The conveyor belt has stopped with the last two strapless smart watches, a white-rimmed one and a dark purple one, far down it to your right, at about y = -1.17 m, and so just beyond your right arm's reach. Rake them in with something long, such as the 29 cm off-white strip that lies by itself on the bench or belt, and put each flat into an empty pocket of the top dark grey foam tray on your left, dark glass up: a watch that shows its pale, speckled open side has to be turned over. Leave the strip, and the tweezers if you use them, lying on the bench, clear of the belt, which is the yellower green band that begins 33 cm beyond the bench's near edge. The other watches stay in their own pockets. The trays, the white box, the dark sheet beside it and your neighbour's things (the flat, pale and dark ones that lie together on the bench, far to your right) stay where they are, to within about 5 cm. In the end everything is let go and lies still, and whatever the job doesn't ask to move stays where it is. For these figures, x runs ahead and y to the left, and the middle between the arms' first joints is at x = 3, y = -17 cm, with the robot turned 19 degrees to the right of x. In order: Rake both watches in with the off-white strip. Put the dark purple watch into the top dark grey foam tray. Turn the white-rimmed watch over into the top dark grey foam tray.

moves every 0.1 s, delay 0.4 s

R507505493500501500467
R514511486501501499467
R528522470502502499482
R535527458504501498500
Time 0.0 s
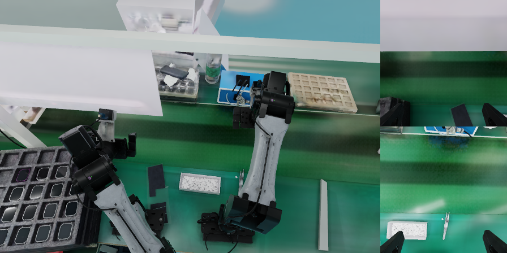C555 R553650356504587549600499494095 L444644345508551586599501490094

R541530451506500497500
R541532453508498496500
R541534455509495496500
R541535457510493495500
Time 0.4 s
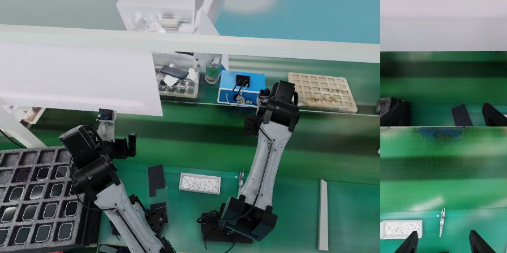C555 R561657349507588546599499487062 L444644345508551586599501490094

R541534458511491494500
R540533459512490493500
R541534460513490493500
R542535459514491492500
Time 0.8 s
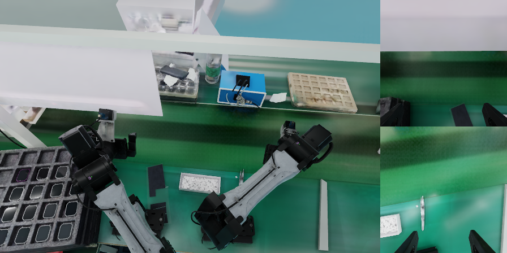C555 R578670328514587547596498473062 L444644345508551586599501490094

R542535458515492491500
R543534457516493490500
R543534457516493490500
R543533456517495490500
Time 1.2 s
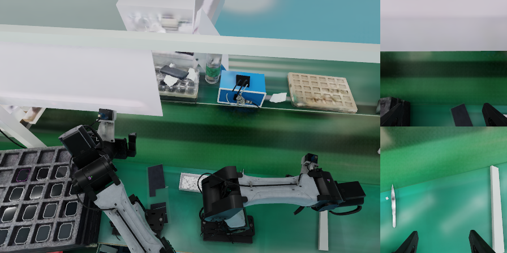C555 R593684309518583552595499468062 L444644345508551586599501490094

R546528455517496488500
R547525454517497488500
R540523461517498489500
R532521469516498491500
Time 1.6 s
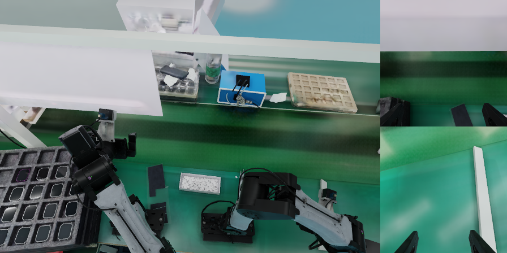C555 R607700291520576561594502466062 L444644345508551586599501490094

R519515485515498494500
R511509495513499496500
R503500506511499498500
R499494509510499500500
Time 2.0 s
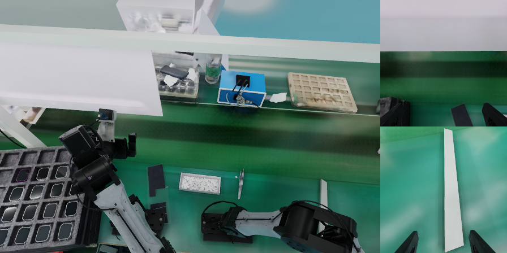C555 R622713273526567570594499466062 L444644345508551586599501490094

R499491508509500500500
R498492508508500501500
R497493509508500503500
R496493509508501503500
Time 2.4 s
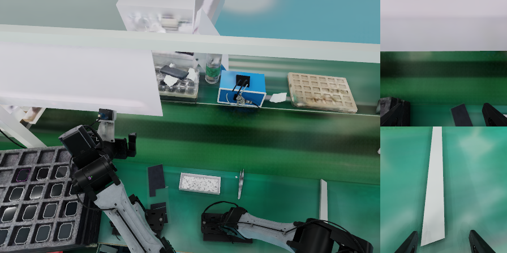C555 R626719268529562573594496467062 L444644345508551586599501490094

R496494508507501503500
R496496506506501503500
R496498505504500503500
R498499502
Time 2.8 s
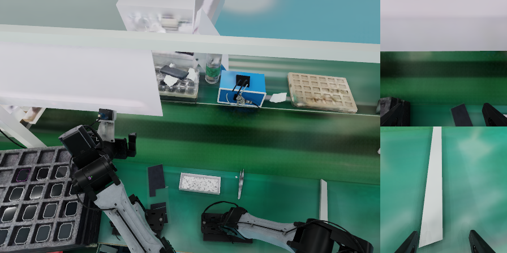C555 R627719268529560575594495467062 L444644345508551586599501490094

hold
hold
hold
hold
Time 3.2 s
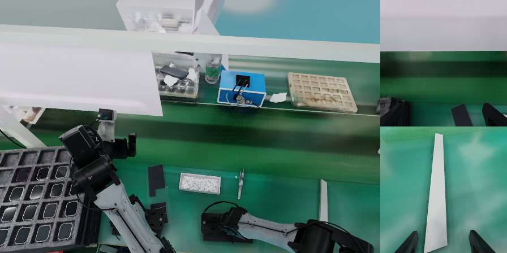C555 R626718270528556578594499466062 L444644345508551586599501490094

hold
R499503500
R498506501
R498507502
R497509502
R496512503
R495512503
R496513504
R496514504499501500500
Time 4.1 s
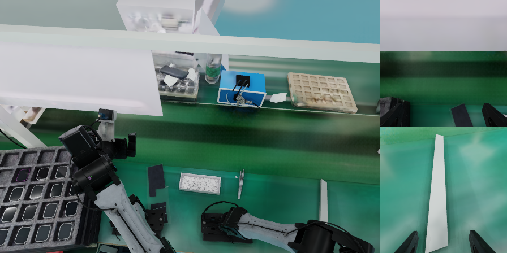C555 R626717271528556578594499466062 L444644345508551586599501490094

R496514503
R497514503
R499513502
R499513502
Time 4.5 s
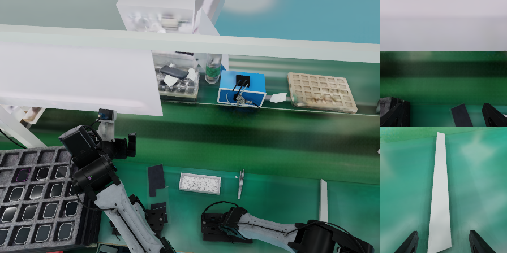C555 R625719271528556578594499466062 L444644345508551586599501490094

R498514502
R498515502
R498514502
R498514502
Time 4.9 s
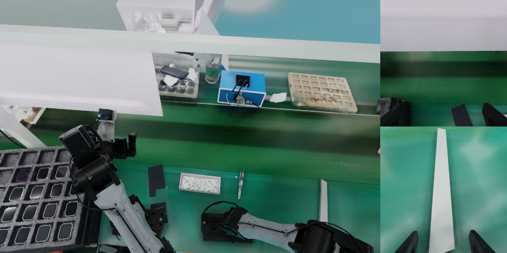C555 R624722272529556578594498466062 L444644345508551586599501490094

R498514502
R498512502
R498510502500500501460
R498510502500500501460
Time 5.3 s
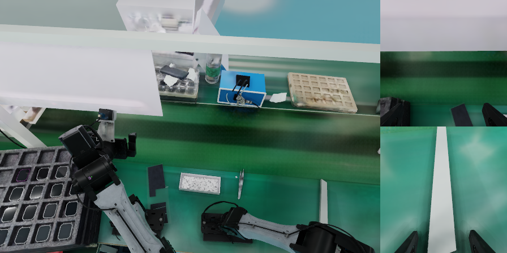C555 R625724271529556578594498466062 L444644345508551586599501490094

R498510501499500501466
R498509501498500501479
R498510501498500501479
R498509501498500500479
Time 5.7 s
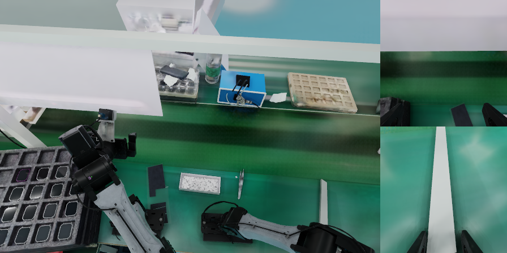C555 R625725272529555578594499466036 L444644345508551586599501490094

R500500500500500500490
R500500500500500500490
R500499499
R499498499
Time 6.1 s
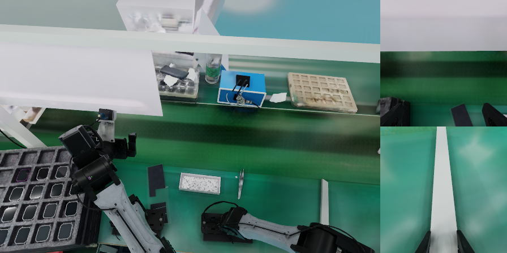C555 R625725272530554579594499465030 L444644345508551586599501490094

R499497499
R499496499
R499496498
R499496498
R504486500499501500490
R510477502499502500490
R533466509499505500490
R555454515498508498490
R578447520498512496490
R589443520499516494490
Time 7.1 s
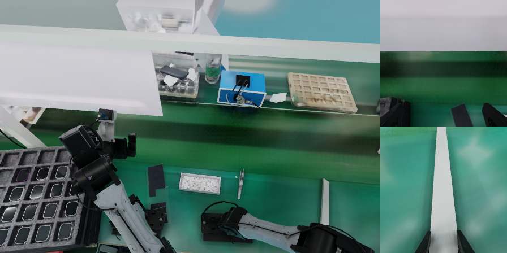C555 R625725272531553579593500464030 L444644345508551586599501490094

R593447520500521495490
R593450520501524496490
R594453522501527496490
R596456523502529495490
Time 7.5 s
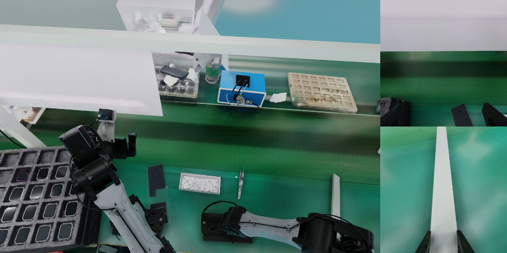C555 R639720279532556576592501460030 L444644345508551586599501490094

R597463524502534495490
R596471525503537496490
R596478522503545497490
R598478518502551495490
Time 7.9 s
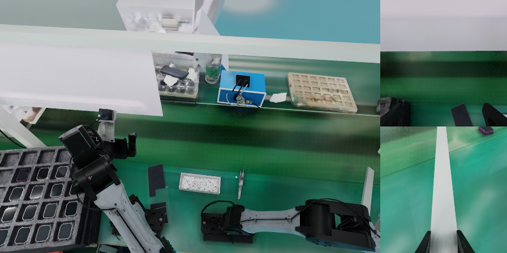C555 R664711289546558568583500444030 L444644345508551586599501490094

R587490510501546495490
R574501504501538494490
R550511494500525496490
R531516490499514499490
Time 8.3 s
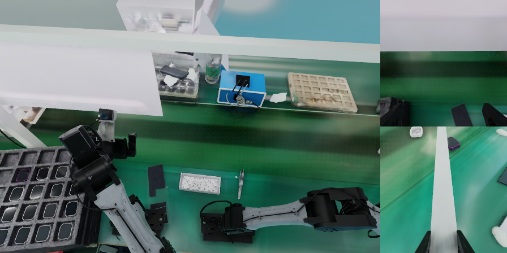C555 R689712302563560549561502421030 L444644345508551586599501490094

R519506488499508499490
R514499489499506499490
R509495490499505499490
R507493490499505499490
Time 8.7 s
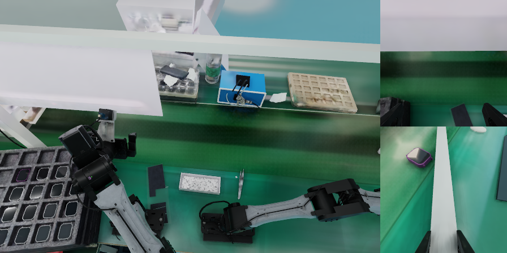C555 R708721309574561529536501407030 L444644345508551586599501490094

R505492490499505499490
R505492490499505498490
R505492490499505498490
R505492490499505498490
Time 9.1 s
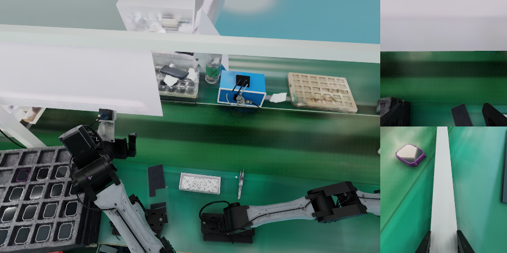C555 R711724309574561528534501406030 L444644345508551586599501490094

R505492490499504498490
R505492492499503498490
R504492493499502498490
R504492495
R503493499
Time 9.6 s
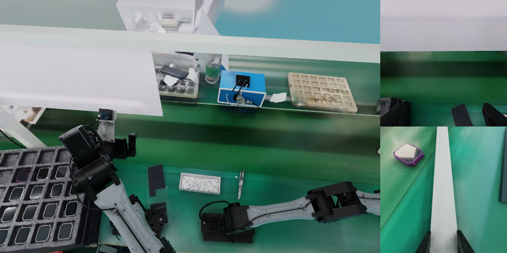C555 R711724309574562526533501406030 L444644345508551586599501490094

R503493502
R503493505501498498490
R502493507501498498490
R502495507501498498490
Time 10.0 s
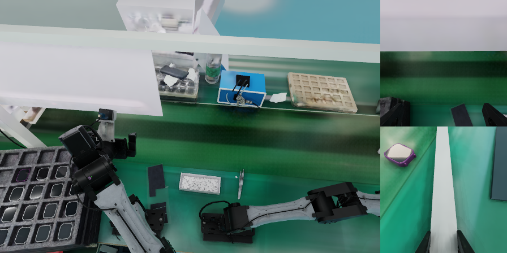C555 R711724306575562522529500404030 L444644345508551586599501490094

R501497505
R501497504
R501497503
R501497503
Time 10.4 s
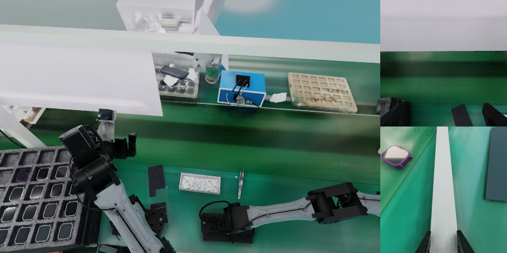C555 R712723305576562521528499404030 L444644345508551586599501490094

R501497503
R501498502
hold
hold
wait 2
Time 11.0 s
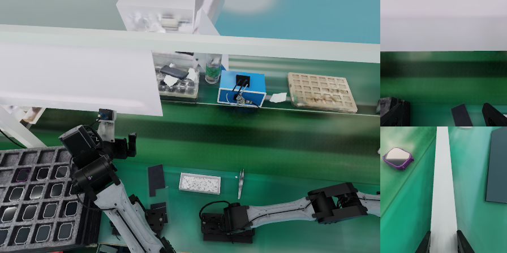C555 R712722305576561522529499404030 L444644345508551586599501490094

hold
R495505503499497502490
R490510506499495503490
R486513513499492505490
R485512518498490506490
R485505525498486506490
R484505529498484507490
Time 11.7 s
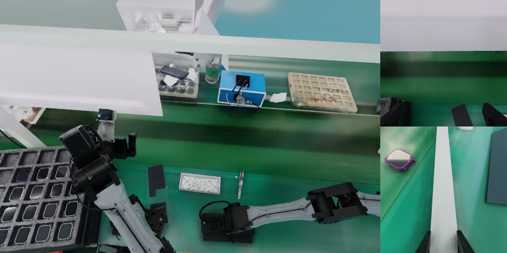C555 R712723306576561523530500404030 L444644345508551586599501490094

R482504530498483507490
R482504529498482506490
R482505524498482505490
R481504521498482505490
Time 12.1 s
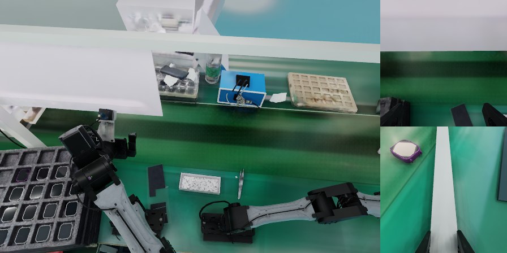C555 R710725308573562528536499407030 L444644345508551586599501490094

R479503522499481506490
R478503522499481506490
R476503522499481506490
R476503521499481506490
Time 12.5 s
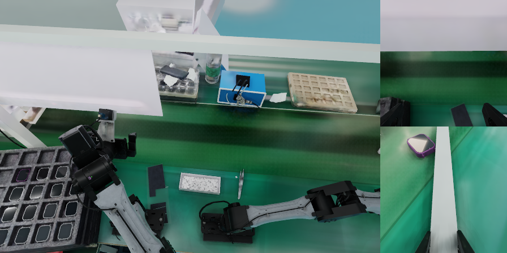C555 R707725314568564536549498413030 L444644345508551586599501490094

R474503521498481507490
R472503522497481507490
R470504526496483508490
R467505529495484509490
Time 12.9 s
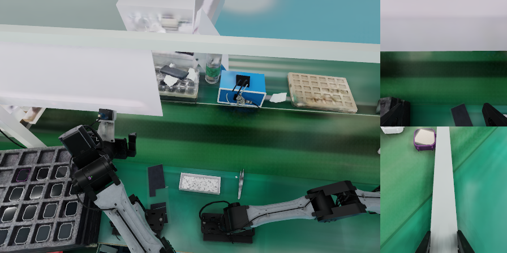C555 R704725317561566544560498420030 L444644345508551586599501490094

R463503534495484510490
R459501537494483511490
R454500538494482512490
R451499538493481512490
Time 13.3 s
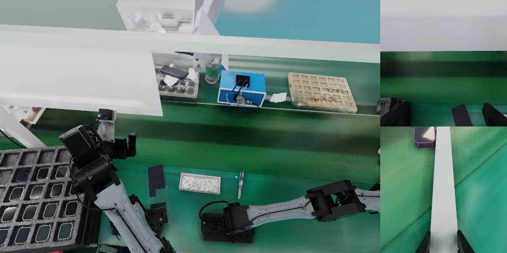C555 R700725321554568549570496429030 L444644345508551586599501490094

R448498536493480511490
R445498534493479510490
R443497532493479510490
R443496531493478509490
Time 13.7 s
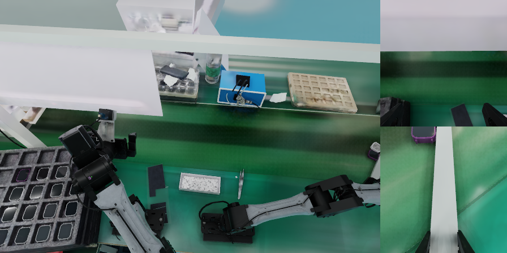C555 R695725329546572552578495438030 L444644345508551586599501490094

R441495529493478508490
R438496528493478508490
R436495525494478508490
R436495523494478508490
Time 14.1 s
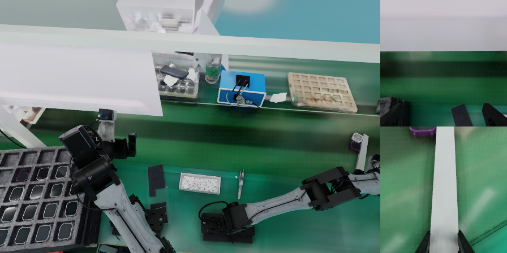C555 R684726338534577554587495451030 L444644345508551586599501490094

R435495519494478507490
R433495516494478507490
R432495513494478506490
R432495511494478505490
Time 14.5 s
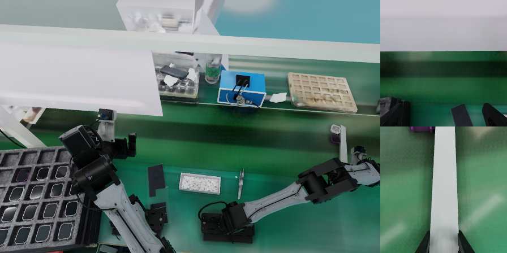C555 R671726346522581554595495468030 L444644345508551586599501490094

R432495508494478504490
R432496505494478504490
R433496502494479503490
R433496499494479503490
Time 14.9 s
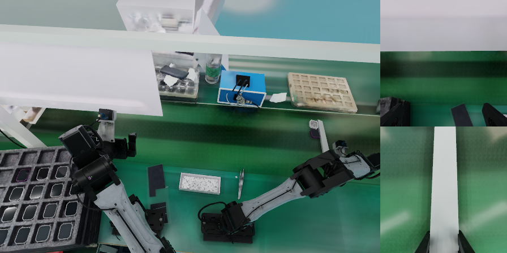C555 R656726351511584554599496486030 L444644345508551586599501490094

R434496495494480503490
R434497493494480503490
R434497489494480502490
R433498487493481502490
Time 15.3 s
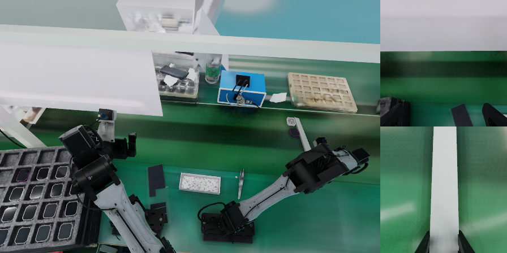C555 R639726353500586551600497504030 L444644345508551586599501490094

R434497484493481502490
R434499481493481502490
R435498478493481502490
R436498475493481502490
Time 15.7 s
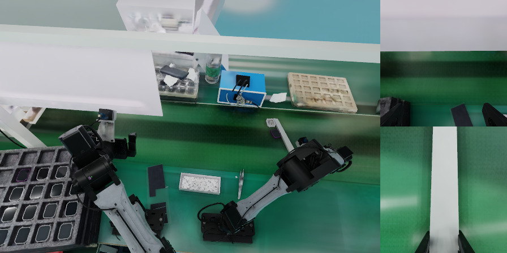C555 R622726353493587548598497521030 L444644345508551586599501490094

R437498473493481502490
R437498471493480502490
R439499469493480502490
R440499467492480502490
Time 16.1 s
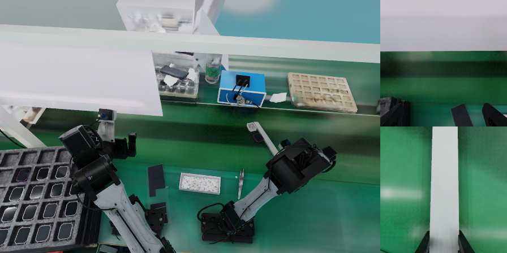C555 R606726349487589544593496536030 L444644345508551586599501490094

R448499469492483502490
R455500471492485503490
R470499479493489504490
R481498486493492506490
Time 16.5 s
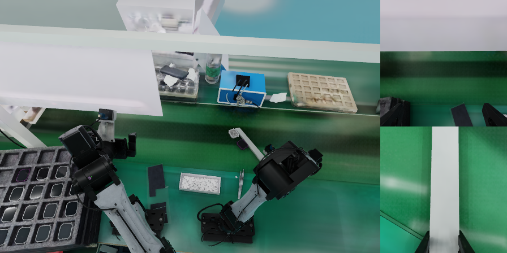C555 R591725343483590539586494551030 L444644345508551586599501490094

R494491496493494506490
R504484504492495507490
R502486503493497507490
R493492496493498507490
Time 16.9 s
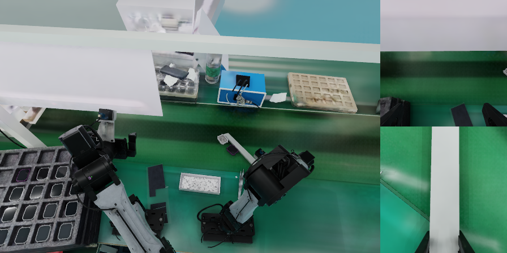C555 R584725340482591537580492560030 L444644345508551586599501490094

R480500487492498509490
R478502486492498510490
R481501487493499509490
R482501488494499508490
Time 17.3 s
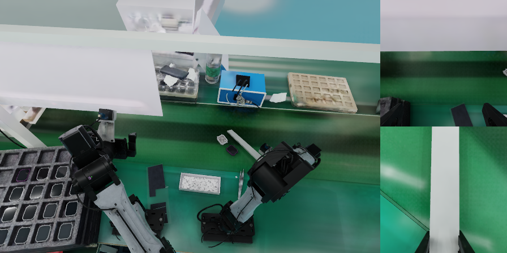C555 R590720345484592536578490562030 L444644345508551586599501490094

R484501490495499507490
R487500492496499506490
R490500494497499505490
R494500495498500503490
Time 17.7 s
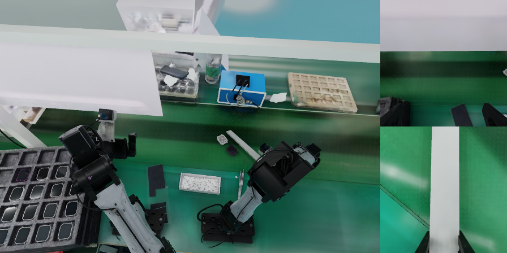C555 R588720343481592534578493563030 L444644345508551586599501490094

R497500498
hold
hold
hold
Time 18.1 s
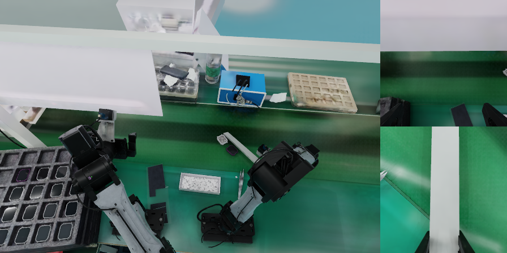C555 R585721341476592530577499563030 L444644345508551586599501490094

R502492498500506499490 L505506498499498498481
R502484496500512499490 L510512496499496497481
R504479490501524499490 L515519494498494495490
R506477485502534499490 L513520493499489494500
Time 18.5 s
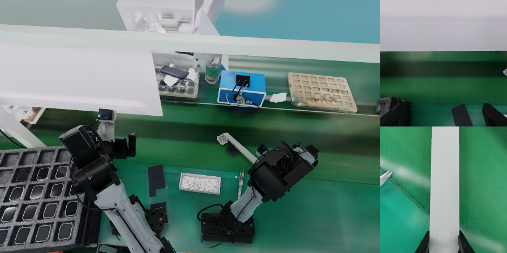C555 R585721341475592530577500564030 L444644345508551586599501490094

R505483479502541500490 L507517496499486494500
R506490479502545500490 L501513498500483494500
R508494480502546500490 L495510501501480495500
R512495481502547499490 L494509502501479495500
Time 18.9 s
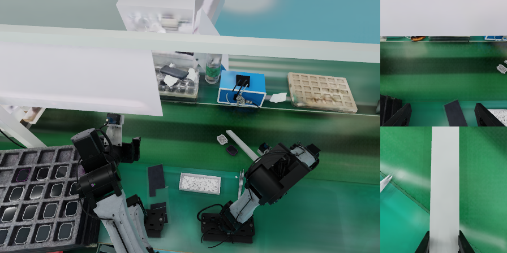C555 R585717340480592532584499554030 L451649343513553584599497487076

R515495481503548498490 L495509503502478495500
R515496481503549497490 L495510503502477495500
R516497480503549496490 L499515503501476496500
R517497480503549496490 L501521503499475497500
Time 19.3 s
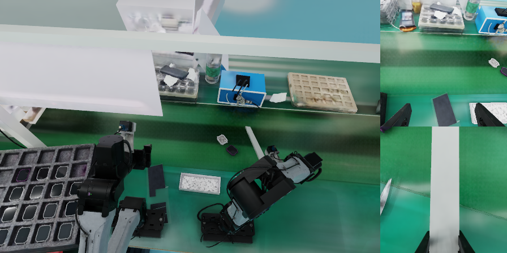C555 R584713332493592538599501516030 L459656340516557581599492486076

R518498479503549496490 L508527504498474498500
R519499478503550495490 L514529505498474498500
R518500477503550494490 L524531507499474498500
R519500477503550494490 L533531508499475497500
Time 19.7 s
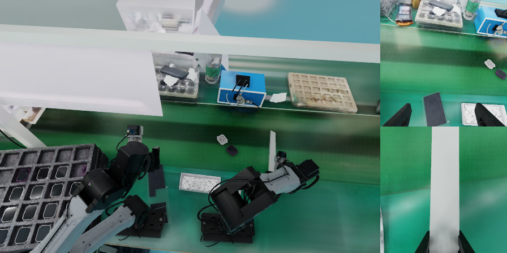C555 R584713325509592537596502472030 L465660339514558581599487492076

R519501476503551493490 L541531511499477497500
R520502476503551493490 L547529514499479496500
R519506478503548492490 L554522518500481494500
R518509481502544492490 L560518520500484493500
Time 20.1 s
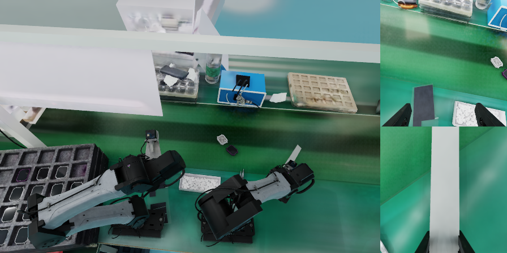C555 R584714318524593529574502433030 L476672340500565576599489509076

R517514487502533491490 L561517521499486493500
R517518492502524491490 L560520520497488495500
R517517496502515491490 L557522522495489498500
R518512500502510490490 L555523522494490499500
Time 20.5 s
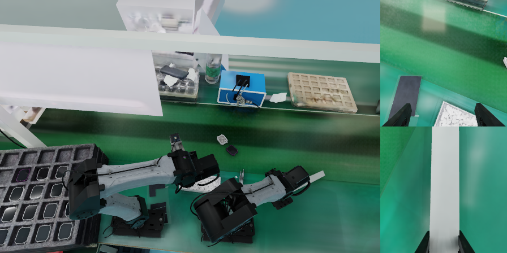C555 R585717312533593515538502407030 L492685344483569570596496528076

R515506498501508491490 L552524525493490500500
R513501498501506492490 L548525525492490502500
R511499497501505493526 L544527526491491503500
R511498497500504493526 L540528526490491504500
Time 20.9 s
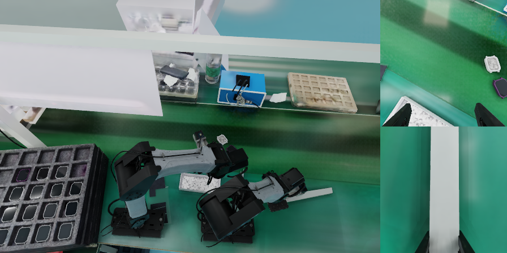C555 R586723310536593508519502402030 L514693351480573565592492538076

R511498497500504493520 L532530524490492505500
R510498497500504494500 L527532522490493505500
R508495498500503495500 L514533515491494506500
R506491499500502496500 L506533511492495507500
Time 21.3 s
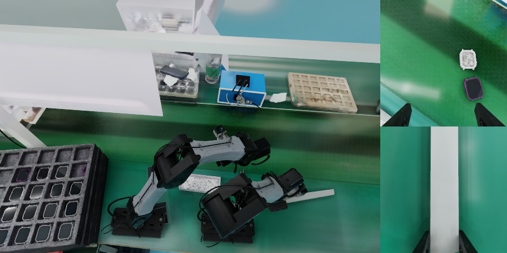C555 R586724310538592508516502401044 L536702361479578558588489547076

R502476499500501497500 L496529504493496508500
R500462499 L491524501494497508500
R499457500 L486516498496498508500
R498461500 L486509498497498507500
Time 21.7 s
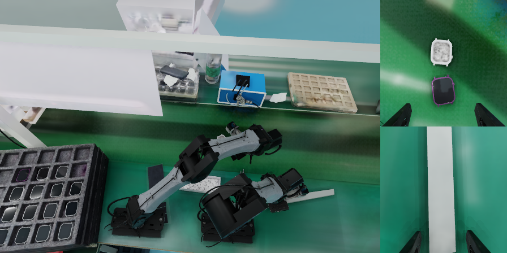C555 R588724310541591507514501401054 L551711370479583552584489552076

R493480498498499503500 L486506499498498507500
R491492497498499504500 L486506499498498507500
R494496498499499503500 L487506499498499507500
R498495500 L486507499498499507500
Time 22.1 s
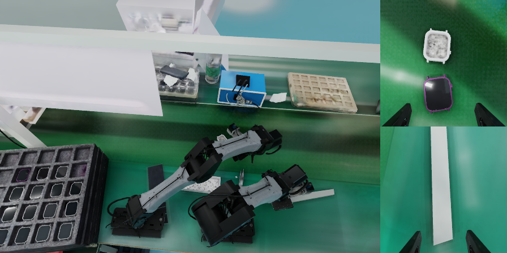C555 R590714310546588508513502401054 L552717371477585548584492554076

R500493502 L488506499498499506500
R501493502 L491504500499499504500
R502493503 L494501500
R502495503 L498500500
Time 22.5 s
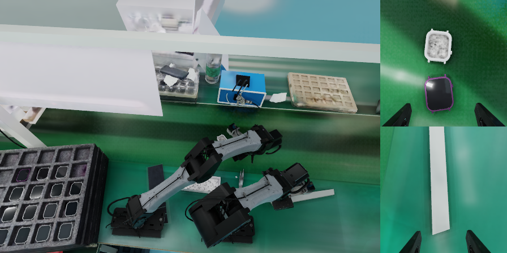C555 R588712309543590506513501401054 L552717370476585547583493555076

R501497502
hold
hold
hold
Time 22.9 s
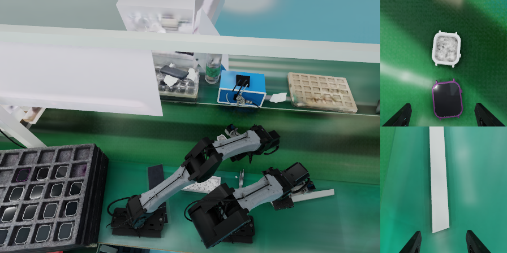C555 R588711309543590506513501401054 L549719370472585545583497556076

hold
hold
L501498501
L501498501
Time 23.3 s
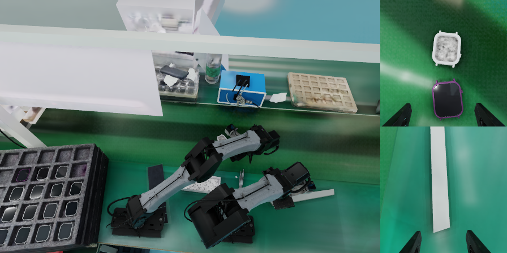C555 R588710309543590507513501401054 L549719370472585545583498556076

L501498501
L502503504
L504509509
L504514508
L504519508
L503516506
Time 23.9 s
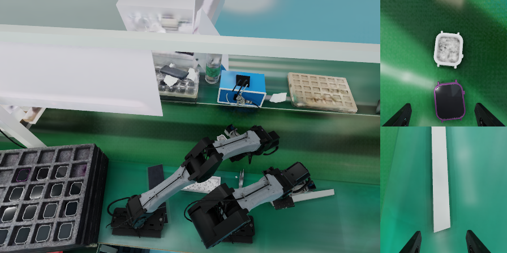C555 R588710309543590507513502401054 L548719370471584545583498556076

L502512504
L501509503
L500508503
L499508502
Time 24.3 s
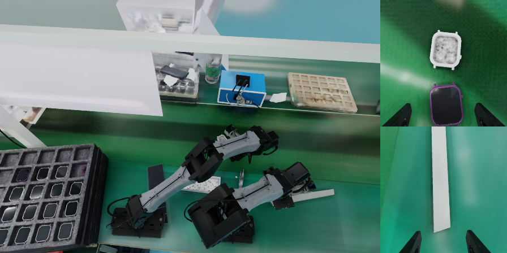C555 R588710309543590507513502401054 L549722371472584546583497556076

L499507502
L499505501
L500502501
hold
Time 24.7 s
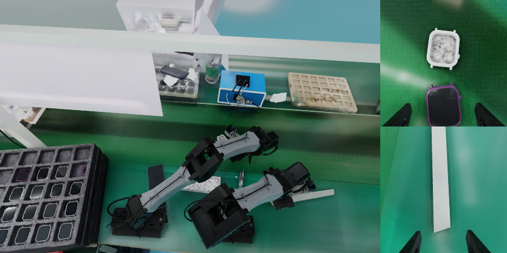C555 R588710309543590507513502401054 L550723372472584546583496556076

hold
hold
L500499500500500500460
L500499500500500500460
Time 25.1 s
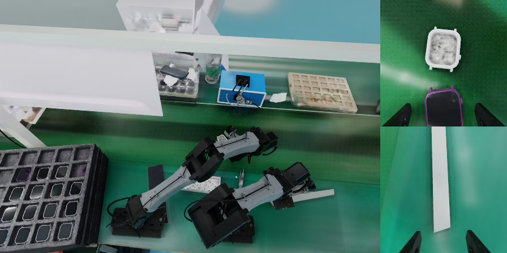C555 R588710309543590507513502401054 L549724372472584546583497556076

L500499500500500500468
L500499500500500500484
L500499500500500500485
L500499500500500500485
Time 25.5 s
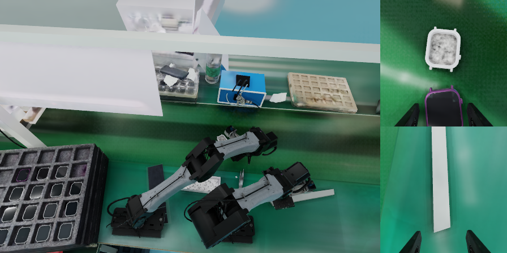C555 R588710309543590507513502401054 L549724372472584546583497556050

L499488496
L498477493500501499490
L490460477498503494490
L482442460496505490490
R497499505500500500529 L473430446494506483490
R494497510500499499529 L481424442495508475490
R486498521500497499515 L474436440493508473490
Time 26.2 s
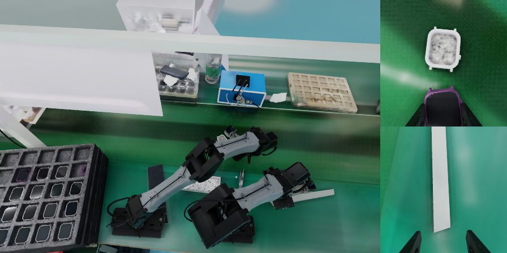C555 R588710309543590507513502401054 L548724372471584546583498555042

R480499527500497499500 L467451442491508475490
R473503534499498499500 L457463446490508478490
R470505537499499499500 L451467449490509480490
R469507539499501499500 L444469456491510483490
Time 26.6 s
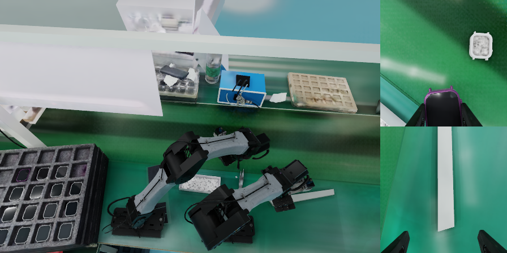C555 R587710312543590509516502401082 L534707356480589541586496552042

R471508539499502498500 L438470461491510485490
R473507540499503497500 L431475469492509488490
R475505542500503496500 L424479471492510492490
R476503544501503495500 L420484475492512496490
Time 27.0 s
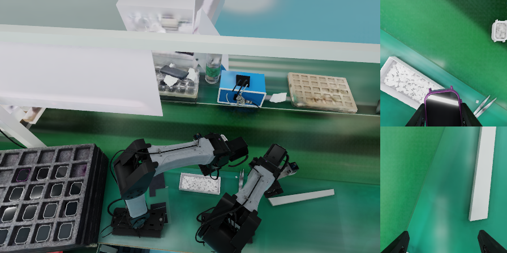C555 R577710327543589516529504404083 L516695339498594535587485546042

R475503544502502495500 L418487478493513498490
R475503544502501495500 L425491481493515500490
R475503543501500495500 L434495482494517501490
R475503544500500495500 L446496485495520501490
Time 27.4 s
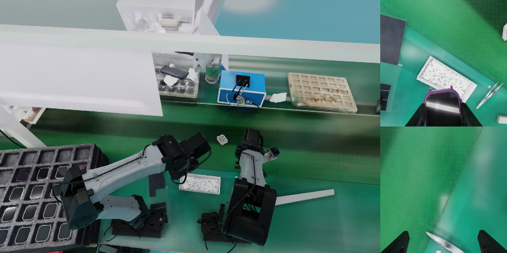C555 R566712342541589518535502407083 L492686332510595530587477544042

R474503544500499495500 L455496488496522500490
R475504542499498494500 L458492494500524499490
R475506538499498494500 L458488500503524498490
R479509533498498494500 L450487509506525500490
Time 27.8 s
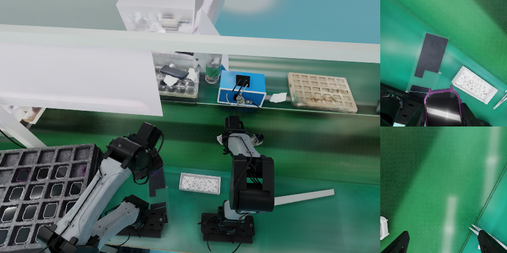C555 R555712359541588522540504409083 L464682329509596526586480547042

R481511528497498494500 L442487514508526501490
R487516520496498494500 L433487521510526504490
R491519514496499494500 L427486526512525506490
R496521504495500495500 L423487533514523509490
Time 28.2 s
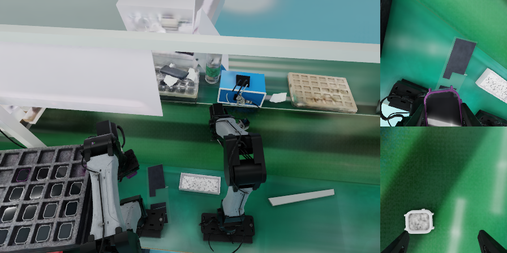C555 R544712376541587528546507411083 L444682326508598517588485545042

R500520500496500495500 L419487537515521511490
R502514497497501495500 L419488540516519513490
R503510497498501496500 L419489542516516513490
R503508495497501496500 L429493540515514512490
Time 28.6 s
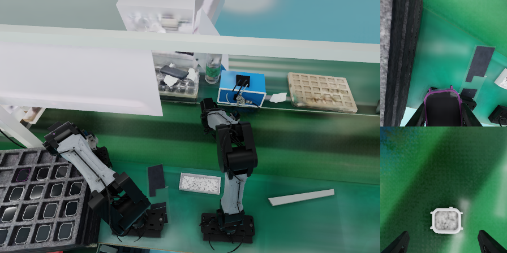C555 R538715385542586530549506413083 L420681329512598514593484534042

R503508494497501496500 L437494538514512512490
R503509493497501496500 L456496532513510510490
R503509493497501496500 L468497527512507508490
R503508493497501496500 L483494521511505506490
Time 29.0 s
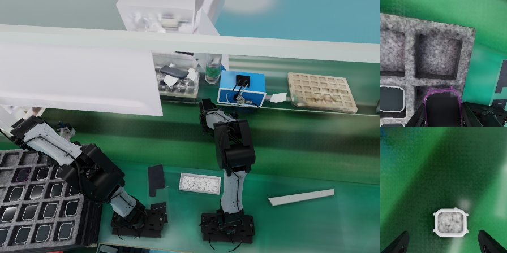C555 R538717387542586530550506413083 L394681337507598518598489519042

R503506494497501497500 L490490518510503504490
R503504494498500498500 L494487516510502504490
R502503495 L495487515510502503490
R501502496 L496488514509502503490
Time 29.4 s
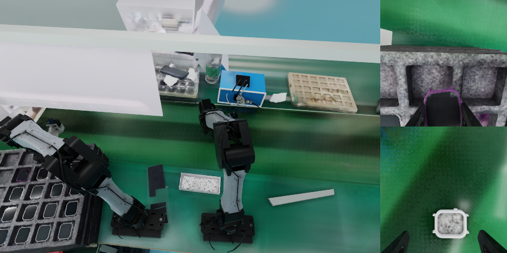C555 R538718387543585529549505413083 L380685343503598522599495511042

R500501497 L497488513509502502490
L498489512508501502490
L499491509506501502490
L500494505504500501490
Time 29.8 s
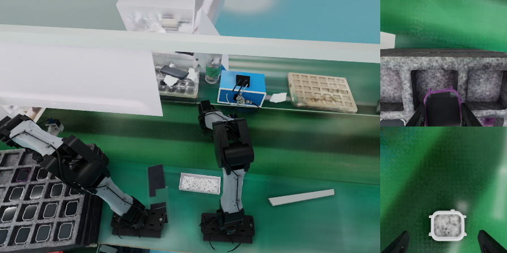C555 R539719386545585528549502413083 L379685344502597523599496510042

L500495502
L501496500
L500496499
L500497498
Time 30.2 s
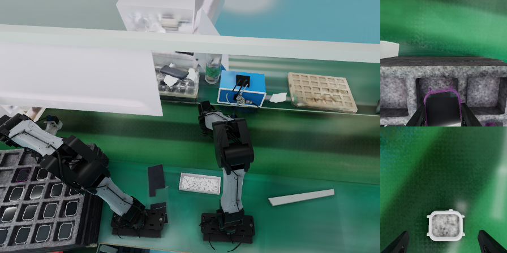C555 R539720385545585527549502413083 L378683347501596529600496508042

L500497498
L500499498
hold
hold
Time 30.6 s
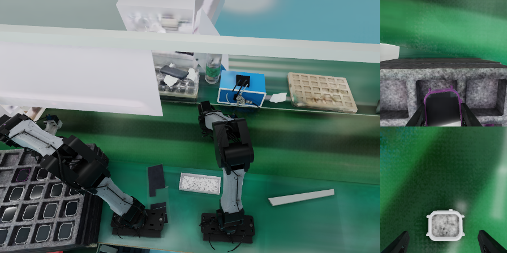C555 R539720385545585527549502413083 L378683348501595530600496508042

hold
R502504501 L498503499499503499490
R504508501 L496505499499506498490
R505512501 L495507499499509498490
R505516502 L496512500499510496490
R504517503 L500515500498508494490
R503518502 L502514500498506494490
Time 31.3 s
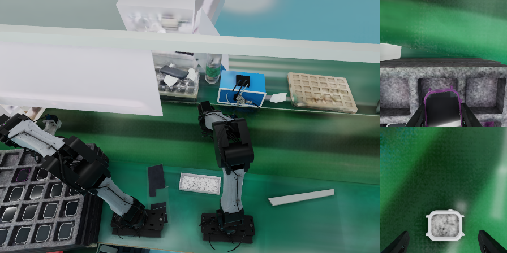C555 R539720385545585527549502413083 L377682347500595531600498508042

R503515502 L504511500498504495490
R503511501 L504509500499503496490
R503508502 L503509501499502496490
R503508501 L503509501499501496490
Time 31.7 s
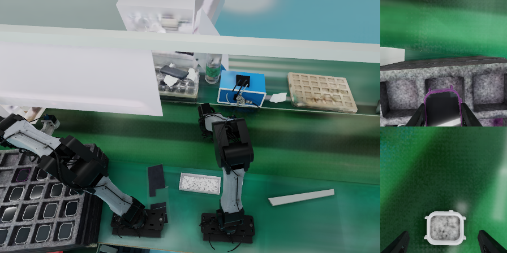C555 R539723385545585529550502414083 L375682347501595531600499501042

R503508500 L503508500499501496490
R503508499 L502506500499501497490
R503507499 L502503500
R501504500
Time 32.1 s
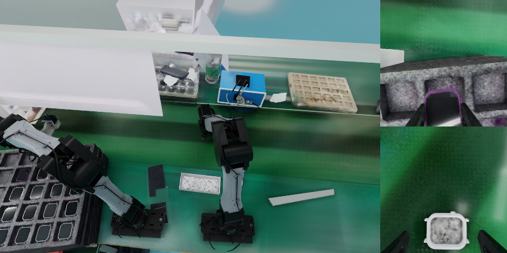C555 R539724385545584529550503414083 L375682347502595532600498499042

hold
hold
hold
hold
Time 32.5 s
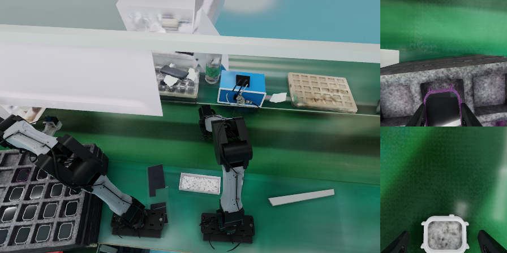C555 R540726385545585528550502413083 L376684347505595531600495498042

L498503501
L498507502501500502490
L499511501
L501515500500500500490
L502511500
L501506501
L500504505502500501490
L501503508503500501490
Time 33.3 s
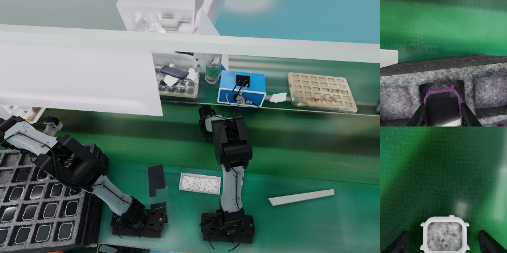C555 R540726385545585528550502413083 L376686347506595530600495498042

L500502508507500501490
L500502506510501501490
L501502505512501502490
L501498505514501503490
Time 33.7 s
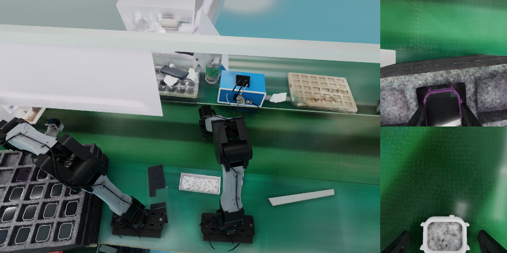C555 R539726385545585528550502413083 L376687347506595531600495498042

L500495504513501504490
L500494502512500504490
L500495502509500504490
L500495502506501504490
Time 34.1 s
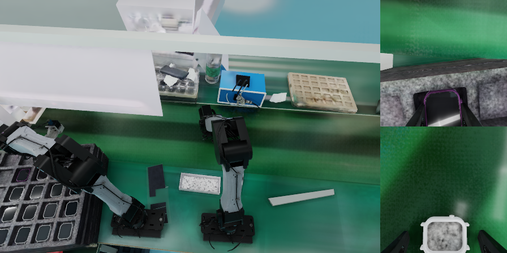C555 R539726385545585528550502413083 L376690348508593537600493498042

L500495502504501503490
L500495502503501503490
L500495502503500503490
L500495502503500503490
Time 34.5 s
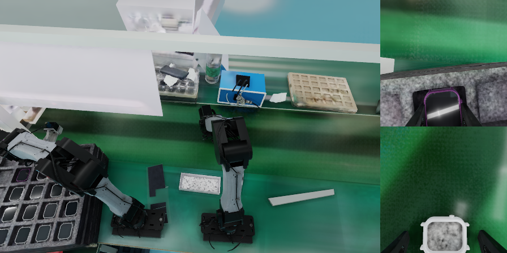C555 R539726385545585528550502413083 L377690348507589545600493498042

L500495502503500503490
L500495502502500502490
L500497502
L500499502
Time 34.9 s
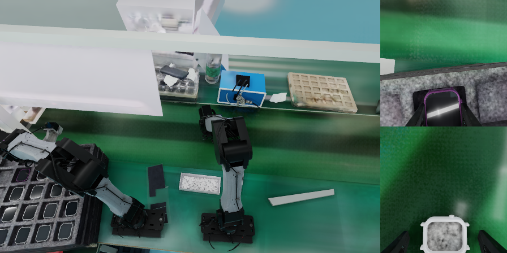C555 R539726385545585528550502413083 L377690348506589546600494498042

L500499502
hold
hold
hold
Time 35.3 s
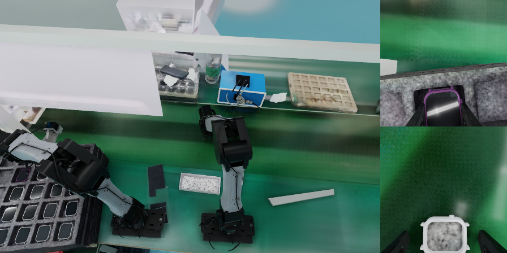C555 R539726385545585528550502413083 L377689348505588547600496498042

R500499500500500500460 L499499501501500500514
R500499500500500500460
R500499501500500500471
R500499501500500500482 L501500501500500500496
R500499501500500500482
R500499501500500500482
L501502497
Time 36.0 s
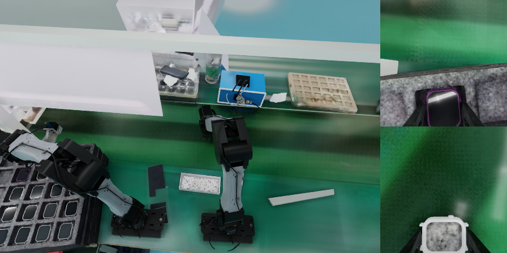C555 R540726385545585528550502413054 L376689348504588547600497498046

L501504495497500499500
L502504495497500499500
R500500500 L500500500500500500500
hold
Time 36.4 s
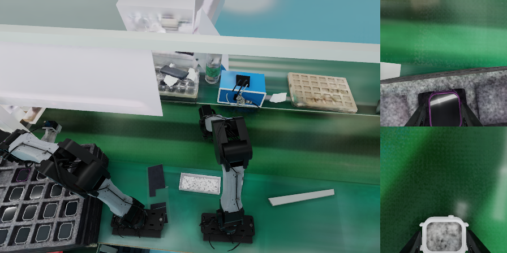C555 R539726386545585528550502413054 L376687350503587550600498497043

hold
hold
hold
hold
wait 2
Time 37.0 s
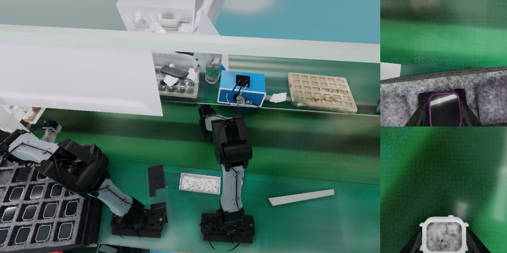C555 R539726386545585528550502413054 L376687350503587550600498497043

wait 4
R496489498502497503490 L504494498499500499500
R492479496503495506490 L507488496499501497500
R479467489508487515490 L507476489499500497500
R467457482512480522490 L504465484
R456457478515475527490 L513464479500495496500
R448462482517472530490 L524468476500491493500
R443470482517470532490 L552482476498484483524
R441474480516469533490 L573493478497477474524
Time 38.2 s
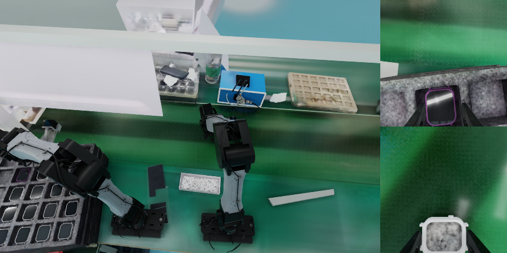C555 R536721383536587532555507417054 L377684348505587549600496497043

R440472481518468534490 L586504481495472467514
R439467482519468534490 L587507484494469464500
R438464481520468534490 L583506490492468464500
R437461480521468535490 L580506492491468463500
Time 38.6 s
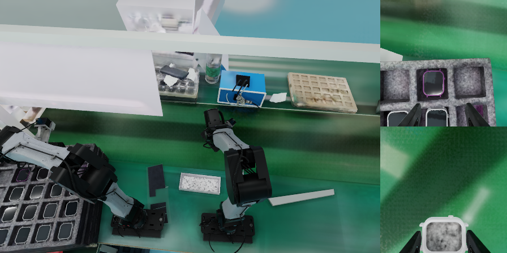C555 R523710374502588548567535435054 L384674342503586550599493507060

R439459478522467535490 L576506495489468462500
R439456476522467536490 L573506496487468461500
R440452475523467536490 L568505498485468461500
R441448474524467537490 L564504500483469460500
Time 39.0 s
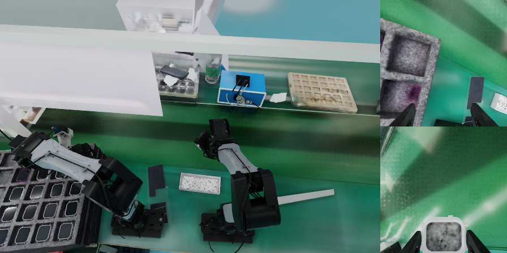C555 R508704366462576553566562459054 L410675337515586549588466533067

R443446473524468536490 L558504502481470460500
R447445472523469535490 L554504504480470460500
R454449473521472532490 L548503506479471460500
R461451474521475529490 L543502508479472460500
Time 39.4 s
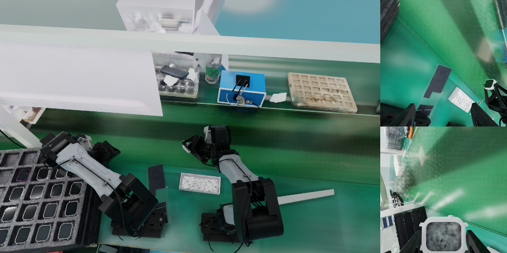C555 R493697359428551547550585484054 L433676337531583546561445557067

R470454477519480524490 L536501512479474461500
R478457479519484520490 L532502514479476461500
R487463482516489515490 L529501517479478460500
R494473484513492510490 L527501518480479460500
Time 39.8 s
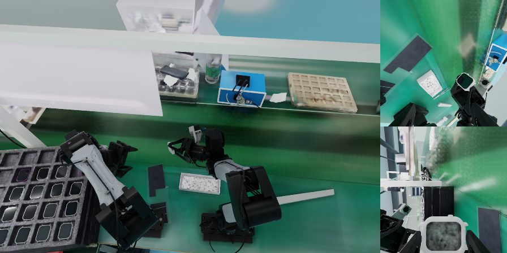C555 R478689352407521530523597504054 L451678338550576542523441577067

R498481486509495506490 L526499520482482464500
R499487487507496504490 L526497521485484468500
R499491488505496503490 L524495520489488476500
R499492488505496502490 L522494518492490482500
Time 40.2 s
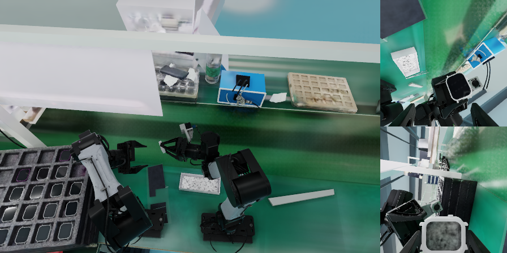C555 R471681350402502520506599516054 L461679341567562542486455588067

R499493490505497502490 L513494514494493489500
R500493494504498502490 L505496511495494492500
R500494497503499501490 L499499508495495495500
R500495499 L499501505496497496500
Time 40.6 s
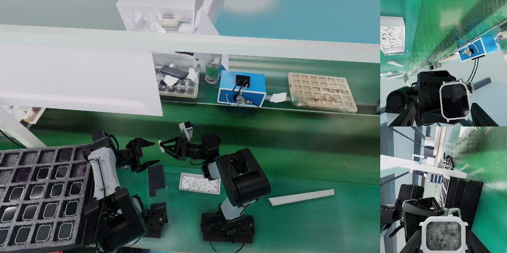C555 R471679348402499518502598519054 L470680345577548543466473590067

R500497500 L500502502496498497500
L501502501497499497500
R500502501 L501503500497500498500
R500502502 L500502500
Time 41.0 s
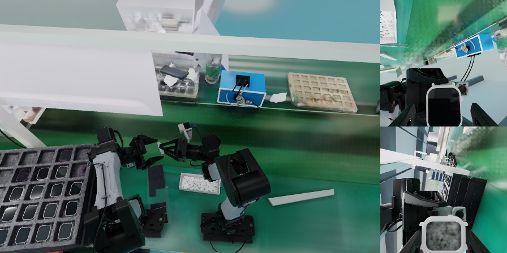C555 R470678346401497515500598522054 L473678348577544546460478589067

R500502502
R500502501
hold
hold
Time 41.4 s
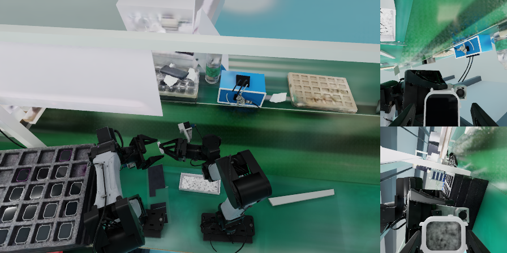C555 R471677346401496515500597523054 L473678348578544546459481589067

hold
hold
hold
hold
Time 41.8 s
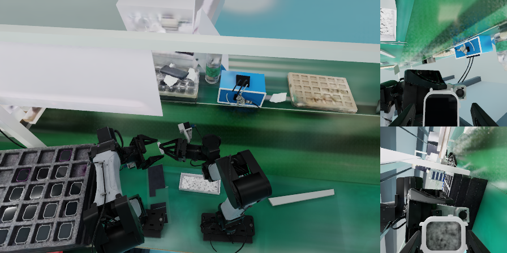C555 R471677346401497515500597522054 L473679348578543545458482589067

L500499500500500500460
L500499500500500500460
L500499501501500500477
L500499501501499500485
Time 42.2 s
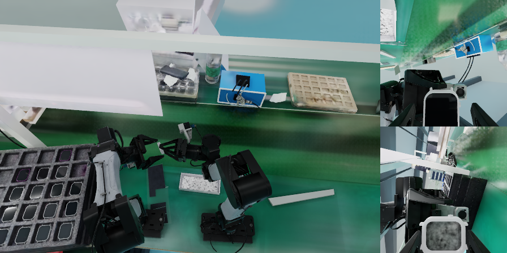C555 R471677346401497515501597522054 L473679348578543545459481589067

L500499501501499500485
L500499501500500500485
R500500501501500500524
R500500501500500500524
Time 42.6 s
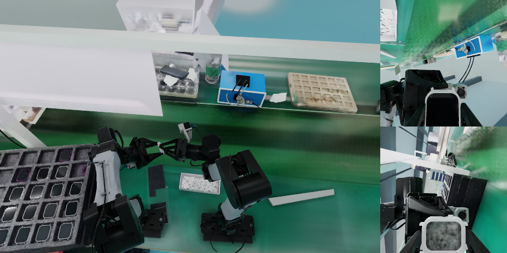C555 R471677346401497515501597522054 L473679348578544545459481589042

R509499505500500500518 L491501497
R518498508 L482502493
R528497521500508500500 L479502489503504507490
R532497531500515500500 L484502484507510514490
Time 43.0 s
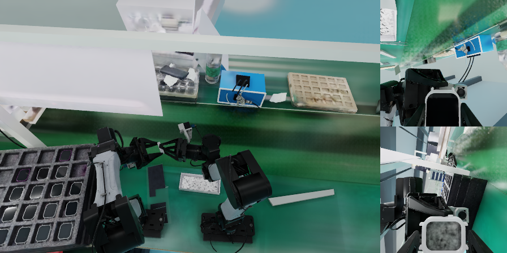C555 R471677346401497515501597523067 L473679348578543545459481589042

R526498534499520501500 L489502479511517524490
R519497535500523501500 L488502477514520532490
R512498530500521501500 L482504476514522536490
R510498526500519501500 L477506475514523538490
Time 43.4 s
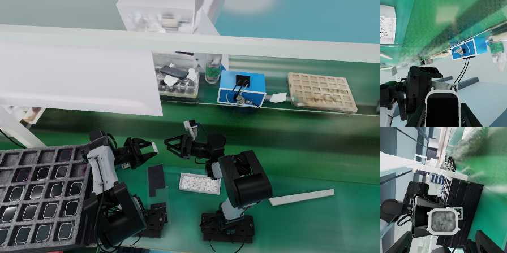C555 R476677351402497521502597523076 L467679348576545547458480588042

R507499517500513500500 L470507475512524538490
R504499510500508500500 L466508475511526538490
R502499505500505500500 L461506477511527538490
R501500503499503500500 L457506478510529538490
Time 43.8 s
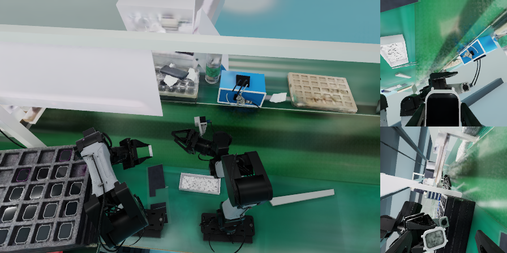C555 R482676360408497539506597523076 L462678345569558544481457588042

L452505481509531538490
L448504484507533538490
L443502489506534537490
L439501492505535537490
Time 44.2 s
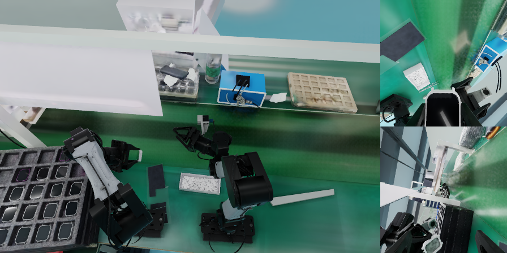C555 R483676363412496546508597523076 L451678341553574542516443581042

L434501498504536536490
L430501504503537537490
L425501512502538537490
L421501518501538537490
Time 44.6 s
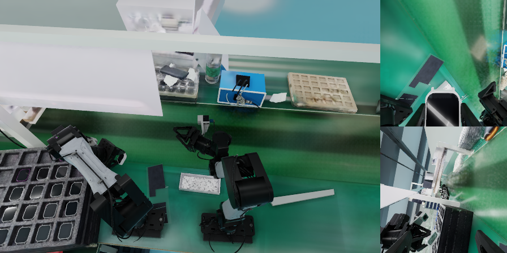C555 R483676364412497548508597522076 L435677339535585539554447566042

L426506521500535534490
L432511522499531531490
L450516516498524524490
L463517512498518520490
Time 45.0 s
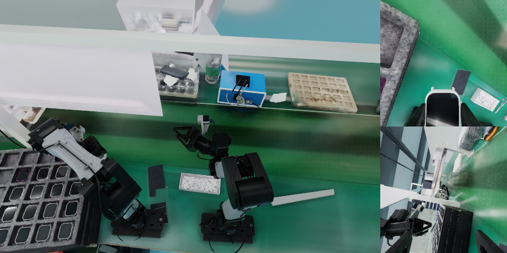C555 R483676364412497548508597522076 L415676341520592535585466541042

L476511506499511514490
L484508502498507510490
L490507499497504506490
L493507498497503504490
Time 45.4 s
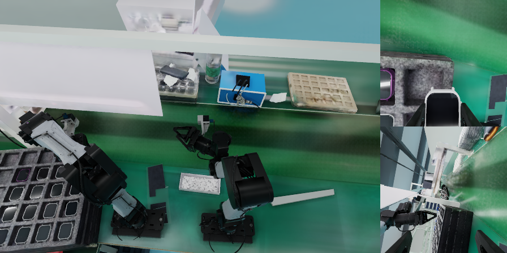C555 R483676364412497548508597522076 L399680348507594532598487516042

L494507498497503503490
L494507498497502503490
L495507498497502502490
L497505498
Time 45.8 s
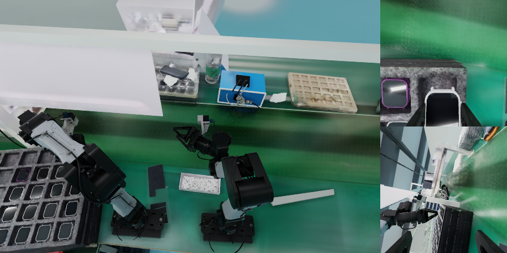C555 R483676364412497548508597522076 L395680349502594533599495510042

L499503499
hold
hold
hold
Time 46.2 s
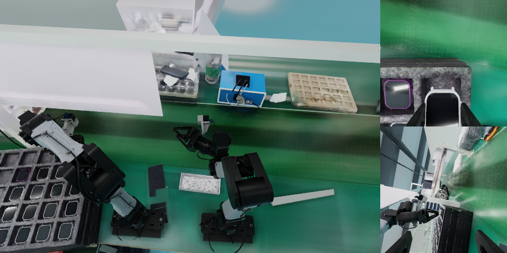C555 R483676364412497548508597522076 L393682349500595531600497508042

hold
L499504504501499501490
L496510507502499502490
L498514505
L498515502501498501490
L499508502
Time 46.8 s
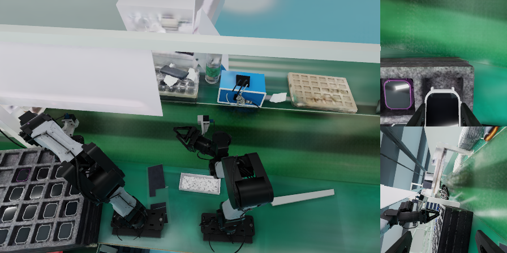C555 R483676364412497548508597522076 L393683349500595530600498507042

L499502503501498500490
L498497506503498501490
L498497508504499500490
L498497508508499501490
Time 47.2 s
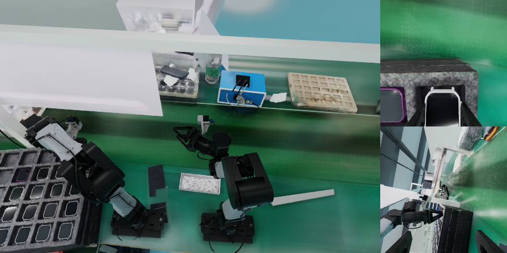C555 R483676364412497548508597522076 L394688349501595530600497506042

L499497507511499500490
L499496507514499500490
L499493507517500501490
L500493506515500501490
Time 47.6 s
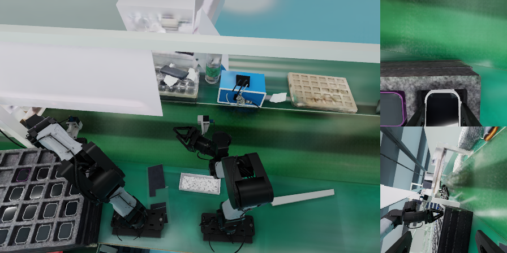C555 R483676364412497548508597522076 L393688350499595531600499506042

L501494504514501501490
L501494504510501501490
L501493504508501500490
L501493504506501500490
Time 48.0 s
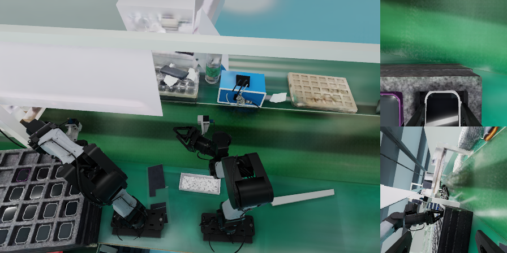C555 R483676364412497548508597522076 L393690350499592539600498508042

L502493504505501500490
L502493504505501500490
L502493504505501500490
L502493504504501500490
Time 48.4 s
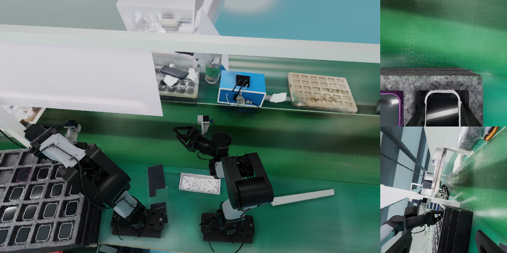C555 R483676364412497548508597522076 L393690350498590544600498508042

L502493504504501500490
L501494504503501500490
L501494504503501500490
L501495504
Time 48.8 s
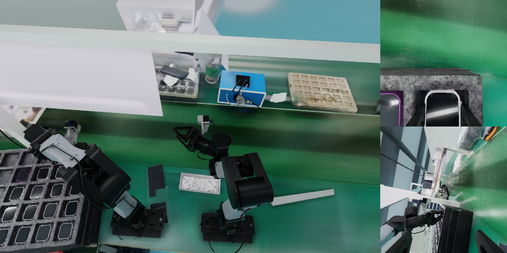C555 R483676364412497548508597521076 L393690350498589545600498508042

L500496503
L499496502
L499497502
L499497502
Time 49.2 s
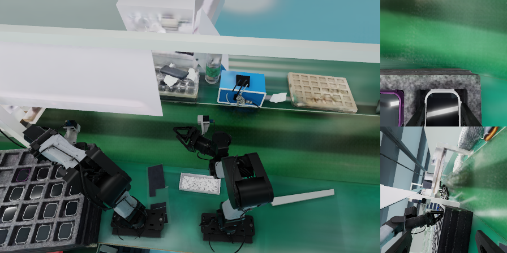C555 R483676364412497548508597521076 L393689350499589546600497508042

L499497502
L499497502
L499497502
L499498502
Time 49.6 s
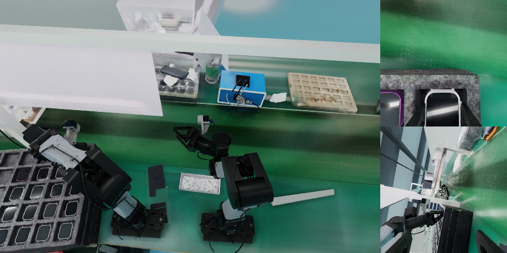C555 R483676364412497548508597521076 L393689350499588547600497508042

L499498502
L499498502
L499498502
L499498502
L499498502
L499498502
L499498502501500501514
L499498502
L500498502
L501500500500500500496
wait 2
L499506494496498500500
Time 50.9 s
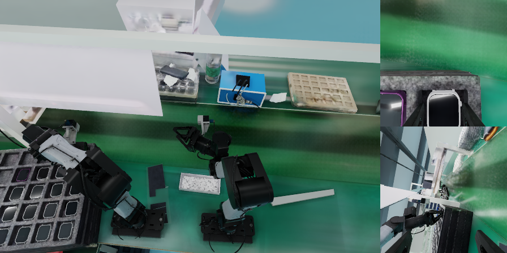C555 R483676364412497548508597521076 L393688351498588548600498508046

L499513489493497499500
L499514489492497498500
L500500500500500500500
L500500500500500500500
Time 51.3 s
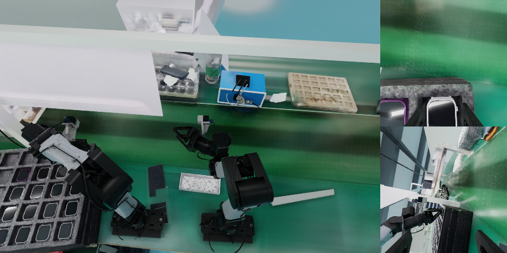C555 R483676364412497548508597521076 L394685354498584554600499505044

hold
hold
hold
hold
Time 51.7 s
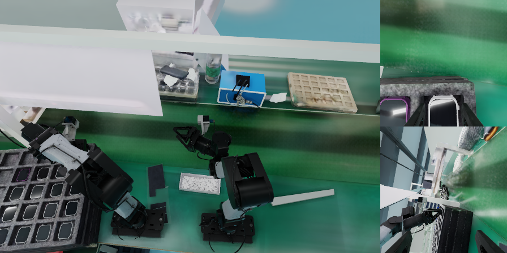C555 R483676364412497548508597521076 L393685353497585553600500506044

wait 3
L504495498500501498500
L507490496499501497500
L507481489498501498500
L506474482
L503472475498500499526
L501472470496498499526
L504480472495498498514
L507489474493499497500
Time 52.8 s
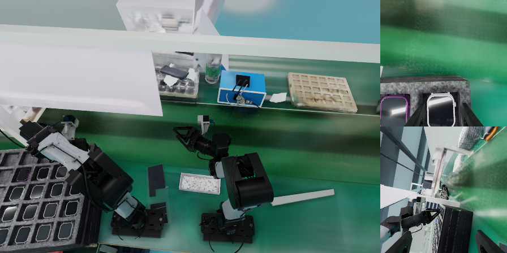C555 R483676364412497548508597521076 L394682353499585552600498505044

L509497481494500497500
L507499486495500498500
L504500491496500499500
L502499492497500500500
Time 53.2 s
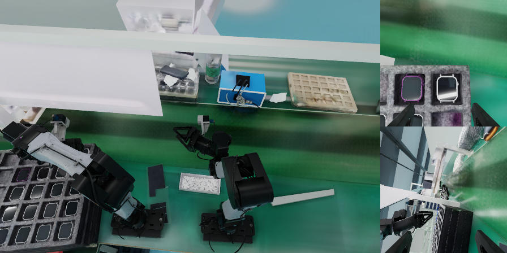C555 R483676364412497548508597521076 L392673346497586551600499508069

L501498493497500501500
L500498494497500501500
L500498495
L500499496
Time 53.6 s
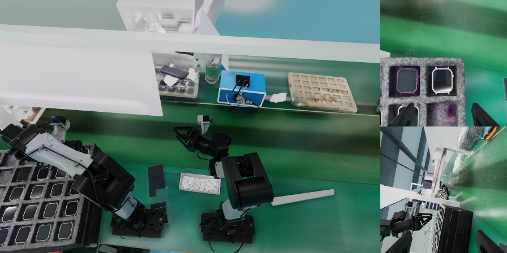C555 R483676364412497548508597521076 L394673343500587549600496508069

L500500497
hold
hold
hold
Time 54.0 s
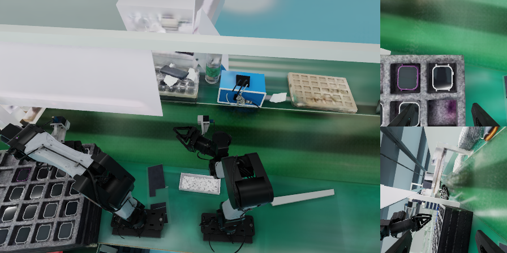C555 R483676364412497548508597522076 L394673342499588547600497508069

hold
hold
hold
hold
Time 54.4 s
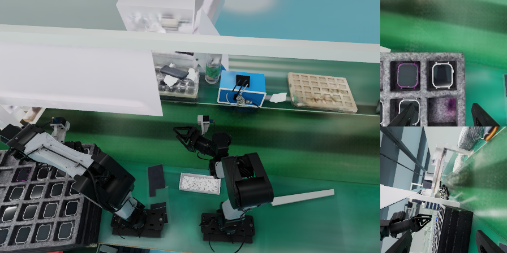C555 R483676364412497548508597522076 L394673342499589546600497508069

hold
hold
hold
hold
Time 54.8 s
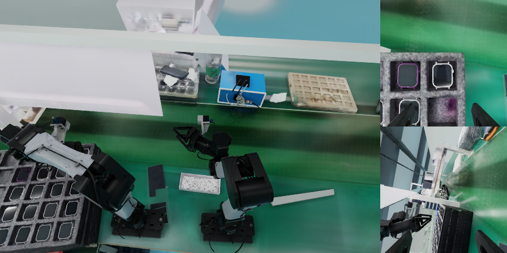C555 R483676364412497548508597522076 L394673342499589547600497508069

hold
hold
hold
hold
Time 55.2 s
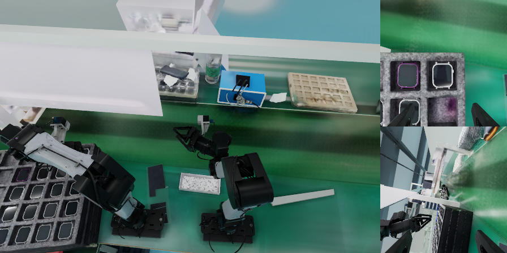C555 R483676364412497548508597522076 L394673342499589547600497508069

done
